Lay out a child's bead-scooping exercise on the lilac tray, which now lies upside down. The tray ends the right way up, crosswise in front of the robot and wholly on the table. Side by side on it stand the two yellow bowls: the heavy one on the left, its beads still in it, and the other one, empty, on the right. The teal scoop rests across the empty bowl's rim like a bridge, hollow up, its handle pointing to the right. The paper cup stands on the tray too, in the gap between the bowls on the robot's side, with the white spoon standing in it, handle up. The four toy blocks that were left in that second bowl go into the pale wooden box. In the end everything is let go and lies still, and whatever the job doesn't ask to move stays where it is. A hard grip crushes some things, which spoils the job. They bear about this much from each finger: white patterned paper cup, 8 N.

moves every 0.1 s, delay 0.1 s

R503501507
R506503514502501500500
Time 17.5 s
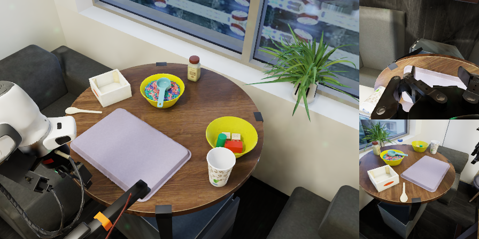C546 R432685373524597504415519549088e333607285

R516506535504502501500
R524509554506504501500
R531513572508505502500
R537515584508506503500
R540517591508507504500
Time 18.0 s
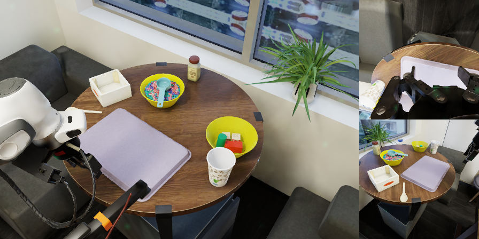C546 R438687386525596511416517552088e341603293

R543518594508507505500
R544518595509507504500
R545518595509507504500
R545519593509507504500
R545519592508506504500
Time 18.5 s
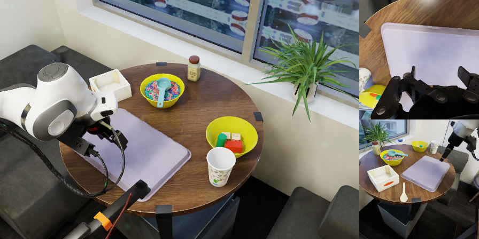C546 R451694417523595520419508559088e362598317

R544519583507505503500
R543519576506505502500
R543520568504504502500
R544521564503503501500
R539518555502502501500
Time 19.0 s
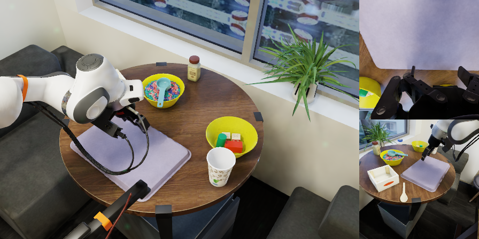C546 R465702442522594525422502562088e379603338

R534516547
R523509533
R513503522
R506499513
R502496508
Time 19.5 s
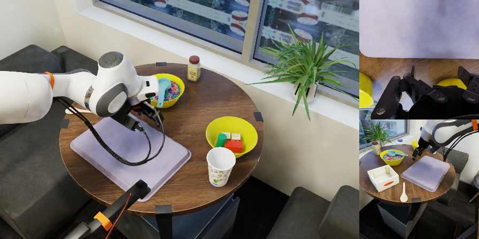C546 R474707454523594526422502562088e389611350

R500496505
R499497504
R499498503
R500500502
hold
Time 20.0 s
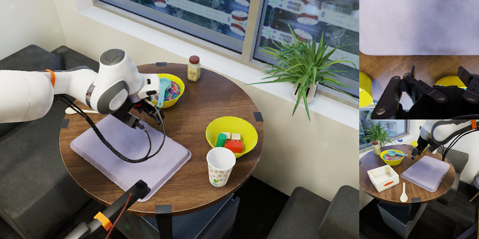C546 R475706456522594526423501563088e389612350

hold
hold
hold
hold
hold
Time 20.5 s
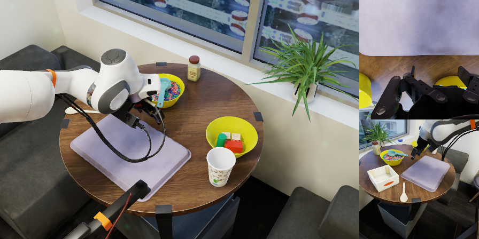C546 R475707456522594526423500564088e390612351

R506507506
R512515513
R516526518
R519535520
R515537516
R512534512
R507524507502500498500
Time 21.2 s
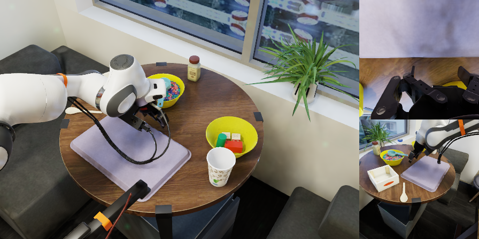C546 R478718460521595524423500564088e394618357

R503514503503500498500
R497505495502500498500
R492501488
R481500476
R471498464
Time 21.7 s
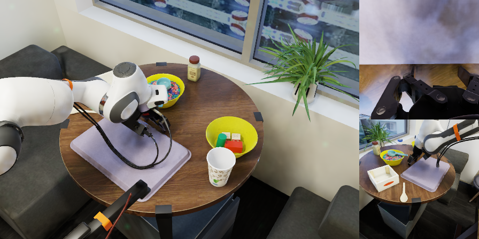C546 R479723461521595525423500564088e395620358

R463496454
R457495447
R454495443
R453496442
R459497448
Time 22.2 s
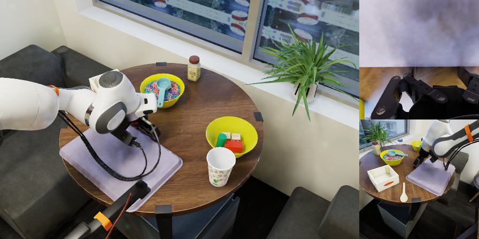C546 R469722450521594526423500564088e390612351

R465498455
R475498468
R483498477
R489498484
R492498488
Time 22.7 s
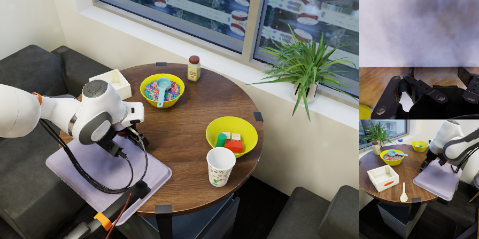C546 R461722440521594525423500564088e384606344

R494499490
R494499490
R494499490
R495499491
R497500494
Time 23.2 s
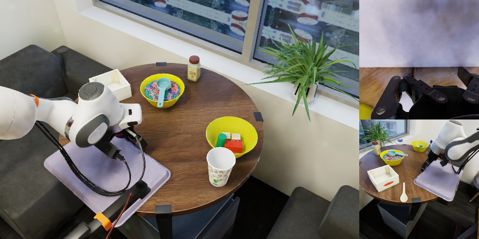C546 R460722438522594526423500564088e382605342

R500500497
hold
R503501501
R503501501
R503501502
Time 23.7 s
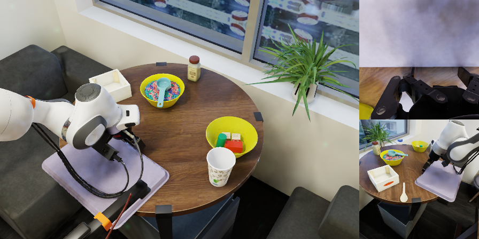C546 R459721437522594526423501564088e381605341

R502501502
R502501502
R502501503
R501501503
R501501503
R501489503
R502476503
R500463502500499498500
R496453498498499497500
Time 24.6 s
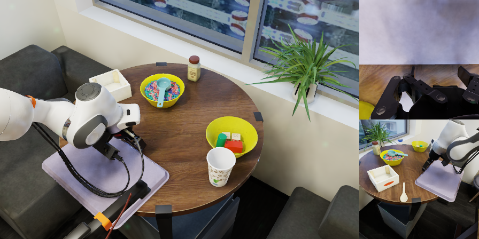C546 R460720437523594527423501564088e381604340

R485455488494497492462
R475461480491495487462
R462473470486492480465
R464485470489493484476
R456489463487492479485
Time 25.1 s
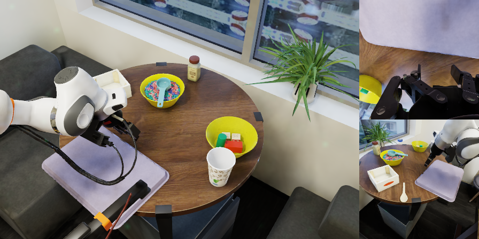C546 R456707435537591520420520557061e374601333

R448489453482489471494
R438486444477486462500
R429483438475484457500
R427479435475484454500
R430476433475483453500
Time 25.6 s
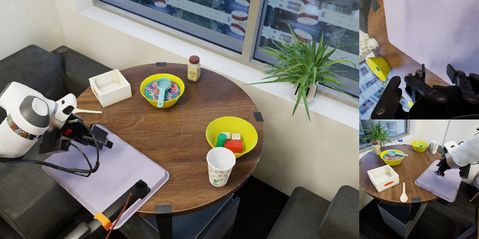C546 R436706421569572507430564532050e361598322

R434475432475483452500
R439481433477485456500
R443488435480486461500
R455504444487491473500
R464518452493496484500
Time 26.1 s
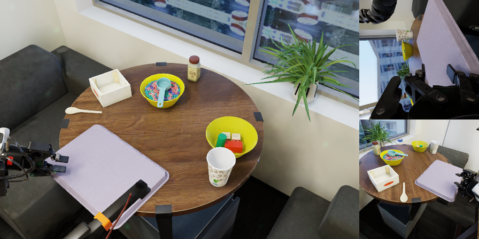C546 R410704400595529511471596496050e346599310

R480529467497500493500
R491537480498502497500
R498540490498503499500
R502540496498503500500
R502530500498503500500
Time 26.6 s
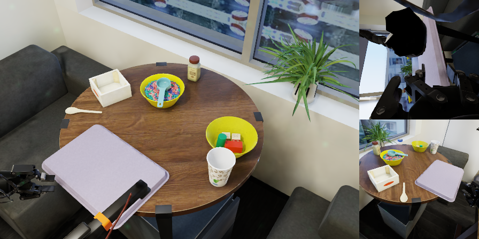C546 R403713390597519514482598492050e346598316

R500519502498503501500
R499509503498503500500
R499502503
R500498502
R500498501
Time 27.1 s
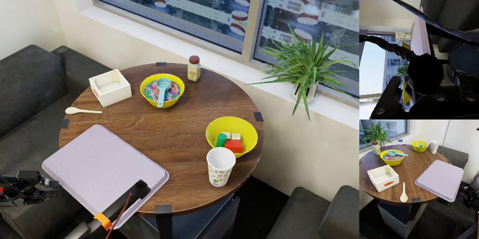C546 R404720390597520513481598491050e352599329

hold
hold
hold
hold
hold
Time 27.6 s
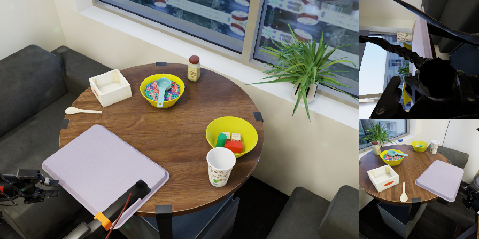C546 R404720390597519512482598491050e352599330

hold
hold
hold
hold
hold
hold
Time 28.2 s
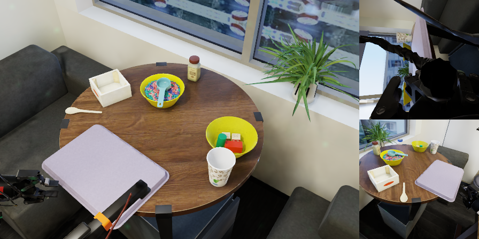C546 R404720390597520511481598491050e352599331

hold
R507498503
R514498506
R522498509
R529498512
R529499512500500500500
R526501511
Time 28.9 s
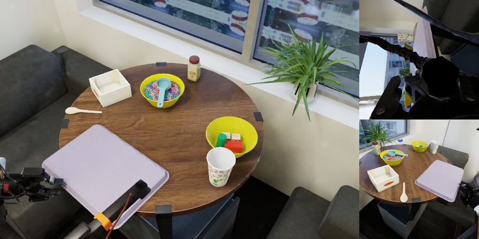C546 R409718392598518510483598491050e353599331

R517504509
R510506507
R505494507500498502495
R504481507
R505464509
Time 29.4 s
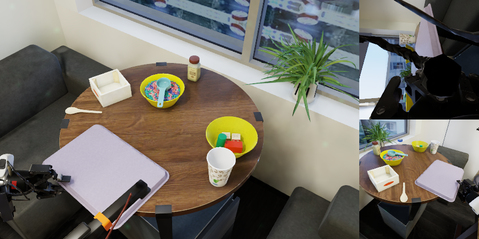C546 R413717393598517509483598491047e354599330

R506449508
R507439508503497500495
R508434509504495500495
R510436510503493500500
R512440510503492501500
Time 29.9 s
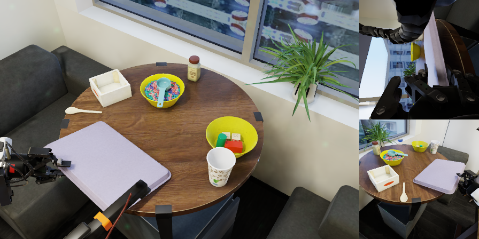C546 R416701399598518510483598491040e345599314

R515444512502490502492
R517447516502488502492
R519450521501486502494
R521453524501485502500
R523457529500484503490
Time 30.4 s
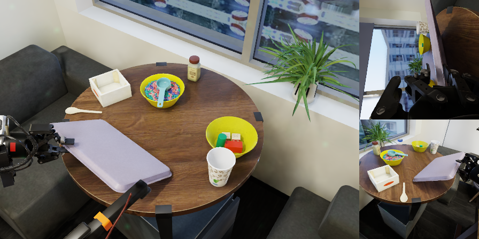C546 R422681405596520520481598492032e338602296

R526459532499483503490
R528464535498482503490
R529467538497481503500
R526474534496482503500
R523482531496484503500
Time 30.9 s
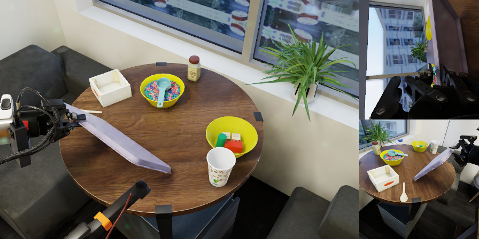C546 R432665418589523540481597486022e339603292

R515492523496488503500
R508500515497492502500
R503504510498495502478
R500506506498496502478
R500506505499496502481
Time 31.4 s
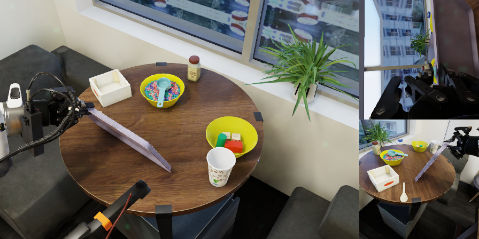C546 R436662423586525545481597483010e342602295

R500504504499496501491
R501502503500497501493
R501501501500499501493
R501500501501499501493
hold
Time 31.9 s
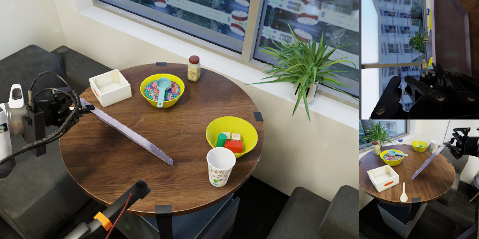C546 R436663424584527547480596481007e343601295

hold
hold
hold
hold
hold
hold
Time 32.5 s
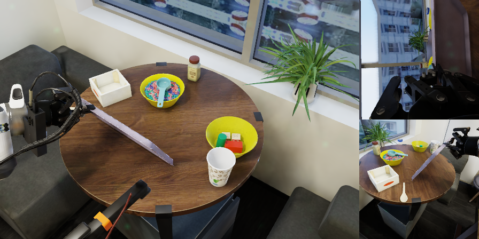C546 R436663424584527548480596481007e343601295

hold
R503496504495500504493
R506491509490500507493
R511486513483500512493
R513486514482498512493
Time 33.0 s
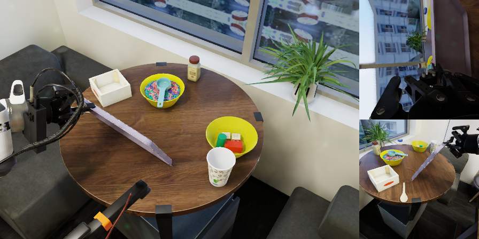C546 R436661425582532547476594478007e344601296

R517484516479497514493
R515488515480497512493
R515493519475496517493
R515499521469496521493
R514511522464496526493
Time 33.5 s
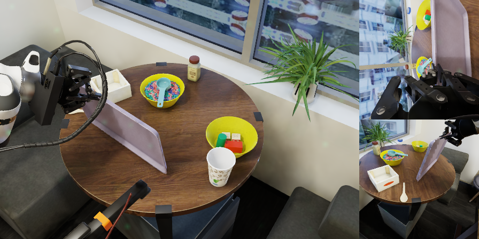C546 R442656429574556537459581458007e351599301

R513520525462495528493
R513533529461495529493
R513543531461495531493
R514549535465496529493
R515551538468496527493
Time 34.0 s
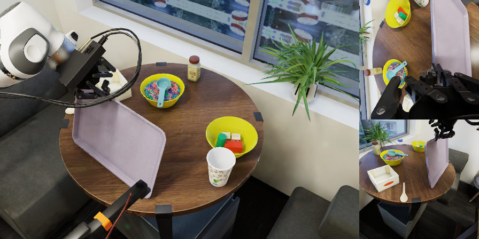C546 R449663434549587506439539431007e366599322

R516550540473496524493
R515549540477496521493
R514547538483497518493
R512548534486497516493
R510549531491498513493
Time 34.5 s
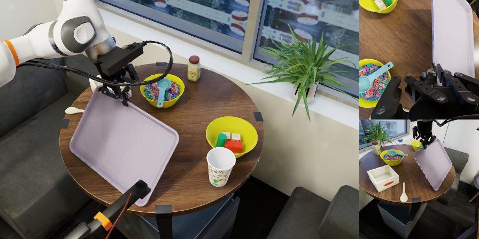C546 R458679445530593480435504424007e379610354

R508551529494498510493
R505552526497498508492
R503551524499498506491
R500548521502498505490
R499546519504498504489
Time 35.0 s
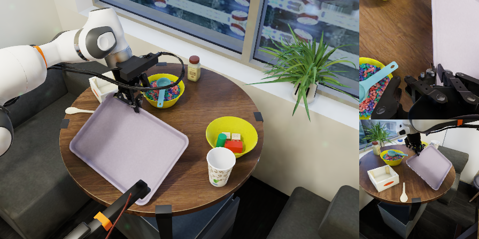C546 R465695454527593474435497424012e387623368

R498543516505498503488
R496540514506499502487
R494536512506500502486
R492533509505500502490
R491530507505500501490
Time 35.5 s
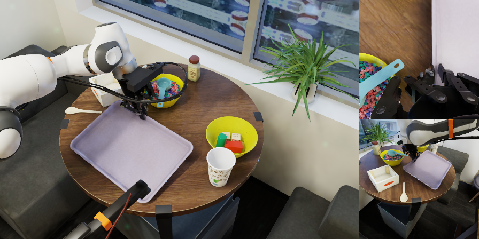C546 R468708458529593478437501423015e389628371

R491529506505500501490
R491522503504500501519
R491515501502500502519
R491510500501500502519
R490507498500500502510
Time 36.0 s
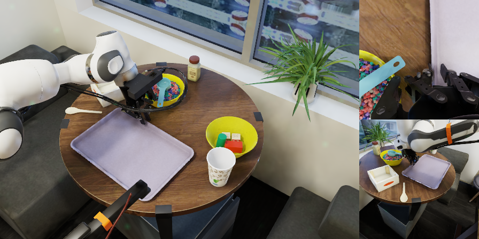C546 R469715461530594482437505423029e389628372

R490506497
R489506496
R490505496
R490503497
R490503497
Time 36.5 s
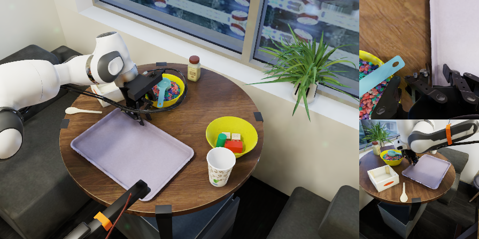C546 R469716461530594482436506423034e389628372

R491503497
R493502498
R495502499
R497499501
R500495501
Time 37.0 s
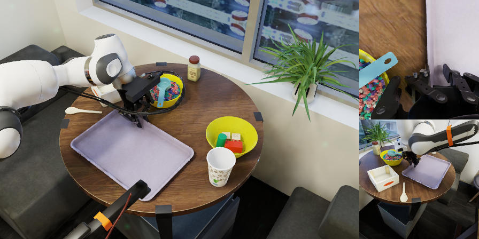C546 R466718460529594481437504423034e388628371

R501494501
R502495501
R502497500
hold
hold
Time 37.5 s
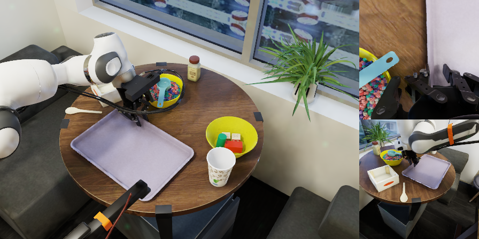C546 R466716460529594482436505423034e388627371

R501502499
R501501500
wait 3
R499489499
R498477498
R503468489498498498540
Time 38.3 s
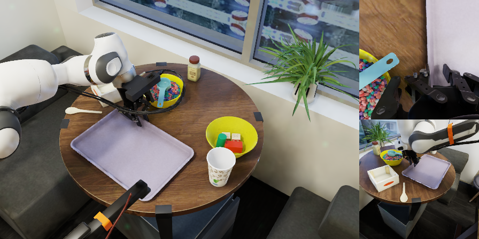C546 R466716460528594482436505423034e388626370

R507463481497496495540
R518469468494493489540
R527479456491490484540
R537489443488487479532
R542494436487485476523
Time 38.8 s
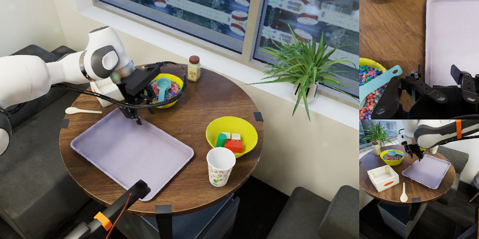C546 R473706453539590480442507419069e386621365

R543495432487484474514
R541494430488484474505
R538493431489483474500
R537492432489483474500
R536492434490483475500
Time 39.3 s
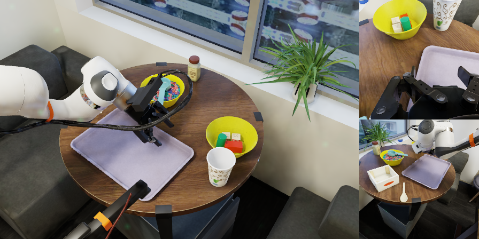C546 R493705429570567476463506407088e384613356

R536492436490483475500
R539495441492484477500
R542497446493485479500
R539501465496489486500
R536504481499493492500
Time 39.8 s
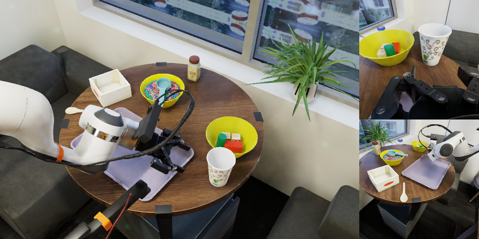C546 R510704404591539484483500402088e385609349

R524502497501496496500
R516500507501497496500
R511498512501497497500
R510496512502498497500
R509495512502498497500
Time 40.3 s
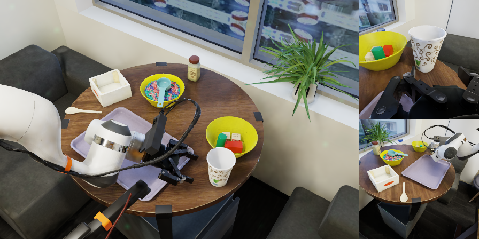C546 R515706399592536486485498401088e387610349

R509495511502498497500
R508496509501498497500
R506498506
R503500502
hold
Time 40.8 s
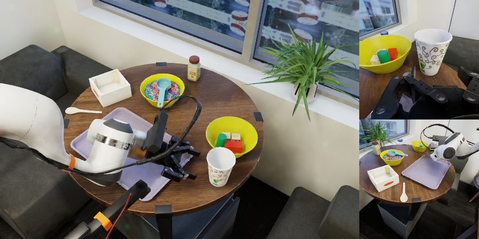C546 R518705402593534488487500401088e388611351

hold
hold
hold
hold
R510502498
R520506497
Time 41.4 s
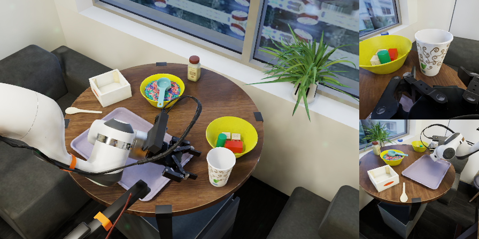C546 R518705402593533488487500401088e388612352

R528507496
R532508496
R533508497
R532507498
R531506499
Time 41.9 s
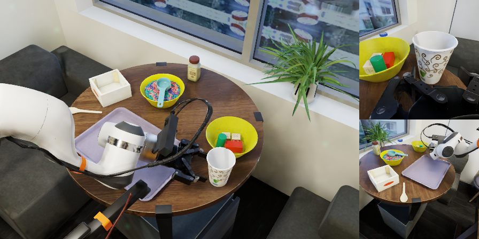C546 R526706400593534488487500401088e392615354

R529505499
R521504500
R514504501
R508503501500500501488
R504503501500500501488
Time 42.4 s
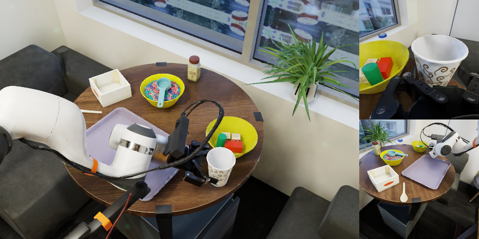C546 R534707400594533488487501401087e396619356

R503502500500500501491
R503502499
R502502499
R502502499
hold
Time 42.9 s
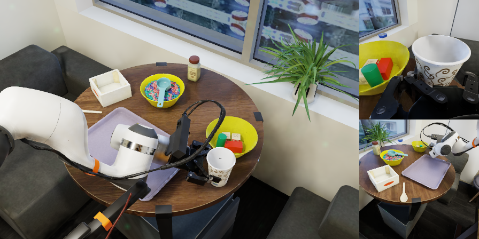C546 R535708399593533488487501401076e396619357

hold
R499501502
hold
R498493499
R498486498
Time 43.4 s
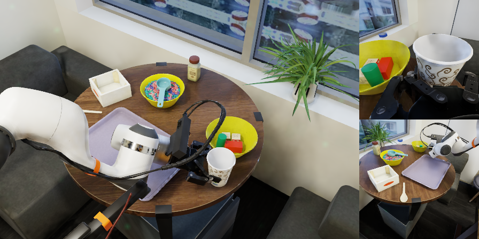C546 R535708400593534489487501401076e397619356

R498479496
R496473495
R495466494
R494462494
R493471493
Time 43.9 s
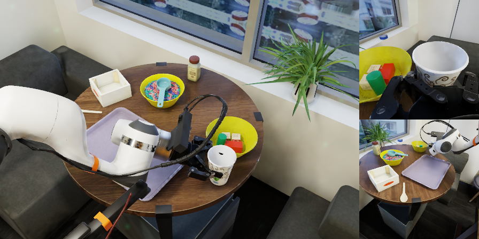C546 R536701400594533488487500401076e396618355

R492482493
R491493493
R491499493
R491501493
R491500494
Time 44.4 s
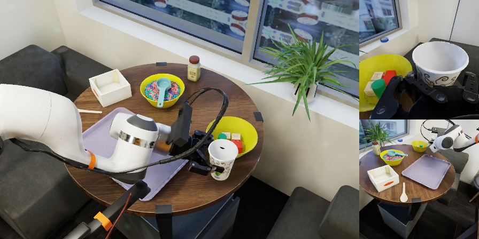C546 R536696400594533488487500401076e395615352

R493498496
R495497498
R497498500
hold
hold
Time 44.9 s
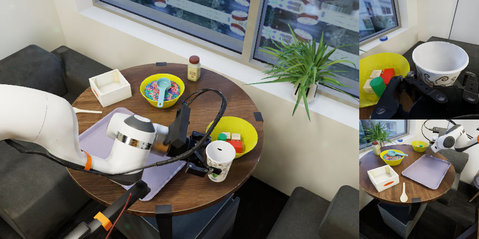C546 R534695399593534488487501401076e393614351

hold
R502500499
R502500499
R502500499
R502500499
R502500500
hold
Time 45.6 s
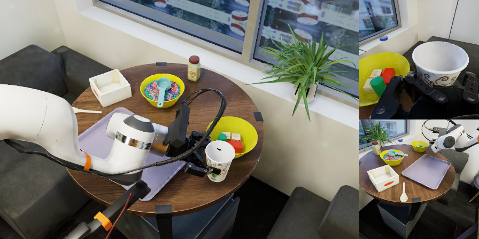C546 R534695399593534488487501401076e393614351

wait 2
R496501502
R491501503
R476501506500498499500
R463500507
R447498509501496499500
R436494510502495499500
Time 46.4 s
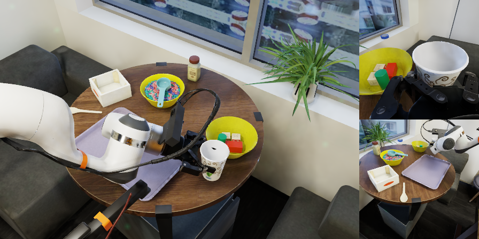C546 R528697401593535489489499401076e391612350

R429492509503494499500
R426491509504494499500
R425491508504494498500
R425491508504494498500
R426491508504494498500
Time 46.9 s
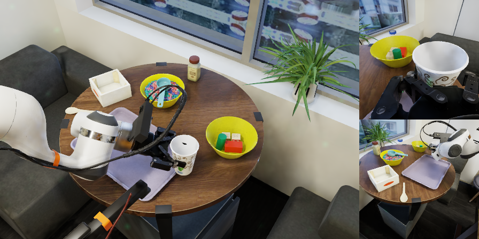C546 R505698407594535495495499400076e381605343

R427490508504494498500
R428489508504494498500
R429489508504494498500
R429490508504495498500
R429490507504495498500
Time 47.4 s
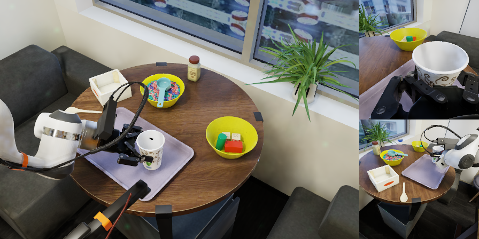C546 R479698413594535503503500400076e373600333

R432490507504495498500
R434490507504496498500
R450492504505497498500
R463493502505498498500
R479499499504499499500
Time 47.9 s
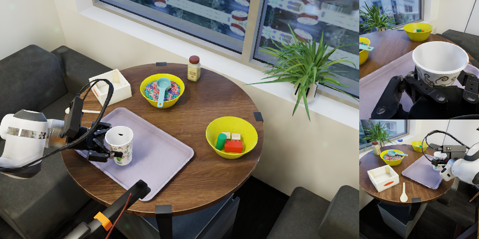C546 R455698418593534509510501400076e368598326

R488505497504500499500
R494509498504501499500
R496512499504501498500
R498514502503500498500
R499516504503500498500
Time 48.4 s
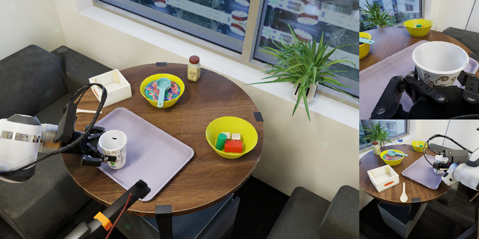C546 R451702416593535510510502400076e367598326

R500510506503500497500
R500504507503499497500
R501498508504499497511
R501495509504498497511
R502493509504498497509
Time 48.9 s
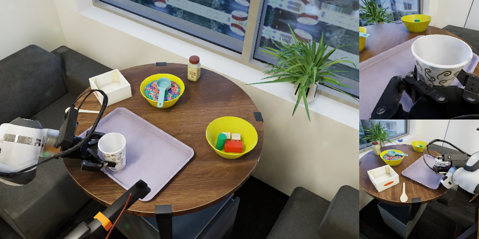C546 R451707415593536508508501400083e368599330

R502493509504498497500
R502495507503499497500
R502496505
R502498503
R503500501
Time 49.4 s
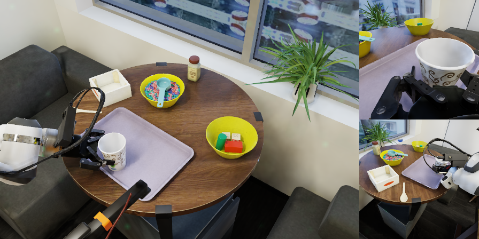C546 R450706417594533511510504401088e368599330

R502501500
R501501500
hold
hold
hold
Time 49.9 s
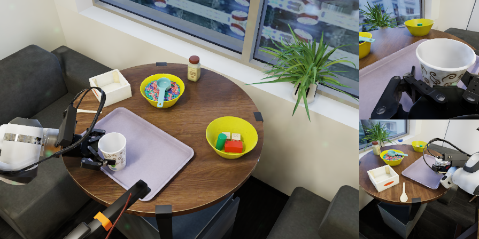C546 R451706417594533511510504401088e368599330

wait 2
R495500494
R491500489
R480499487
R471497485
R464492485
R461488485
R468480486
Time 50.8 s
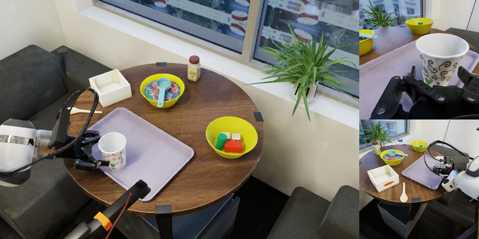C546 R445706417594532511511504401088e366599329

R475473486
R487460487
R494449488
R504442487500502504460
R510440488501502506460
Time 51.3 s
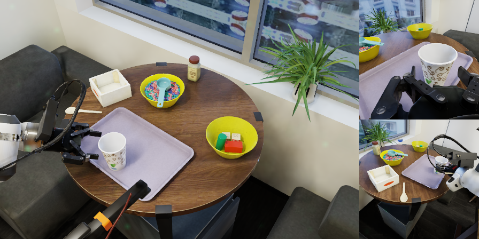C546 R439695417594531512510506401086e364598319

R528453486506505512460
R542469485511507518460
R561488484517509526467
R573500484522511530477
R580505486525513533486
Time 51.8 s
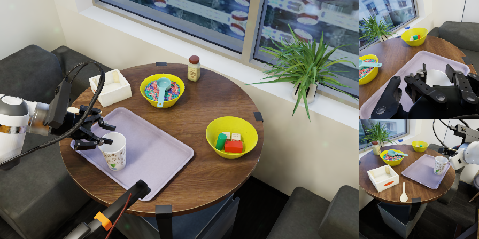C546 R453681412589545508498521402041e364598307

R584507489527513533500
R585508494528513533500
R582509499526512530500
R563506504519509521500
R555505507515507517500
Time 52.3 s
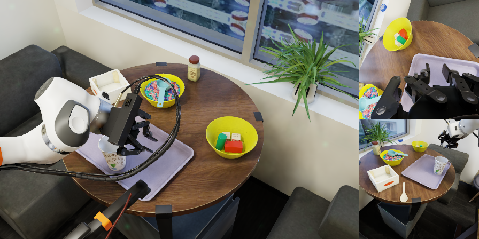C546 R484683404564575514465546418032e371598311

R543504510513505513500
R543503509512505514500
R546501505513505513500
R551502506512505512500
R548504509511504509500
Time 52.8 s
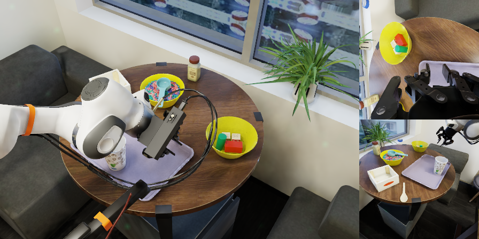C546 R500686404548584524445550433032e378600324

R557509513511505511500
R546509512508503509500
R548519524505501506500
R547528537502499503500
R541529541
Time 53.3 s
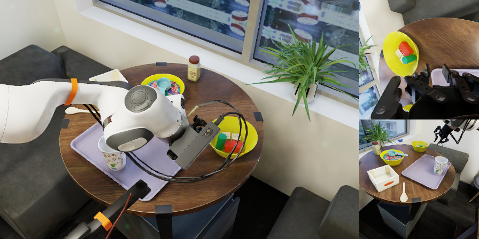C546 R516690407539586532434551445032e385607342

R536528539
R525517527
R517505516501497499500
R510494508502497499500
R505489505502497500500
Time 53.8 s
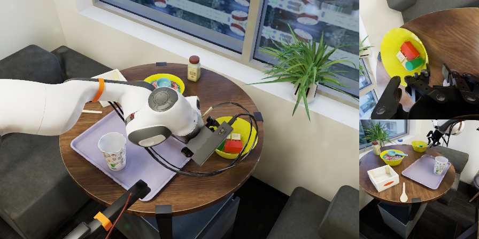C546 R525701417539587530433549444032e394617355

R503488504502497500500
R501490504502497500500
R500493503501497500500
R499497501
hold
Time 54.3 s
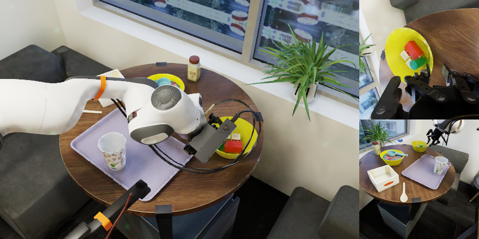C546 R526699418538587532434550444032e395617355

hold
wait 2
R503508503
R507517506
R511524509
R516529510500501499500
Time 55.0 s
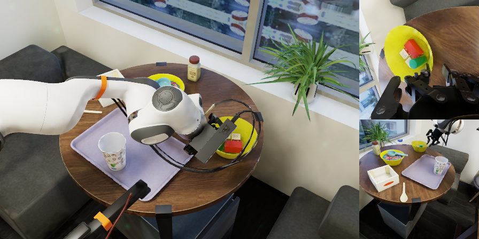C546 R526700419537587533434550443032e395618355

R517527510
R518523509
R515515507500501497500
R513507506500501497500
R511503504500501497500
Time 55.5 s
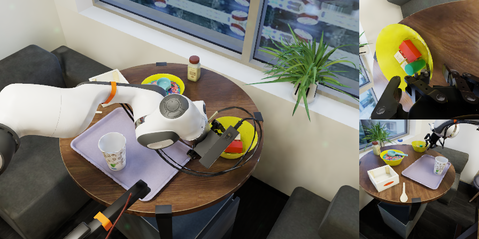C546 R528709421535587533434549443032e399622358

R509500503500501497500
R508501503500501497468
R507502502500501497468
R506503502500501498471
R504503501500501498481
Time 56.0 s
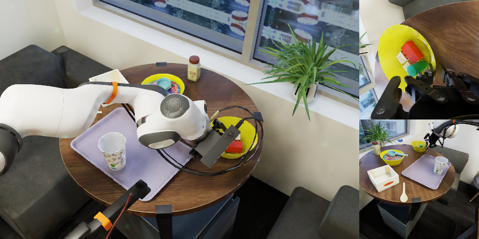C546 R530708422537587533434550444014e400623359

R502502500500501499491
R500503498499501500493
R500503498499501500493
R500503498499501501493
R500503498
R500503498
R500503498
R500503498
R499496497
R498489496
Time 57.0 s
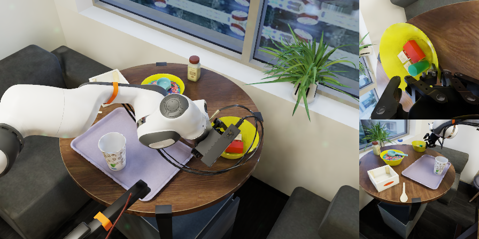C546 R531708423539586534435551444007e400624359

R497479495
R496469494
R495464496
R494460499
R492463502
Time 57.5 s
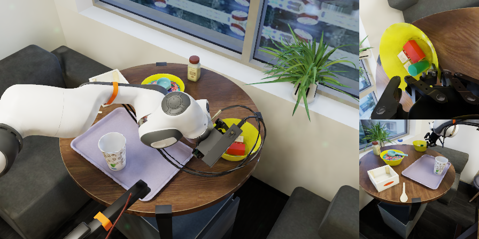C546 R532706420538587531433549444007e400624359

R491468503502498499493
R491473503
R491476503
R491477502
R491477502
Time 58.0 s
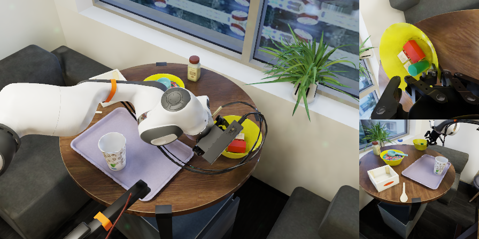C546 R532703420539587531434549444007e400622358

R491479502
R492485500
R494494498
R496501497
R499505498
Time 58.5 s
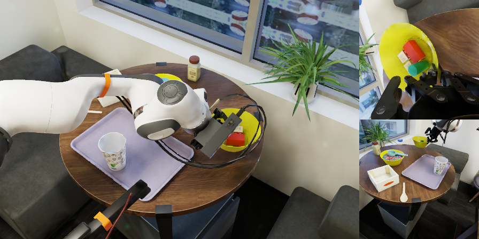C546 R530697421539586533435551444007e398620356

R500504500
R502502501
R503500502
R504499502
R504499502
R504499502
R504499502
R504499502
R497499500500499499493
R490499498500498499493
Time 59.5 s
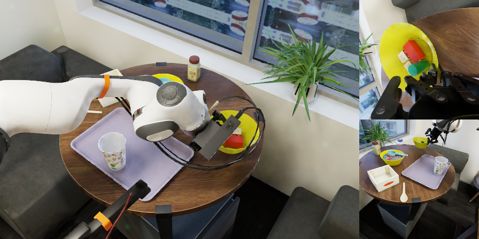C546 R529698420538587533434550444007e397619355

R472500494500495500493
R453501488500492500493
R434501483501489501493
R420500479501487501493
R411499476501486501493
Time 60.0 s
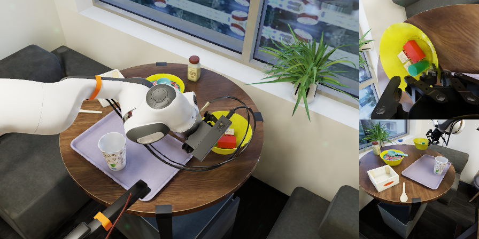C546 R521698419538586533438550440007e392614351

R407499475502485501493
R405499476502484501493
R405499476502484501493
R410500477502485501493
R414500478503486501493
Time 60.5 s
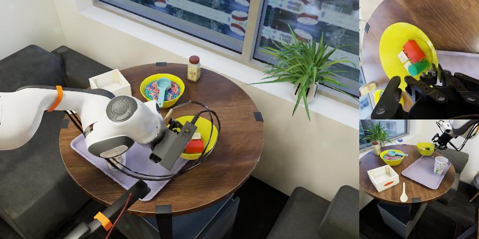C546 R494699412532587537448549430007e380602333

R429506482503490501493
R442511485503493501493
R458515489502496500493
R469518492
R479517495
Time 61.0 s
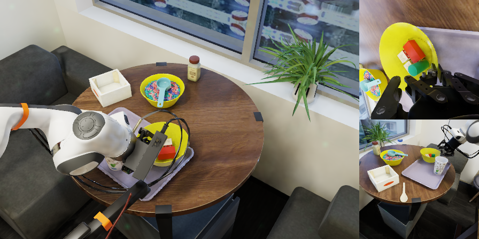C546 R474703406528587541454550426007e373598318

R486515497
R491508498
R495503499
R497501499502499500525
R497501498502499500525
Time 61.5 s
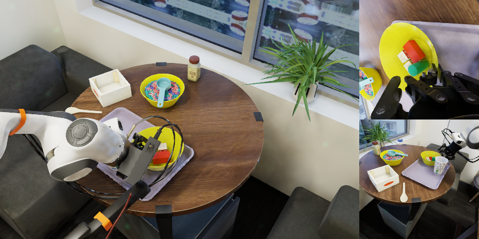C546 R470707406528587541454550426007e373598317

R497501498502499500525
R495503498501498501515
R495503497500498501506
R495503497
R496502498
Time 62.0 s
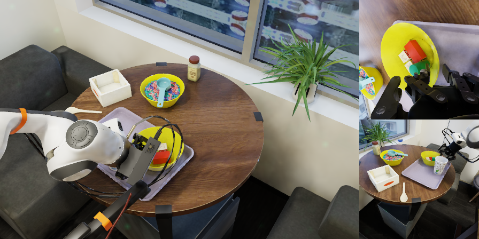C546 R471707406528586542455551426033e373598317

R496501499
R498500499
hold
hold
hold
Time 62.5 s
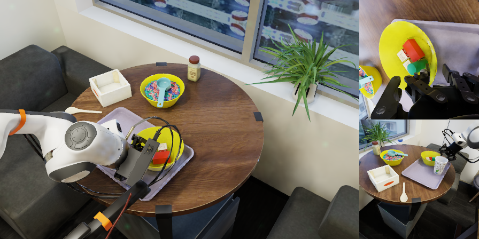C546 R470708405528586543456551426033e373598316

hold
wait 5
R499488498
R498476496
R497463494501505501500
R497454493503510502500
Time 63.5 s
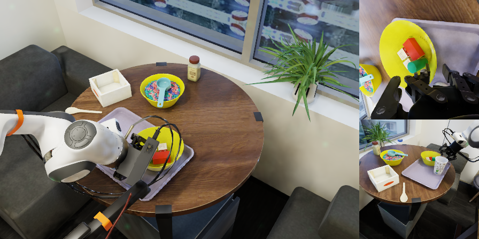C546 R469705405527586543456550426033e371598314

R498460497506527506515
R500471500509539509515
R501486502507535508512
R502498504507539509500
R502504503505531507500
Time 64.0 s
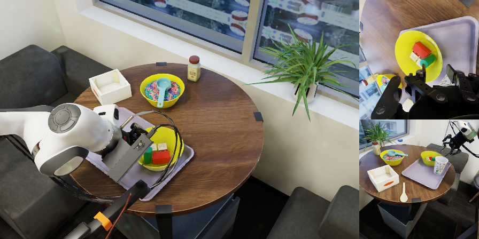C546 R469692404533585541432551448047e364598309

R505506504507537508500
R506507504506531507500
R507508506507537508500
R508508507506530506500
R509507509507537508500
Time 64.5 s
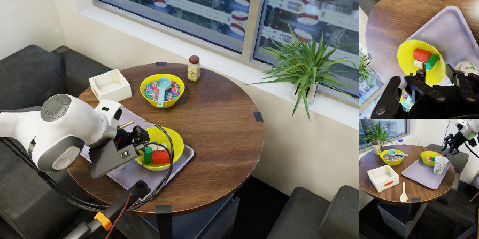C546 R468691405539586534412546485047e361597312

R509506509506531507500
R511505511508540509500
R512505512509545511500
R511505512508539509500
R512505514509544510500
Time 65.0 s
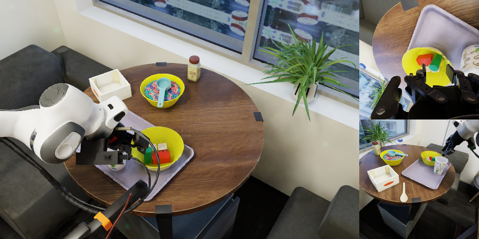C546 R469691406542587524411535530047e360597317

R513506514511551512500
R513506515512558514500
R514506517513561514500
R515508520513561514500
R516511521513561513500
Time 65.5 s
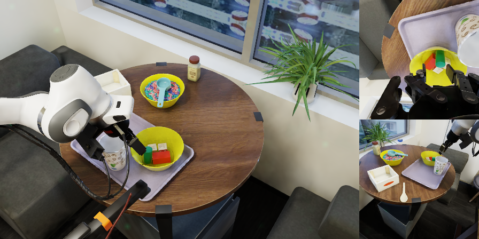C546 R469691408538592510446513583047e363598322

R518520524510545510500
R519528527506530507500
R516526522503517504500
R513520517501510502500
R510513511500506501500
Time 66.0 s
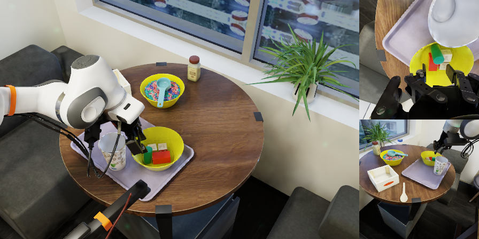C546 R472695414531595504486500599047e372599328

R507508508500504500500
R506506507499503500500
R505506506499503500500
R505507506
R504506505
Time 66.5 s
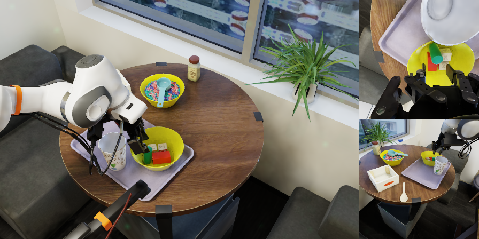C546 R474696415531595503490500599047e375600330

R503504502
R501501501
hold
R499498499
R498499499
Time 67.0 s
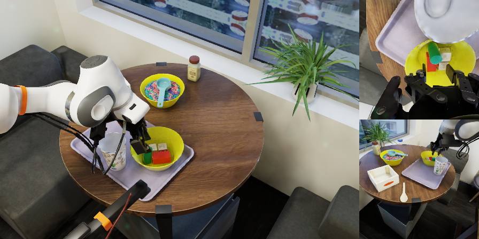C546 R475698417530595503491500600047e377601331

R498499498
R498499498
R498499498
R498499498
R498499498
R498499498
R498506501
R497514505
R497519505
R498524505
R500524506
R502523506
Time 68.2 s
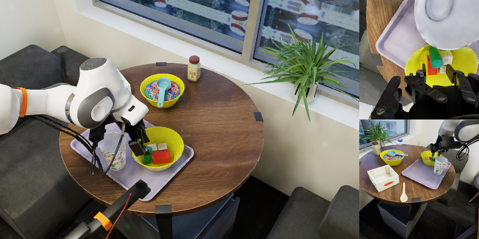C546 R474701416530595501491502600047e378601332

R502521507
R502520507
R502519506
R502519506
R503515506
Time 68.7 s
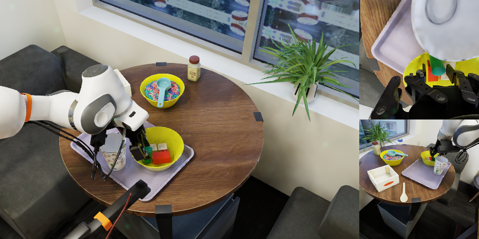C546 R473707416530595501491502600047e380602333

R503511505
R503508505
R503506505
R503506505503500499460
R503506505503500499460
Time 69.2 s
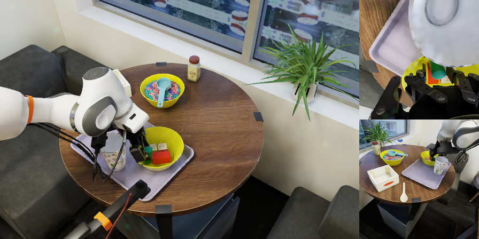C546 R473709417530595501491502600046e381602333

R503506503502500499460
R502505502501500499466
R501504501500500500471
R500504501500500500471
R500504500500500501471
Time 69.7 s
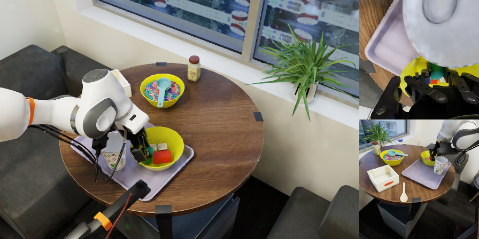C546 R474709418531595503491500600029e381602333

R500504500
R499504500
R499504500
R499503500
R499495499
R498486499
R497476498
R496465498
R495451502
R494440505
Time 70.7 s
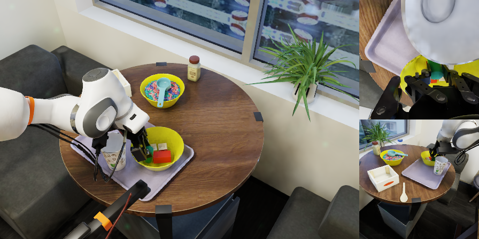C546 R474707418531595503492499600029e381602333

R493441507
R492448507
R492463504499497501490
R493475501499497502490
R493482498499498502490
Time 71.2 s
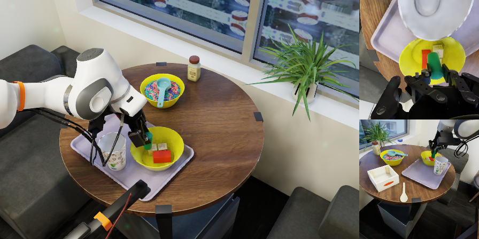C546 R474694421533594503493499600029e377601332

R493484497498498502490
R494484497499498502490
R494484498499498502490
R494485498
R495488498
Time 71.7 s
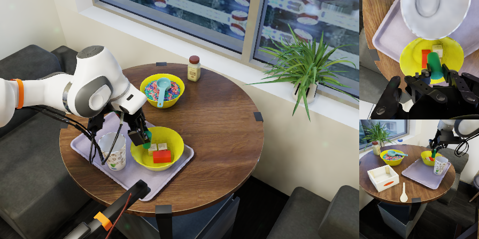C546 R474692421531595503492499600029e377601332

R496494499
R498499500
R500502500
R501503500
R502503499
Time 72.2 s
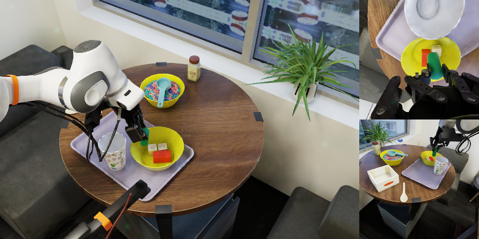C546 R472689421531595503491500600029e375600331

R502503500
R501503500
R501503501
R500503501
R500502501
hold
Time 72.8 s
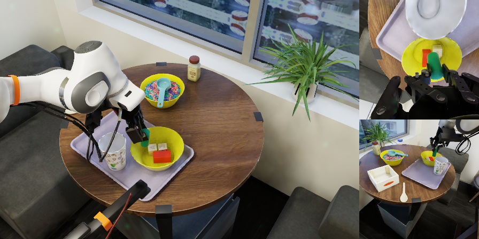C546 R473690420531595503491500600029e375600331

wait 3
R499500506
R497499511500498499490
R492499524501497499490
R489498535501495499490
R482497556501493498490
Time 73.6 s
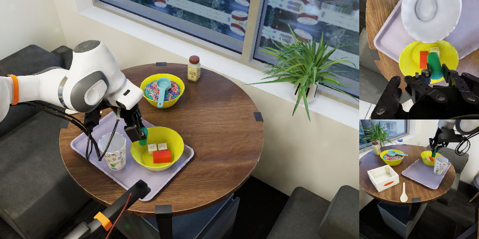C546 R470690423530595504488500599029e376601332

R478496573501491497490
R474496586501490497490
R473497591501490497490
R474497592501490497490
R476497591500490497490
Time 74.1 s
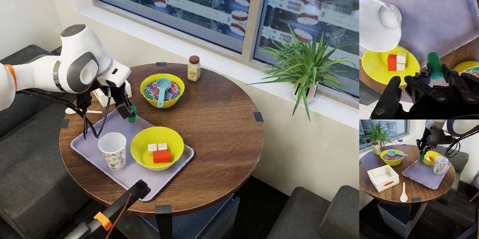C546 R458689450531594512473497596029e380604340

R477497591500491497490
R477497592500491497490
R477498594500491497490
R477498595500491497490
R479499589500492497490
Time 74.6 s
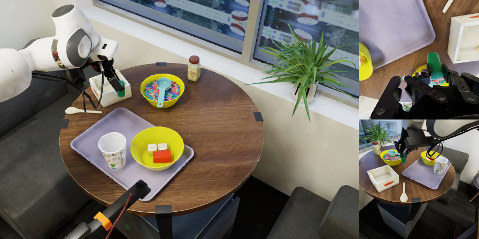C546 R444687482531593519457496590029e387614356

R482500582500493497490
R489505565500494497490
R495510551499495497490
R502519534499497496490
R505526523499499496490
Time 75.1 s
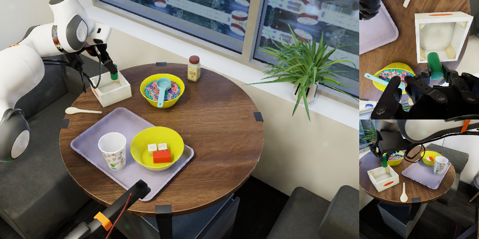C546 R435689506528593523448494585029e389629373

R506536514499500496490
R506542510499500495490
R505539508500500495490
R503535506500501495490
R502527503500501495490
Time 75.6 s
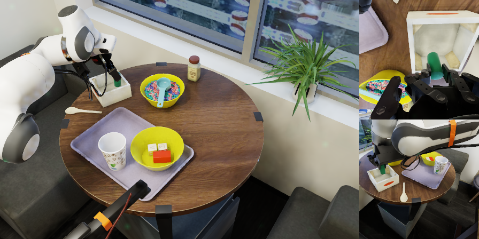C546 R436703510527593523447495584029e390637378

R501520502500502495490
R501511501500502495490
R501505501500502495490
R501502501500502495514
R501501501500502495508
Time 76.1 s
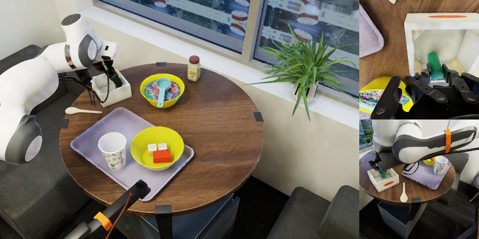C546 R436709510527594523446495584029e391638378

R501501501500502495508
R501501501500502495500
R500501501500502496500
R500501500500502497500
hold
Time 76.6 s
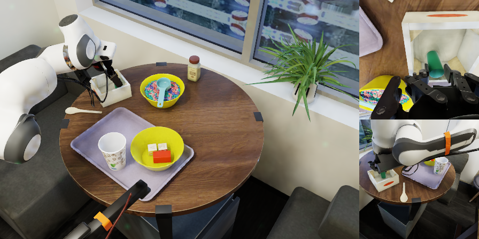C546 R436709511531593523447497585037e390639379

R501499498
R501499498
R500498498
R500498498
R499498499
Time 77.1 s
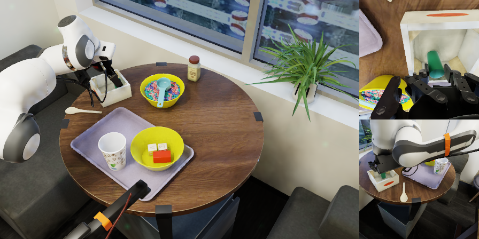C546 R437709511532592522448497585037e389639379

R499499498
hold
hold
hold
hold
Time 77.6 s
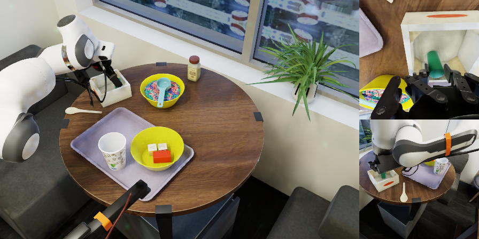C546 R436709510532592522448498585037e389638379

hold
hold
hold
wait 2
R498487499
R497474497
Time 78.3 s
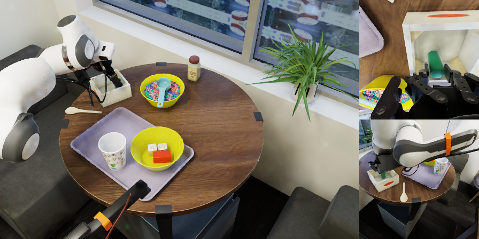C546 R437709510532592522448498585037e389637378

R497461493500499501500
R496453488
R500459476497494502540
R505468466495489503540
R515484450493482503538
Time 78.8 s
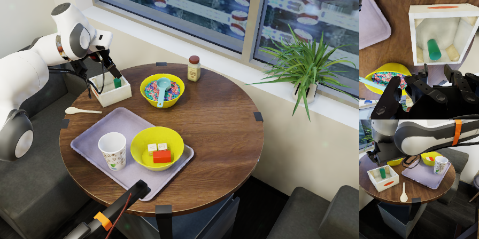C546 R438695508533591525447496585044e389631374

R524495437492477504529
R531501425492471504520
R535503416492468504511
R535502412492465503500
R534500411493464502500
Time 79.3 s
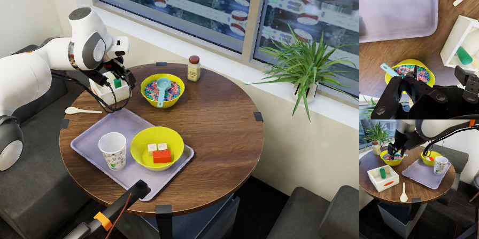C546 R452693485523594524425501567079e393619358

R532498413493464502500
R531497416494463502500
R531495419494463502500
R532495420494463503500
R532494422494463503500
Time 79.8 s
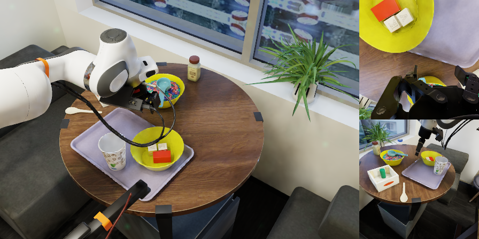C546 R470694450511597521405504530079e394610341

R532493426494463504500
R528505437496468504500
R524517448497473503500
R514526468499481503500
R507530485501488503500
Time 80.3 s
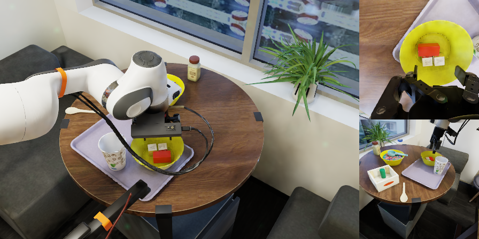C546 R483698420502599514400502494079e395608333

R502520501503492502500
R502509510504494501500
R503500513504495500500
R504495513504496500500
R504494513504496500500
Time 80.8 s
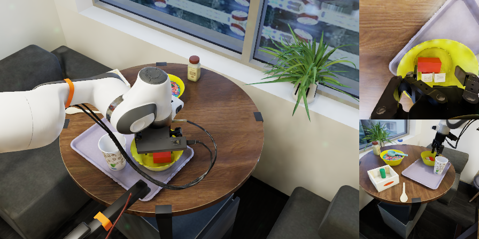C546 R484705415499599512401500489079e396608332

R504494513504496500500
R504495512503497500500
R503496510502498501500
R503497508
R502500505
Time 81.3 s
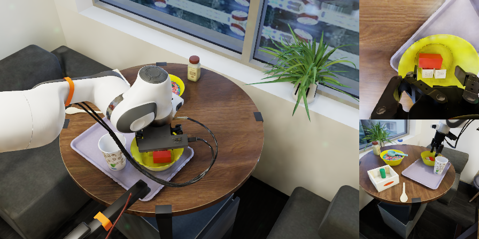C546 R484704418499599515401501486079e397608332

R501501502
hold
R499501499
R498499498
R498499498
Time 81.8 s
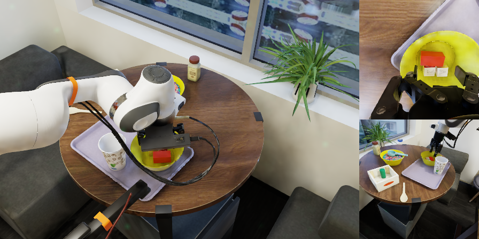C546 R485704419498599516401500486079e398609333

R498499499
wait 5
R500507500500503499500
R501515501500505499500
R501522501500507499500
R502527502500507499500
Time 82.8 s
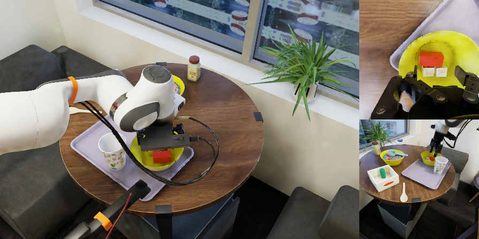C546 R484705419497599515401499487079e399610333

R503527502500506498500
R504525500500504498500
R503522499500503497500
R502519498500503497500
R502514498499503497500
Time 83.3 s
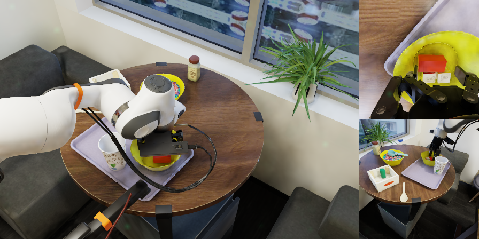C546 R484712420496599516401498490079e401611333

R502510498499503497500
R503507498499503497500
R504506498499502496500
R505506498499502496460
R505506498499502497460
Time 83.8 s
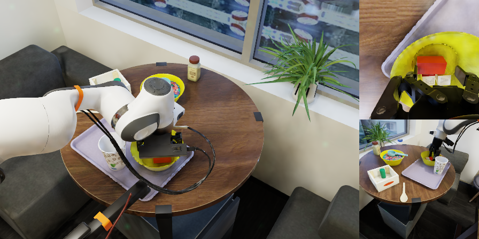C546 R483714420497599516400498490077e401611334

R503505498499502497460
R502503498499502498460
R500502498500501499460
R499502498500500500460
R499503497500500500460
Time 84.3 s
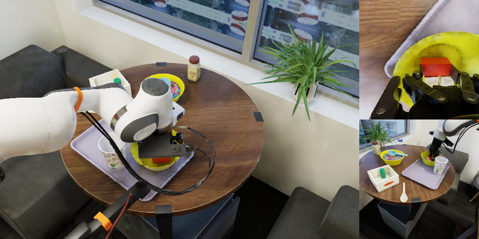C546 R484715420499599516400501492059e401611334

R499503497
R499502497
R499502498
R499503498
R498494497
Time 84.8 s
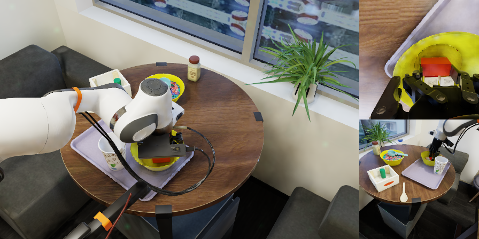C546 R484715420500599516400501492059e400611334

R498485496
R497475496
R495464497
R493452503
R492442509
R492444513
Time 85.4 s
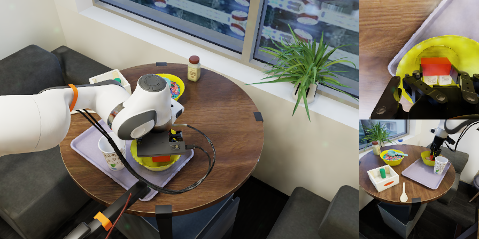C546 R484709418501599515400502493059e398609333

R492450516
R493464514502499503490
R494476512502500503490
R495483510502500503490
R496486509502500504490
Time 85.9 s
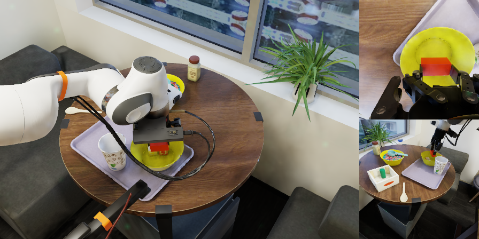C546 R483699420503599514400504493059e394607333

R496486509501500504490
R496486509502500503490
R497487509502500503490
R498491508
R499496505
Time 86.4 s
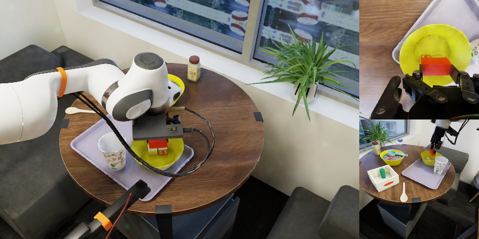C546 R482696421500599515400501493059e394607333

R501500502
R501503501
R502504500
R501503500
hold
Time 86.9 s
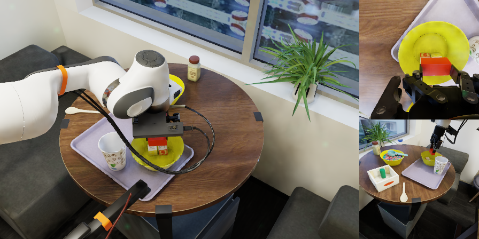C546 R482695422499599516400500493059e395608333

hold
hold
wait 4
R497499503500501499490
R494499508500503499490
R489499516501506499490
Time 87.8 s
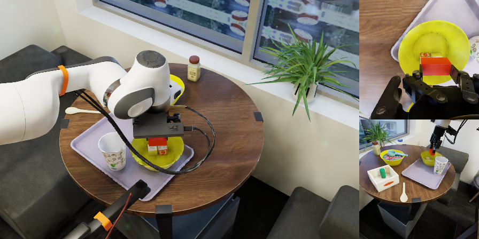C546 R482695422499599516400500493059e395608333

R485499522501508499490
R473499539502514499490
R463499553503520499490
R454499566504524499490
R449501571504527499490
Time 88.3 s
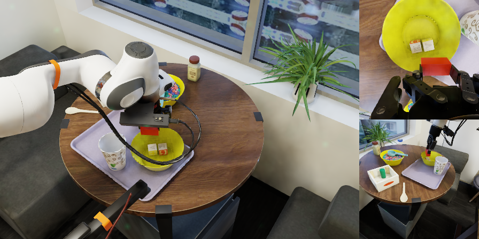C546 R473694436500598519400498509059e393608336

R449502572504528498490
R451504572504529498490
R453504572504529498490
R455503574504529499490
R458501576505530499490
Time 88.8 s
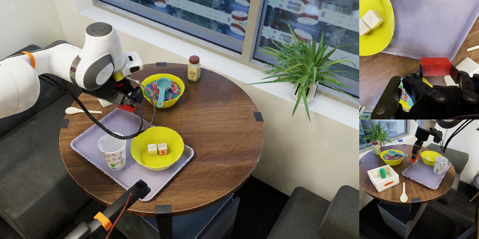C546 R450693464507597524410496543059e389609345

R460501578505530499490
R461502579505529499490
R461502580505529499490
R468504568503525499490
R475505558502521498490
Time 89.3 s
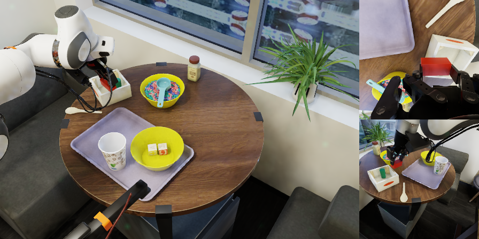C546 R430691491515595527432490573059e388616359

R486512543501516498490
R493518533500512498490
R500529520499508497490
R504537512499505497490
R505538507499503497490
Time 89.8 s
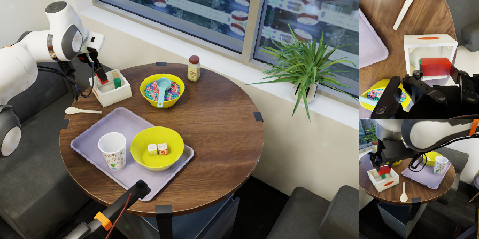C546 R423696505518595526446487583059e386625370

R505535506500501496490
R504528504500500496490
R502523503500500496490
R501515501500500496490
R500509500499500496490
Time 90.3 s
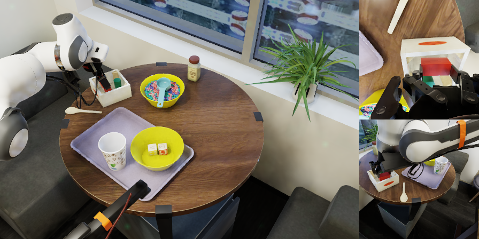C546 R424707506518595525448487584059e388629373

R500506499499499496514
R500504499499499496509
R500504499499499496509
R500504499499499496500
R500504499500500496500
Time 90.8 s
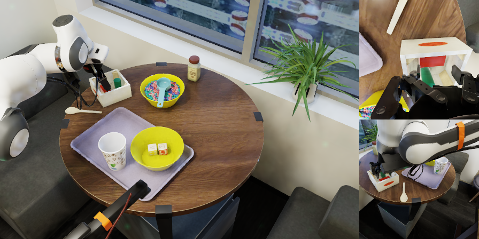C546 R424708506518595525447488584068e387630374

R500503499
R500502498
R501500497
R501499497
R500498497
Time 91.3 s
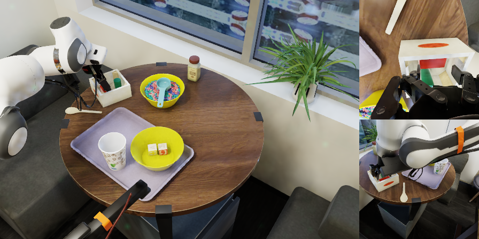C546 R424710507521594525447489584068e386630374

R499498498
R499498498
R499498499
hold
hold
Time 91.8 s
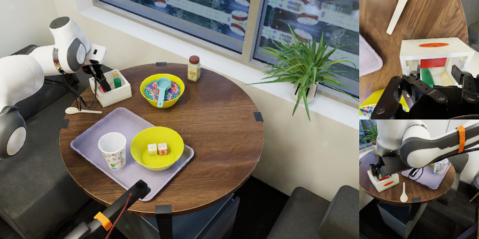C546 R424709506522594525447489584068e386628373

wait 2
R499489498
R498476496
R498463492
R497454488
R503458479498501502480
R508466472497502503480
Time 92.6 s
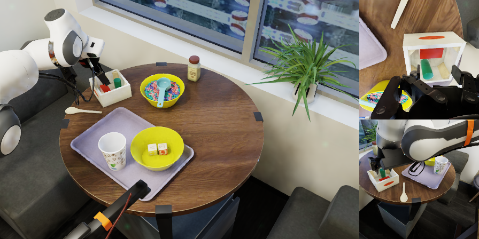C546 R425699505524593527448489585066e385625371

R520481459496504503483
R530494449496505503493
R540501436496507502500
R547503428496509502500
R550501424497509502500
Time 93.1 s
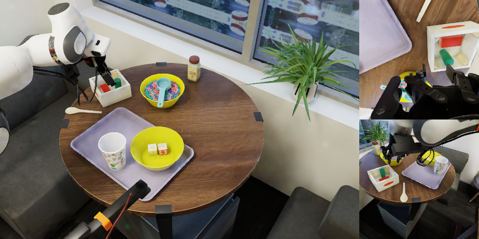C546 R437692490526594521456492590047e385617362

R550500424497509502500
R548499425498509501500
R547499426498509501500
R546499428498508501500
R546499430498508502500
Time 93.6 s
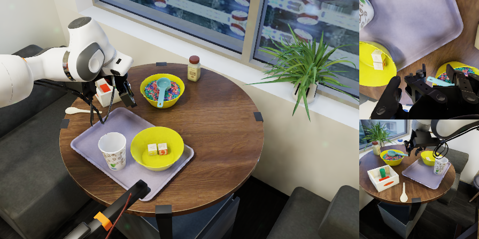C546 R460692461530595511473497596047e385609349

R546500432499508502500
R547500435499508501500
R541513445500506501500
R534525454500504501500
R520534472
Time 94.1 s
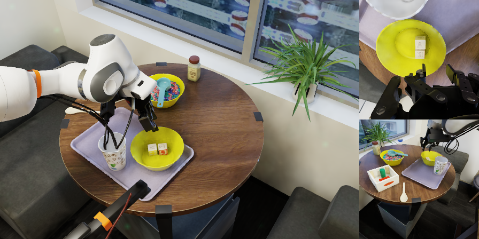C546 R481694433532595503488501599047e385606341

R510536487501498502500
R503524500501496502500
R501513507501495501500
R502505510501495501500
R503501511501496501500
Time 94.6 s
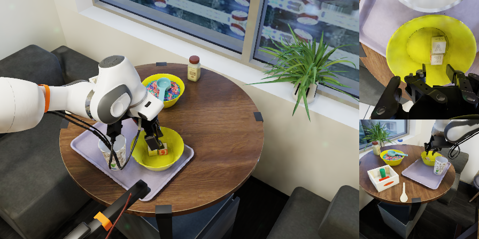C546 R485704425532595502491501600047e387606340

R503501510500496501500
R503501510500496501500
R503501510501497501500
R503501510
R503501509
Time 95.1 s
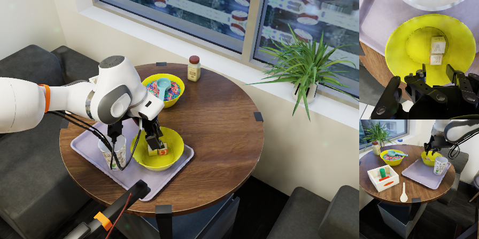C546 R485704426531595503488500599047e387606340

R502501506
R501500504
hold
hold
R499499497
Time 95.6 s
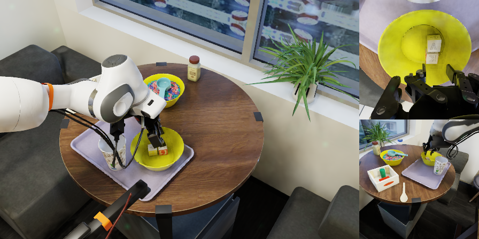C546 R486704428531595505487499599047e388607341

R499499497
R498499497
R498499497
R498500498
R498500498
R498500498
R499509498
R500518497
R500524498
R501528499
R503526500
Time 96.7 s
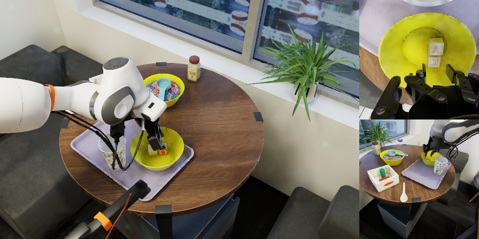C546 R485707427529596503487500599047e389608342

R504522500
R504515499
R504509499501501497500
R504504500501501497500
R504503500501501497500
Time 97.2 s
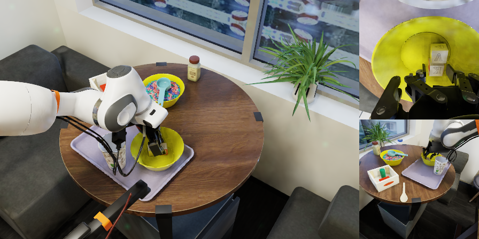C546 R485713427528596503487500599047e391609343

R504502500501501497460
R504502500501501497460
R504503499500501497460
R502503499500501498465
R501503499500501499471
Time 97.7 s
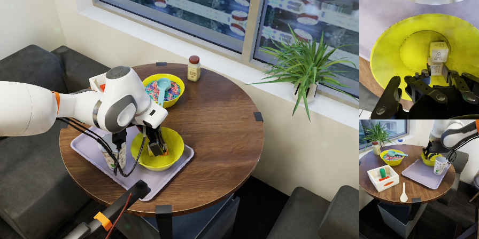C546 R486713427530595504487500599030e391609343

R499503499500501499471
R499503499500500500471
R498503499
R498503499
R498503499
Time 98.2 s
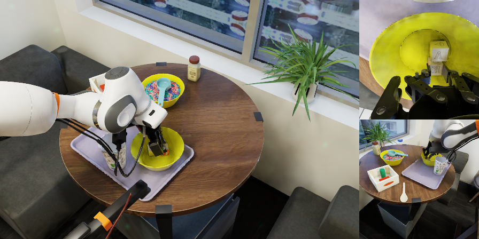C546 R486713427531595504488500599030e390609343

R498503499
R498494498
R497485497
R496475497
R495464497
R493452501
R491444505
R491447508
R491453510
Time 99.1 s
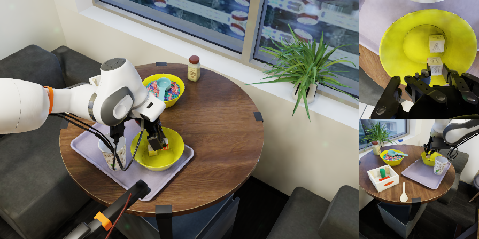C546 R486704427533594504489500599030e388607341

R493468508499498503490
R494480506499498503490
R495487504499498503490
R495490503499498503490
R496490504499498503490
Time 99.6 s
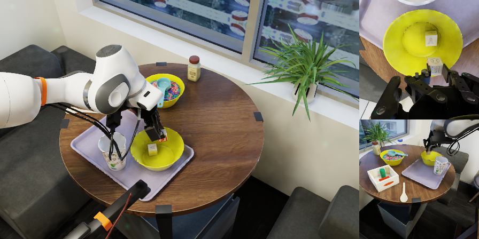C546 R485696428533594504490500599030e386606340

R496489504499498503490
R496490504500498503490
R498493503
R499496501
hold
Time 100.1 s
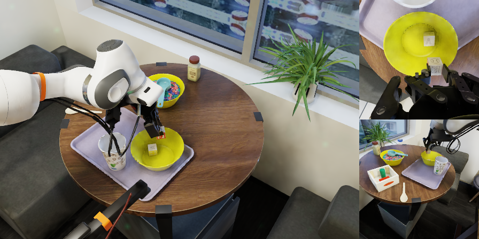C546 R484694430531595504488500599030e385606340

hold
R501501499
hold
hold
hold
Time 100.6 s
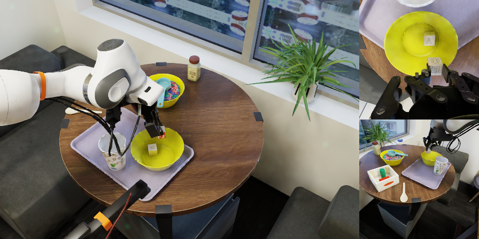C546 R484693429531595504488500599030e386606340

hold
R496501504
R493501509500499500490
R485500519501497499490
R478500528501495499490
R465499545501493499490
R456498559501491499490
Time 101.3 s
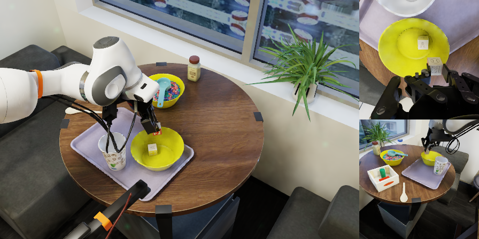C546 R479693435530595505484499599030e385606341

R450498569502490498490
R448498574502490498490
R450499574501490498490
R452499574501490497490
R455499574501491497490
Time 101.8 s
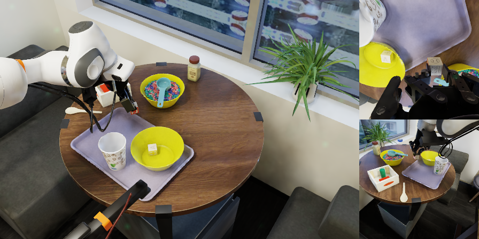C546 R457692459528595513467496594030e383608347

R455499575501491497490
R455499576501491497490
R455499577501491496490
R462501569501493496490
R468502562501494497490
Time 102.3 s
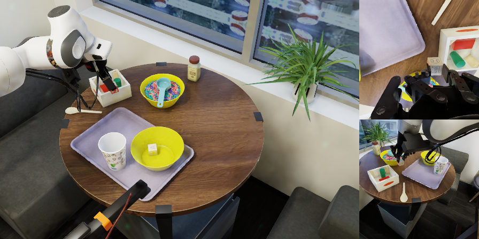C546 R435691485526595520452495588030e382614358

R480508548501497497490
R488513539501498497490
R496524526501500497490
R500531518500501497490
R503533513501502497490
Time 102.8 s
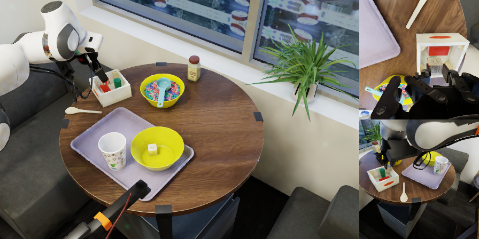C546 R426695499524595522446494584030e383621368

R504531512502502496490
R504525510502502496490
R503521508502502496490
R503513506502502496490
R503507505502502496490
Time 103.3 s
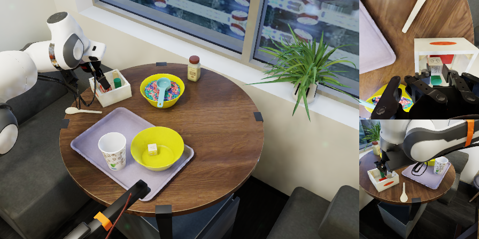C546 R426705501523595521446495584030e384625371

R503504504502502496514
R503502504502502496509
R503502504502502496509
R503502504502502496500
R502503503502502496500
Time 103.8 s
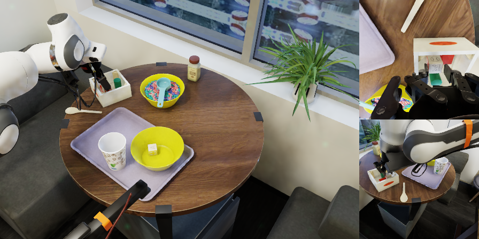C546 R426705501524595522446495584038e384625371

R500504501501501497500
R500503500
hold
hold
hold
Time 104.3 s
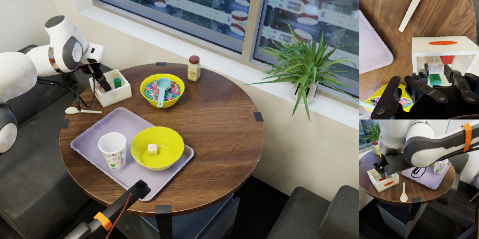C546 R426706502527593522447495585038e383625372

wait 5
R498487497
R497474494
R498463488500498500510
R499456481499496501510
R506465469497491501507
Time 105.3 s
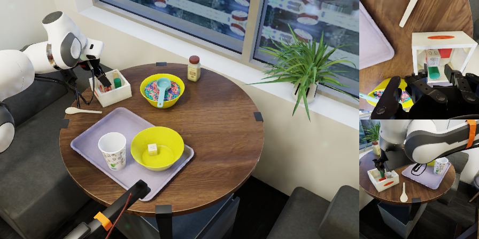C546 R427700502529593525447494585045e383623369

R512476458496485502500
R524490443495477502500
R533498432496470502500
R540501423497465502500
R542502417497462501500
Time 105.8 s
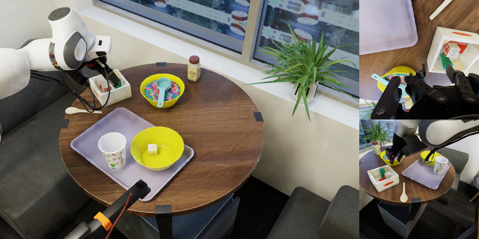C546 R438692488524593527429497571048e384614358

R541500415497460500500
R539499416498459499500
R538498419499459499500
R538497422499458499500
R538497424499458499500
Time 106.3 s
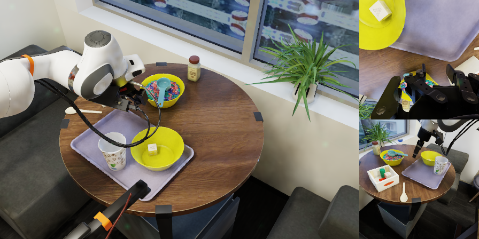C546 R459693457510595531405500531048e386607342

R537497427499459500500
R531509438499465501500
R527521448500470501500
R516529469501480502500
R507533486502487502500
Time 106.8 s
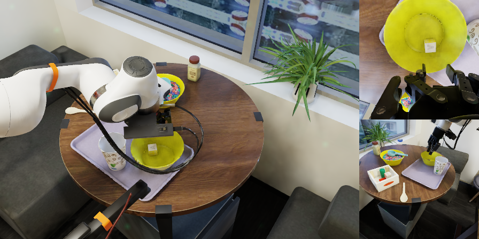C546 R476697429499596529401502490048e388605335

R500524499502492502500
R498512507503495501500
R499502509504496501500
R499497509504497501500
R499496509504497501500
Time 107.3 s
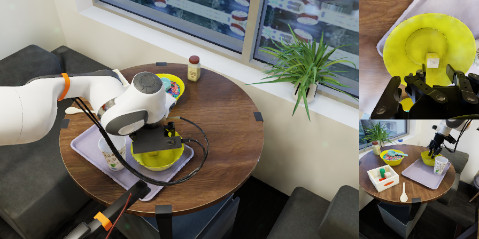C546 R477705424496596527401500483048e391606335

R499496509504497500500
R500497508503498500500
R500498506
R500498504
R501499503
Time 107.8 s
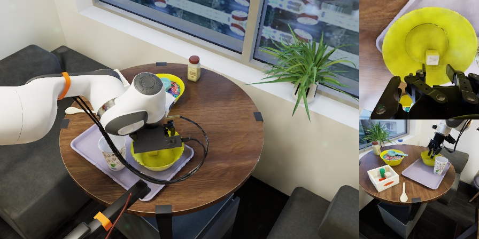C546 R477704426495595530402501481048e391606335

R502499501
R502500501
hold
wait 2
R501510500
R500519500
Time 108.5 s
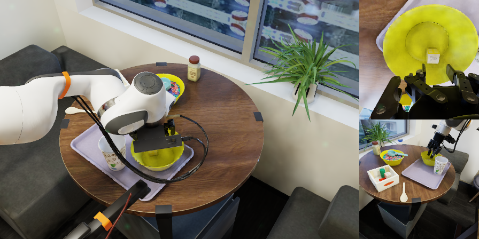C546 R477704427495595531402501481048e392607335

R500523500
R499525499
R498523498
R498519498
R497516498
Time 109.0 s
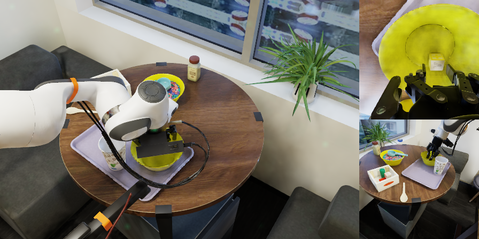C546 R478711427494595531402500481048e395609336

R497515497
R496511497
R496507497
R496504497
R496502497
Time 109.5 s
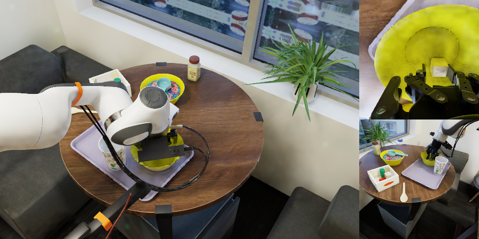C546 R479715428494595531402500481048e397610337

R496501497499500499460
R495501497499500499460
R495501497499500499460
R496501497499500499465
R496500497499500500470
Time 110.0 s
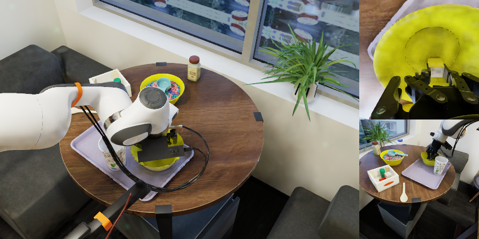C546 R478716428494595531402500481030e397610337

R496500497499500500470
R496500497499500500470
R497500497
R499500497
R500500498
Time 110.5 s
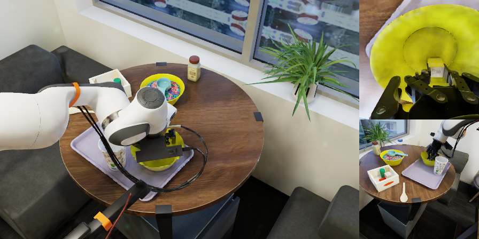C546 R477716427495595531402501481030e396609337

R501500498
R501492498
R500483497
R499472497
R498464498
R497455502
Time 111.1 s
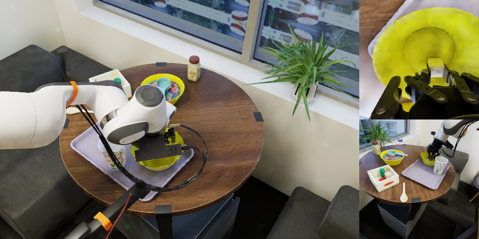C546 R477713426495595530402501481030e394608336

R497450507
R498454511
R500461512
R501475509
R503486506
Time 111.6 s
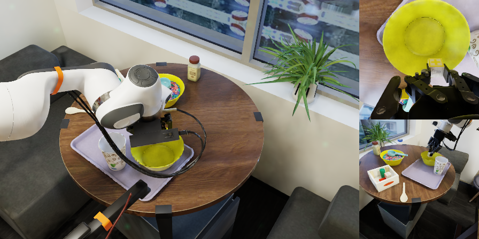C546 R475698428496595531402502480030e389605334

R504493504
R505496503
R505496503
R505496503
R505496504
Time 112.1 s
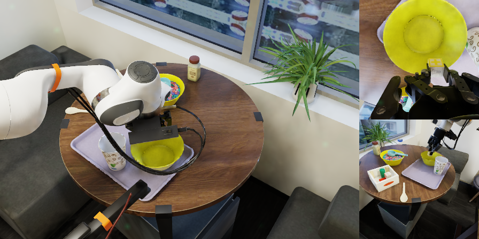C546 R475696428495595531402502480030e388605334

R505498504
R504501503
R503502503
R501502502
R500501501
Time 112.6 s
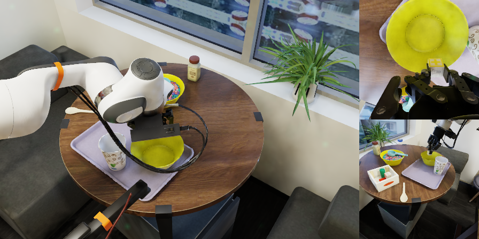C546 R476695429495595530402500481030e390606335

hold
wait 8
R496499504
R493499508500499500490
R485498520501497499490
R479498530501496499490
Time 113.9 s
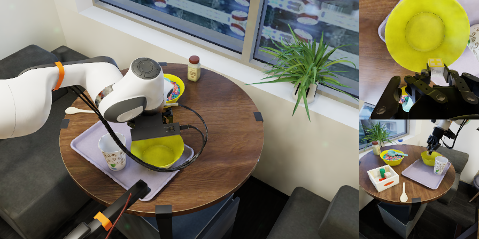C546 R474696431494595530402500480030e390606336

R468497550502494498490
R460497565503493498490
R456498577504491498490
R455500583504491498490
R457502586505491498490
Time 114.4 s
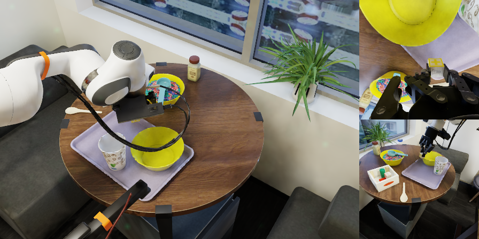C546 R459693449493595531404502471030e388607340

R459503587505491498490
R460503588505491498490
R460502588505491498490
R460502590505491499490
R459501591505490499490
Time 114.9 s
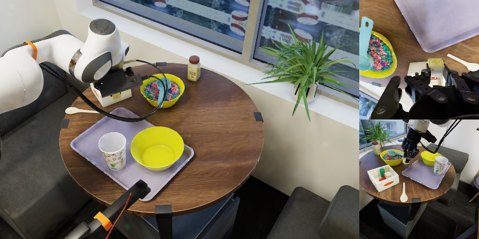C546 R439692478492594532409506459030e390613352

R463502584505491500490
R467503576504492501490
R477508560503494501490
R485513548502496501490
R494523533502498502490
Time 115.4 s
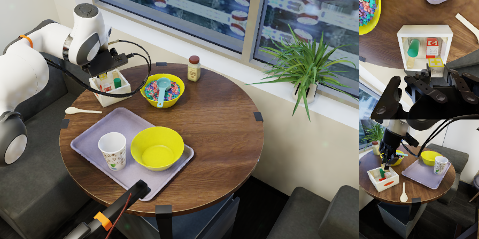C546 R423692504490593535415510449030e392625367

R500532523
R503535514
R504535511
R504529510
R503524509
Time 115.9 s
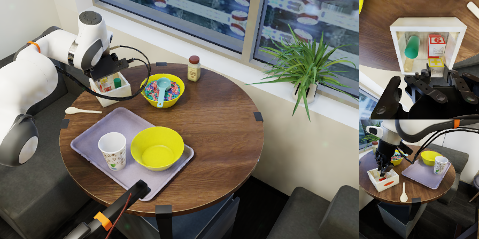C546 R421702509488593535415508448030e393632372

R502516507
R502510506
R501506505502499499514
R501505505502499499509
R501504505502499499509
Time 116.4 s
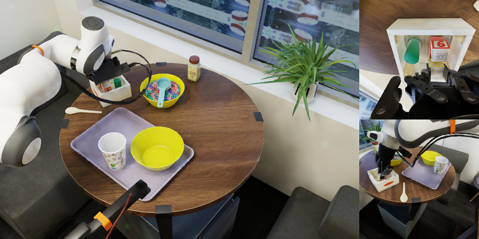C546 R422706510488593535415508449033e394634374

R501504505
R501505504
R501505502
R501504501
R501502500
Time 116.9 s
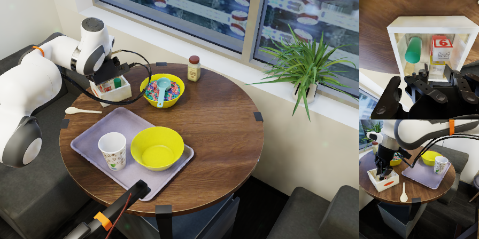C546 R422707511488592536415509449038e394634374

hold
hold
hold
hold
hold
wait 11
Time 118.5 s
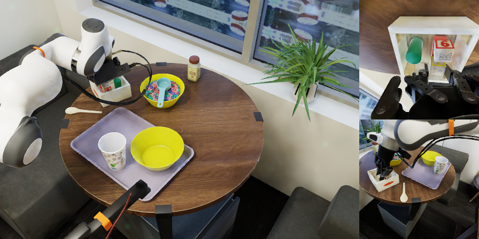C546 R422708512488592536415510448038e394634374

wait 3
R498488496
R496476493
R493468485498493498495
R490466476496486497495
R486476464493471493500
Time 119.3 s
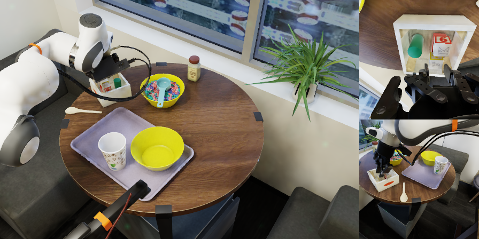C546 R421700510489593536418512444033e393631372

R483487456491459490500
R481499446488445486500
R481506440486436483500
R481508440486435482500
R482508442486437483500
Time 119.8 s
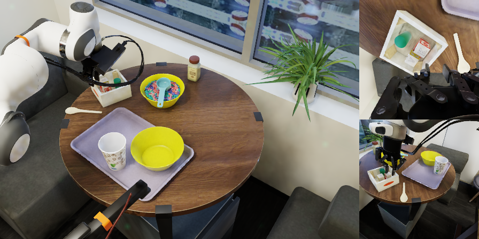C546 R416697495489598517465512407033e391625368

R485516451489448486500
R489524459491458489500
R494531471494474493500
R499535482497485496500
R501525492500493498500
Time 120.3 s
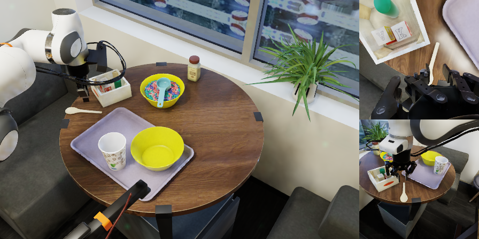C546 R411705480499600500521500402033e388620364

R502514497501496499500
R502504501502497499500
R501499503502498499500
R501497503502498499500
R501497503
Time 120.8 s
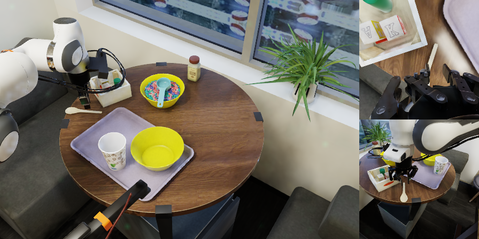C546 R411710478499600499524499403033e389620363

R500498502
hold
hold
hold
hold
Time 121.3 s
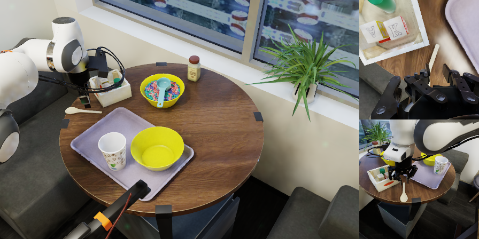C546 R411710479500600501526501403033e389620363

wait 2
R503507499
R507515498500501500500
R507522499
R506525500
R504524502
R503522504
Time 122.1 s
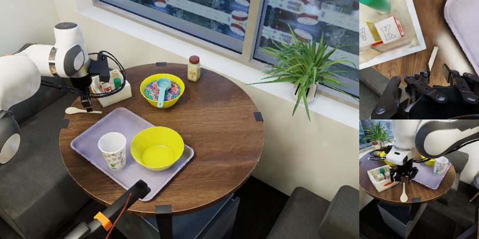C546 R413714477500600501526501403033e390620362

R503520505
R504519505
R504515505
R504511505
R503508506
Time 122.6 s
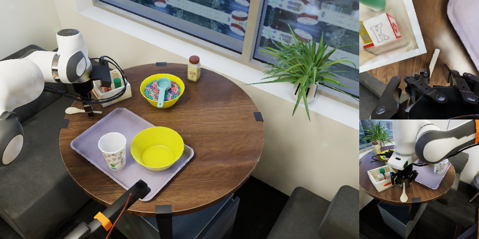C546 R413719477500600501526501403033e391621363

R503506506
R502505506500502500467
R501503506500502500467
R500501505500502500470
R499502504500501500480
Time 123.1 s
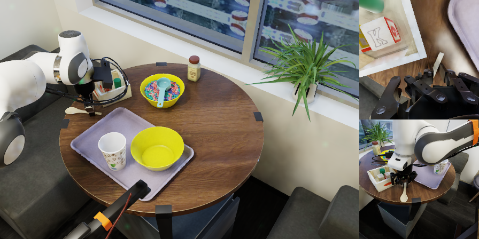C546 R414721478500600501525501403016e391622364

R499502503499501500489
R499501501499501500490
R500501500499501500490
R500501498499500500490
R500501497
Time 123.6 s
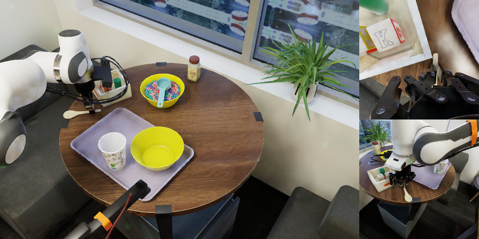C546 R414721479501600501524501403010e391623365

R500501497
R500501497
R500501497
R497492493
R493482489
R489469485
R485457481
R483452481
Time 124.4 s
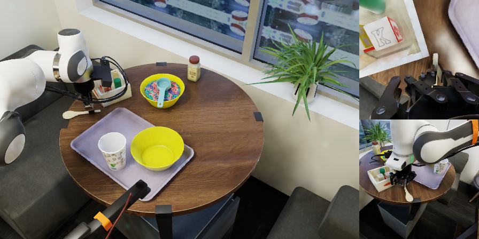C546 R413718478501600499525499403010e390621364

R482453479
R486467481
R489479484
R492489487
R493493489
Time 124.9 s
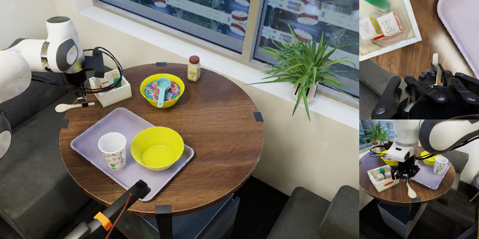C546 R410708475502600499525499403010e387617360

R493493490
R493492492502500503490
R494491493
R497492495
R498495498
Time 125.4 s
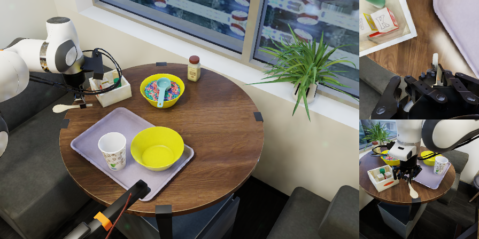C546 R409707473500600499523499403010e386615358

hold
R500502502
R501503503
R501502503
R501501503
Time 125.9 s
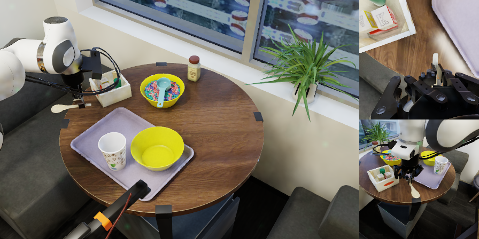C546 R408706472500600501525501403010e385613356

R501501503
R500501503
R500501503
R500501503
R500501503
R503491500500503496490
R505481497501506492490
R510460490502512484490
R514441482502518476490
R522430468503519467490
R529426454502518461490
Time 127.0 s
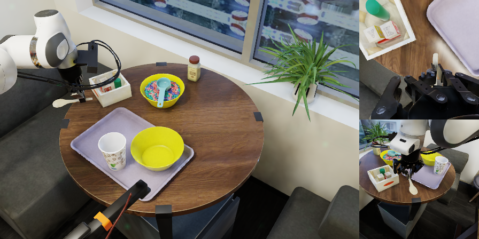C546 R411697472512599503516502401010e382611353

R540433439502514457490
R548440429502511454490
R554447423502508453490
R555451421502506453490
R553456421503503454490
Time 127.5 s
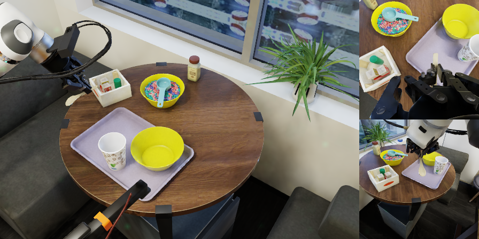C546 R427673456561580501504499400010e367601338

R551460420503502456490
R547471419503501461490
R543480419504500465490
R534489430504499473490
R526495440504499479490
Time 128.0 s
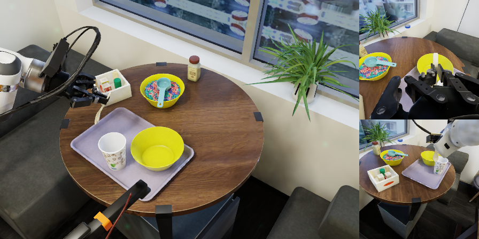C546 R447663430591541500501497400010e355598323

R516502456504499485490
R510507468504499488490
R505517481504499491490
R503526489504499494490
R502534495504499495490
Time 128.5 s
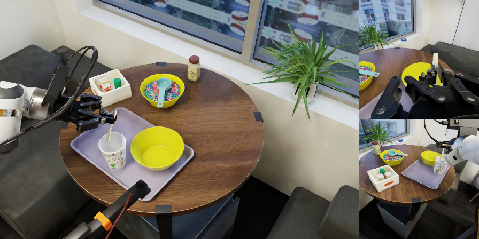C546 R453669416596527500500498400010e351598318

R502540499504499496490
R502538502503499496490
R503532503503500496490
R503524504503500496490
R503518504504500496490
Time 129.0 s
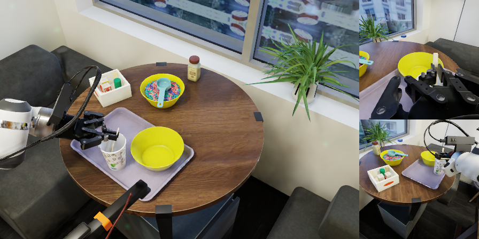C546 R452685415596528500501498400010e355598323

R503508504504499495490
R503500504504499495490
R503494503503499495530
R502491503503500495530
R502490503503500495529
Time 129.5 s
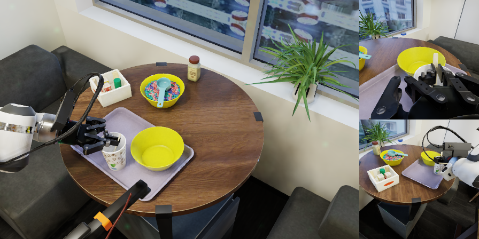C546 R453690415596528500501498400016e359598326

R502490503503500495520
R502492503503499496510
R502495502502499498500
R501498501
R501499500
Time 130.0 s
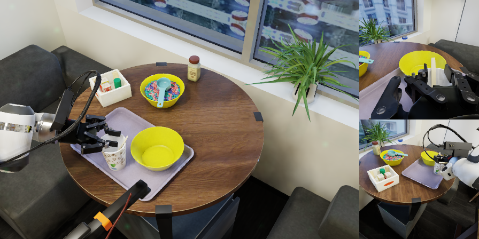C546 R453688416597524502502500400040e359598326

hold
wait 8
R496487500
R494475500
R492466504502501503492
R490463508504502507492
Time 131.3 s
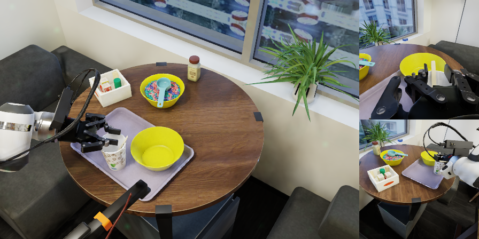C546 R453685416597523502502502400039e357598325

R492472518509503514494
R495482527513503520500
R501495541519505529500
R506505552524506535500
R510511565529507541500
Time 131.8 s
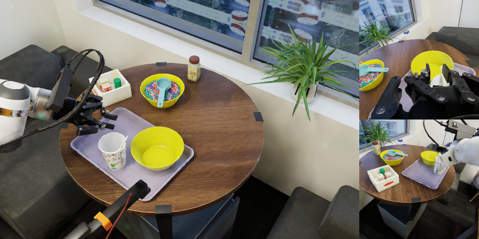C546 R451676424591542504495519402032e355598322

R512516575531508545500
R514520581533508547500
R515522586534508548500
R520529588531507544500
R524534588528506539500
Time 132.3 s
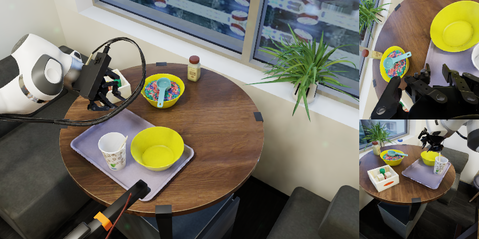C546 R453679448556580523464548420032e367599330

R532544582519503527500
R537552575511501517500
R534549560505499509500
R528543549502498505500
R518528534501498503500
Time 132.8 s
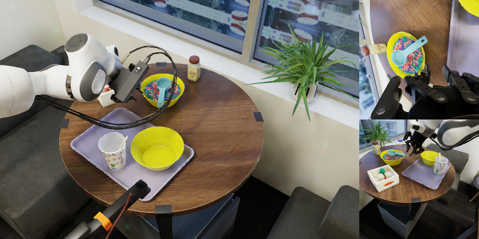C546 R463692471534586538445551434032e386608346

R510515523
R504507515
R500504510
R499505507
R498507505
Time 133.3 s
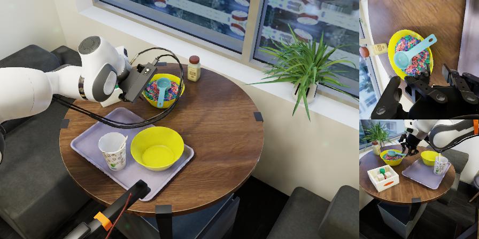C546 R467696477533586540444552435032e392613351

R499508504
R499507503
R500504501
hold
hold
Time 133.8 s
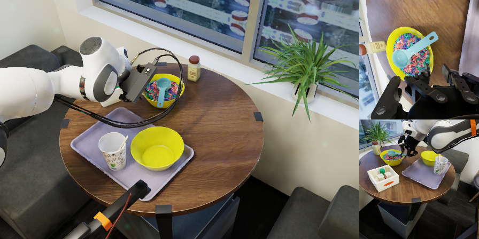C546 R467698478532586539446551433032e392614353

hold
hold
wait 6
R502509503
R505518507
R508526511
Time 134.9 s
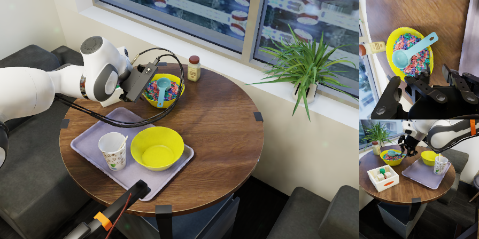C546 R467698478532587539445550433032e392615354

R512530515
R514527517
R514522517
R512514515502500497500
R510507512502500497500
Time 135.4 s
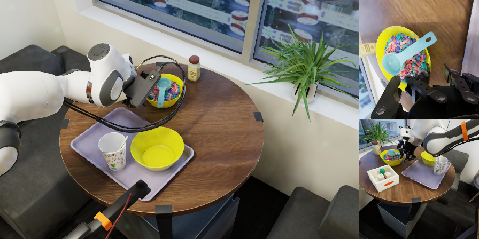C546 R468707480530588537444548432032e395619357

R508502510502500497500
R507499508502500497500
R507500507502500497468
R507501506502500497468
R506502505502501498471
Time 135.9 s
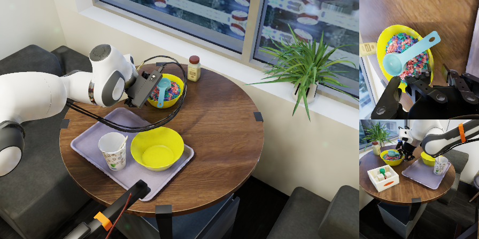C546 R470708482531587538446549432019e396620358

R504502504502501499481
R501503501501501500491
R501503499500501501493
R501503499500501501493
R501503499500501501493
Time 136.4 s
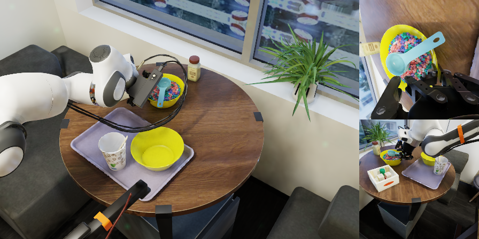C546 R471708483532586539446551432007e396621359

R501503499
R501503499
R501503499
R501503499
R500496498
R499489497
R499479496
R498470495
R497464494
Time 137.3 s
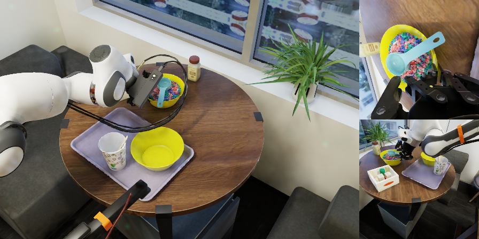C546 R471707483532586539446551433007e396621359

R496460494
R495461495
R494463496
R493465499
R493465500
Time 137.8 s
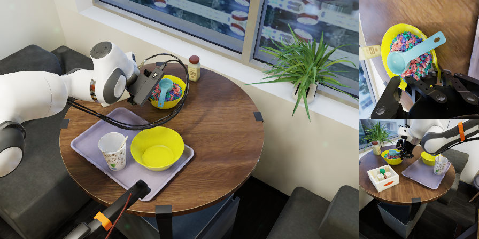C546 R472706482532587537444549433007e396620358

R493465500502498499494
R493465500502498499494
R494467500502498499494
R496474500502498498494
R498485499
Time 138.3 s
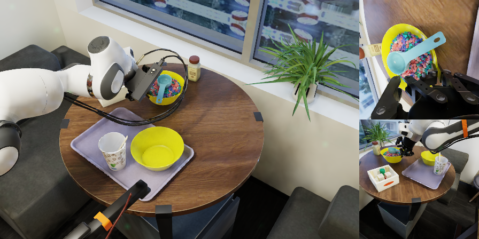C546 R470699482532587538444550434007e395619357

R499497498
R499506497
R500509498
R500506499
R501502502
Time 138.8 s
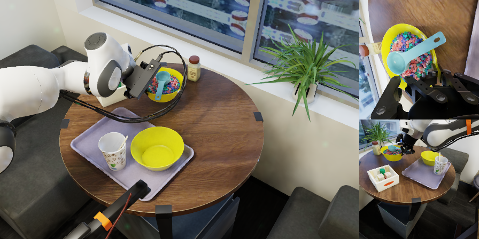C546 R469697481532587538445550433007e394617355

R502498504
R502497504
R502498504
R501499503
R501500502
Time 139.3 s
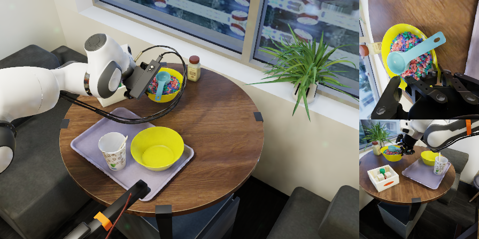C546 R470697481532586539446551433007e394617355

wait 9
R496501497500502500494
R490500492500505500494
R475500480500511500494
R460500467500517499494
R446498452499522498494
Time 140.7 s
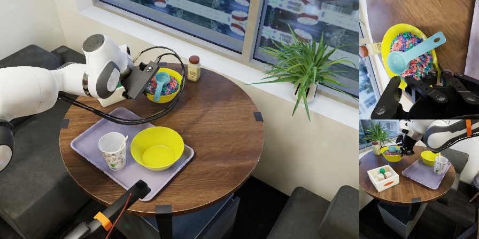C546 R467698481533586538442551436007e392616355

R436495440499525498494
R433493432500527498494
R433493426499528497494
R437494423498528497494
R440494423498527497494
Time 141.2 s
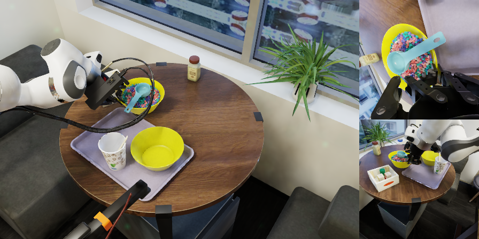C546 R444699468543586528426551456007e378606347

R452499432499522497494
R463503441498517496494
R476510452498511496494
R484514460498508495494
R493509469498505495494
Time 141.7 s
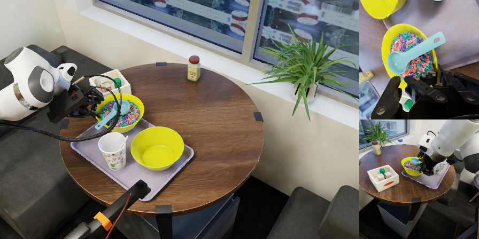C546 R426703453547586519418550472007e369601336

R498502477498503495494
R501495483499502496494
R502492485499502496494
R502492485499502496494
R502492485499502496494
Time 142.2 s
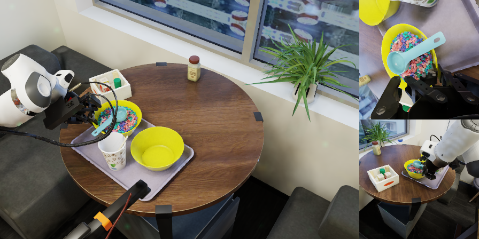C546 R425706450548586517418551473007e368600335

R502493486499502496494
R502494488499501497494
R502496492
R502498496
hold
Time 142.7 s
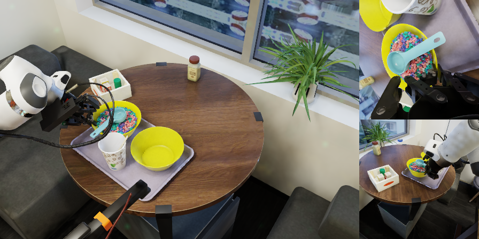C546 R425704446551585516419553474007e366599332

R501501501
R501502502
R500502503
R500502503
R500502503
R501502502
R501502502
R501502502
R501501502
R501501503
R501500503
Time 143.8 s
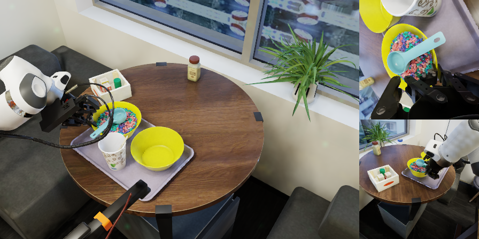C546 R425704445551585516419553474007e366599332

R501499503
R501498503
R501498503
R501499502
R500503501
R500506500
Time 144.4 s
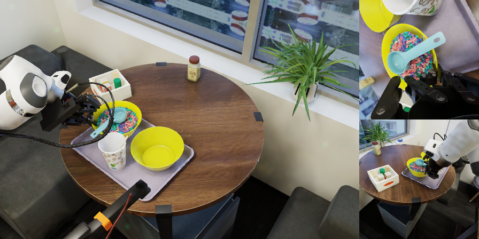C546 R425704446551585516419553474007e366599332

R500509500
R500510500
R500508500
R499505501
R499502501501500500526
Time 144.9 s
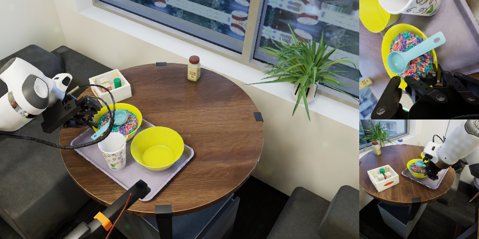C546 R426706446551585515420553473007e367600333

R499500501501500500526
R499500501501500500525
R497505498501501501515
R495509494500501502506
R495512493
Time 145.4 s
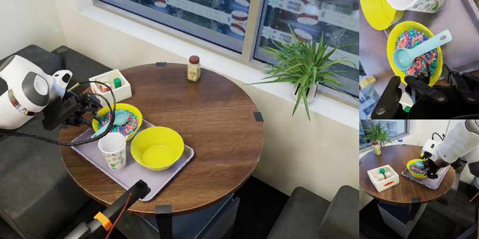C546 R427704448553584516420555475032e367600334

R495512493
R495510494
R497506497
R498503499
hold
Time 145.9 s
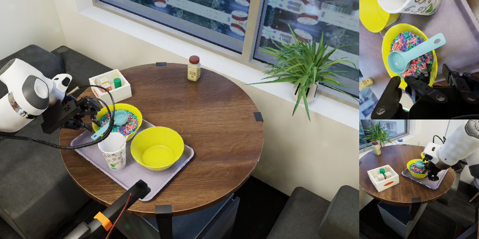C546 R425707446551584515420554474032e367600334

hold
hold
hold
hold
hold
R497487499
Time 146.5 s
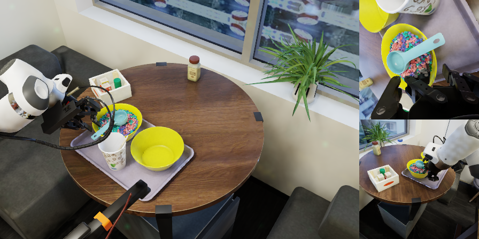C546 R425707446551585515419553475032e367600333

R494475498
R493466497499501501500
R492460495498502501500
R499464493499514507510
R506469492500525513510
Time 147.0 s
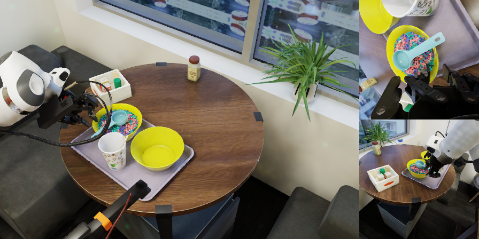C546 R424699445549586515417551480033e365599330

R515479492501536520508
R523487495502543523500
R529495497502547526500
R531501501502549527500
R529504504502546525500
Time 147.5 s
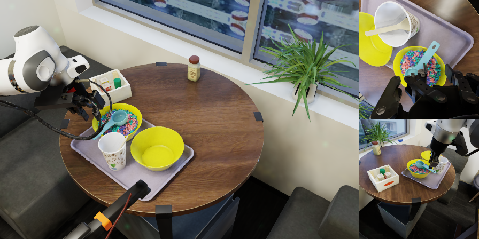C546 R429691440527596502407526526042e367599331

R526504505501542524500
R518504506500531518500
R512502506498522513500
R505502506497513507500
R500501506497507504500
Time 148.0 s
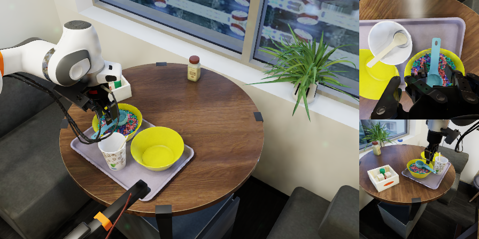C546 R437692440502600500424502565042e375602338

R498501505497503503500
R498501503497502502500
R498501502497501502500
R498501502497501502500
R499501503
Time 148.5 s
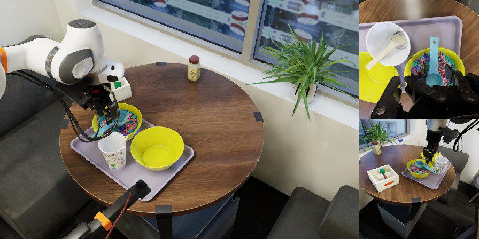C546 R437692440500600499426501567042e376603340

R499501503
R500501502
hold
hold
hold
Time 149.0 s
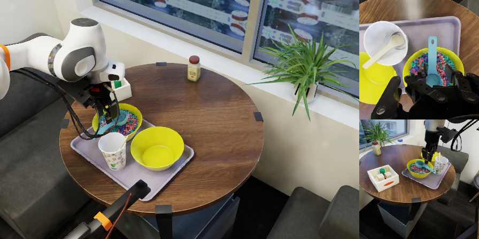C546 R437692441499600497426501568042e377604342

hold
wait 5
R499510499
R499520499
R500527499501500499500
R501531501
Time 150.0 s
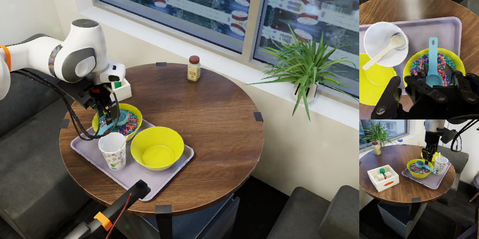C546 R437694441499600496427501568042e377604342

R501530502
R501527502
R501518502
R502512502
R502507502
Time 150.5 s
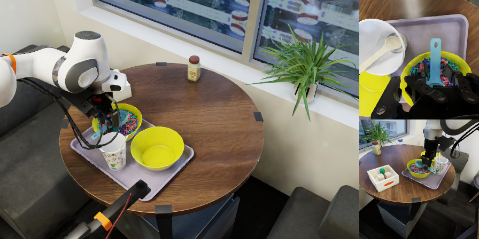C546 R437702441498600496426501568042e378605343

R502505502
R502505502501500498460
R502505502501500498460
R501504501501500498461
R501503500500500499471
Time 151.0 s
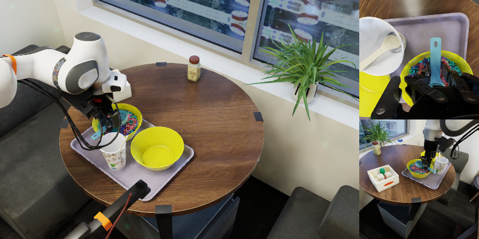C546 R437703441499600497427501568026e378605343

R501502499500500499477
R501502499500500499477
R501502499500500499477
R501502499
R501502499
R500502499
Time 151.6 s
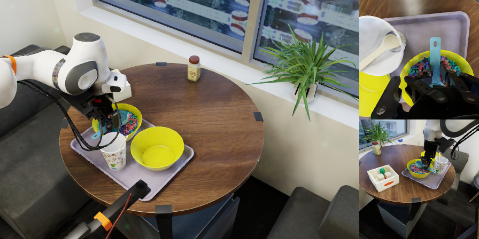C546 R437703441500600498427501568023e378605343

R500502499
R500489499
R500477499
R500467499
R500457499
R499462498
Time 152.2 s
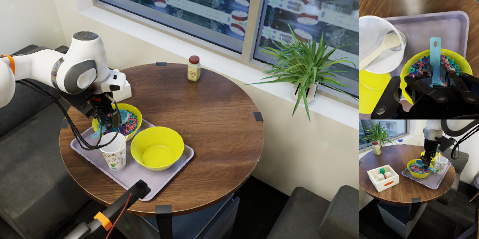C546 R437701442501600499427502568023e378604342

R499470497
R498480497
R498486498
R498488498
R498488498
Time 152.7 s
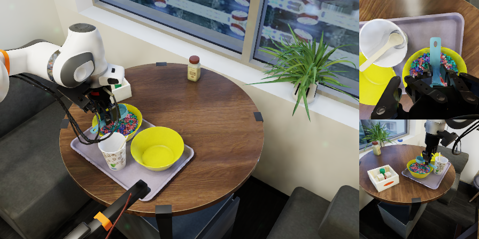C546 R437695441501600499427502568023e376603341

R499489499
R499492500
R499496500
hold
R499502501
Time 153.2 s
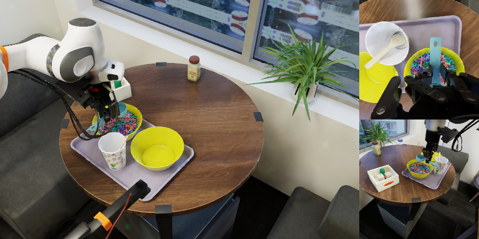C546 R437692441500600498427502568023e376603341

R499502501
R499502501
R499502501
R499502501
R500502501
R500502501
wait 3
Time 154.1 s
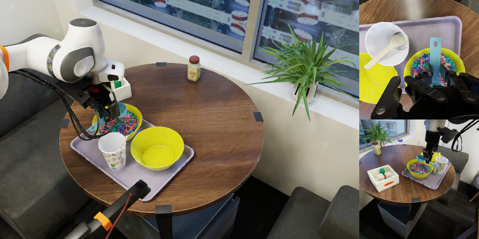C546 R437692441500600497427502568023e377604341

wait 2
R507499506501494499490
R515498510501488499490
R533497520501475497490
R549497527501464496490
R567499524501452494490
R579500518501444492490
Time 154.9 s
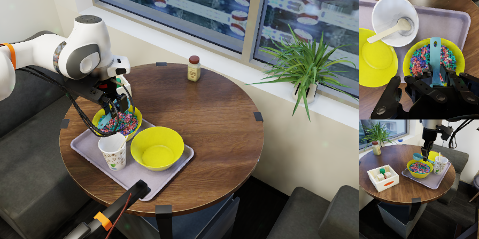C546 R444691445502600499412502547023e380606344

R584503501502439492490
R582504487502439491490
R559502486501455493490
R554501479501455493490
R552501476502451493490
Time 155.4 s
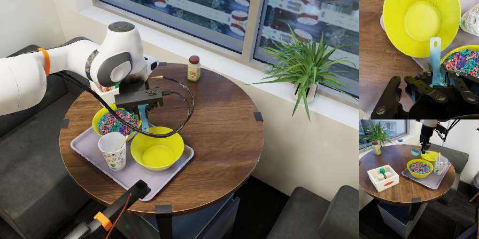C546 R471692442508599505402509480023e389610347

R550501477502452494490
R547503476503457495490
R538506482503466496490
R529509489503473496490
R517514498502482497490
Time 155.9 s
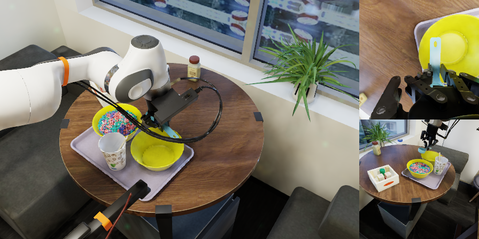C546 R489694432510599511426515434023e395611344

R509518503502489498490
R503518506502494499490
R501516505502497499490
R501511503502498499490
R500506501
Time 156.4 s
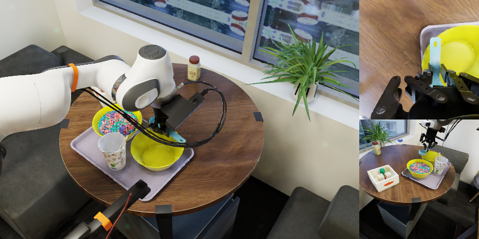C546 R492699432510599513434516426023e397613345

hold
hold
hold
R500500499502499499520
R499500499502499500520
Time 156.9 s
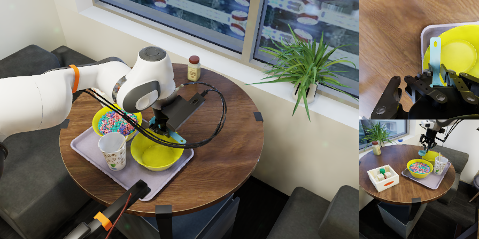C546 R492700432510599513435517426023e398613345

R498499498501499500520
R498498498500500500512
R498498498
R497498499
R498498499
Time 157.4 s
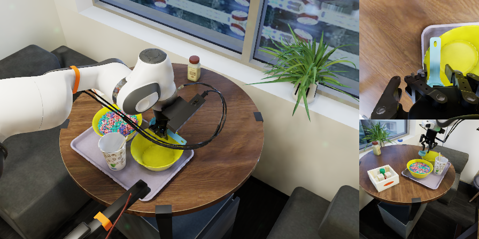C546 R492701432510598515436518426043e398613345

R499499499
hold
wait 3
R500490500
R500479500
R496466501
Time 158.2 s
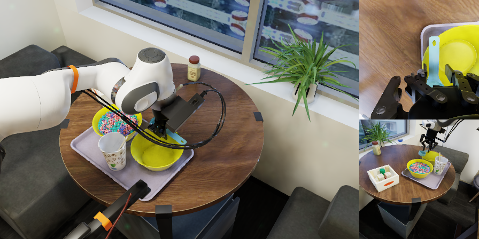C546 R492699432511598515436518426043e396612344

R492457503
R480449509
R469446515
R461446519
R459448519
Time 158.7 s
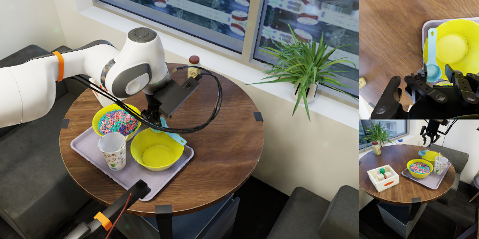C546 R486684434511598516436519425043e392609342

R468459514
R478470509
R491484504
R499494501
R503499500
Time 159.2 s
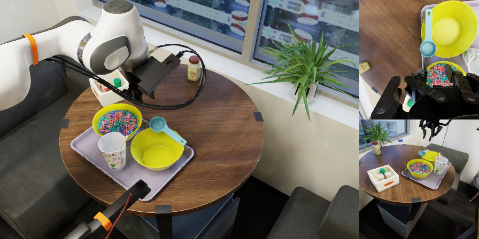C546 R474670439510598516437519425043e386606340

R504500500
R504500500
R504499500
R505499501
R505499502
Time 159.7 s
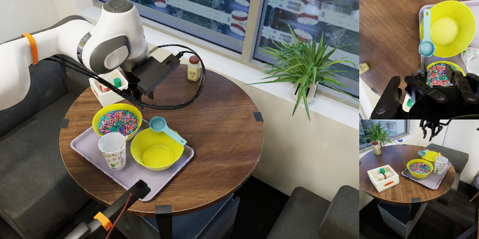C546 R474670438510598515436518426043e386606340

R504500503
R503501503
R501501502
hold
hold
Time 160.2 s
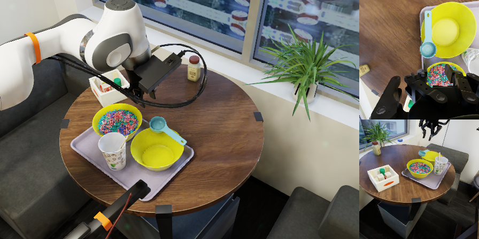C546 R475670439510598514435517426043e387607341

hold
hold
hold
hold
hold
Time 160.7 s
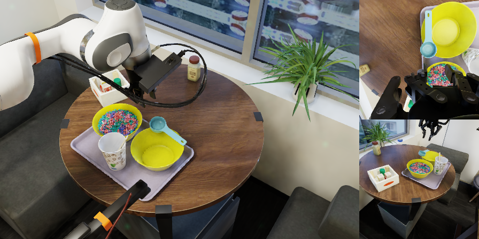C546 R475670439510598514435517426043e388607341

hold
hold
hold
hold
hold
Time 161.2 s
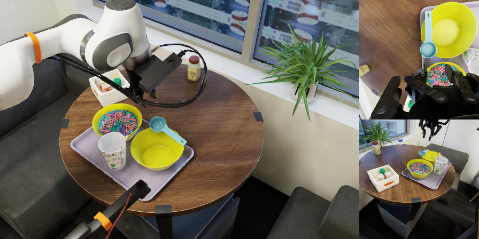C546 R475670439510598514435517426043e388607342

hold
hold
hold
hold
hold
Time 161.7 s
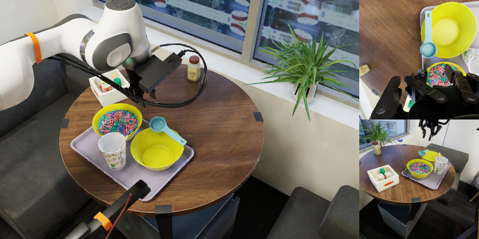C546 R475670439510598514435517426043e388607341

done
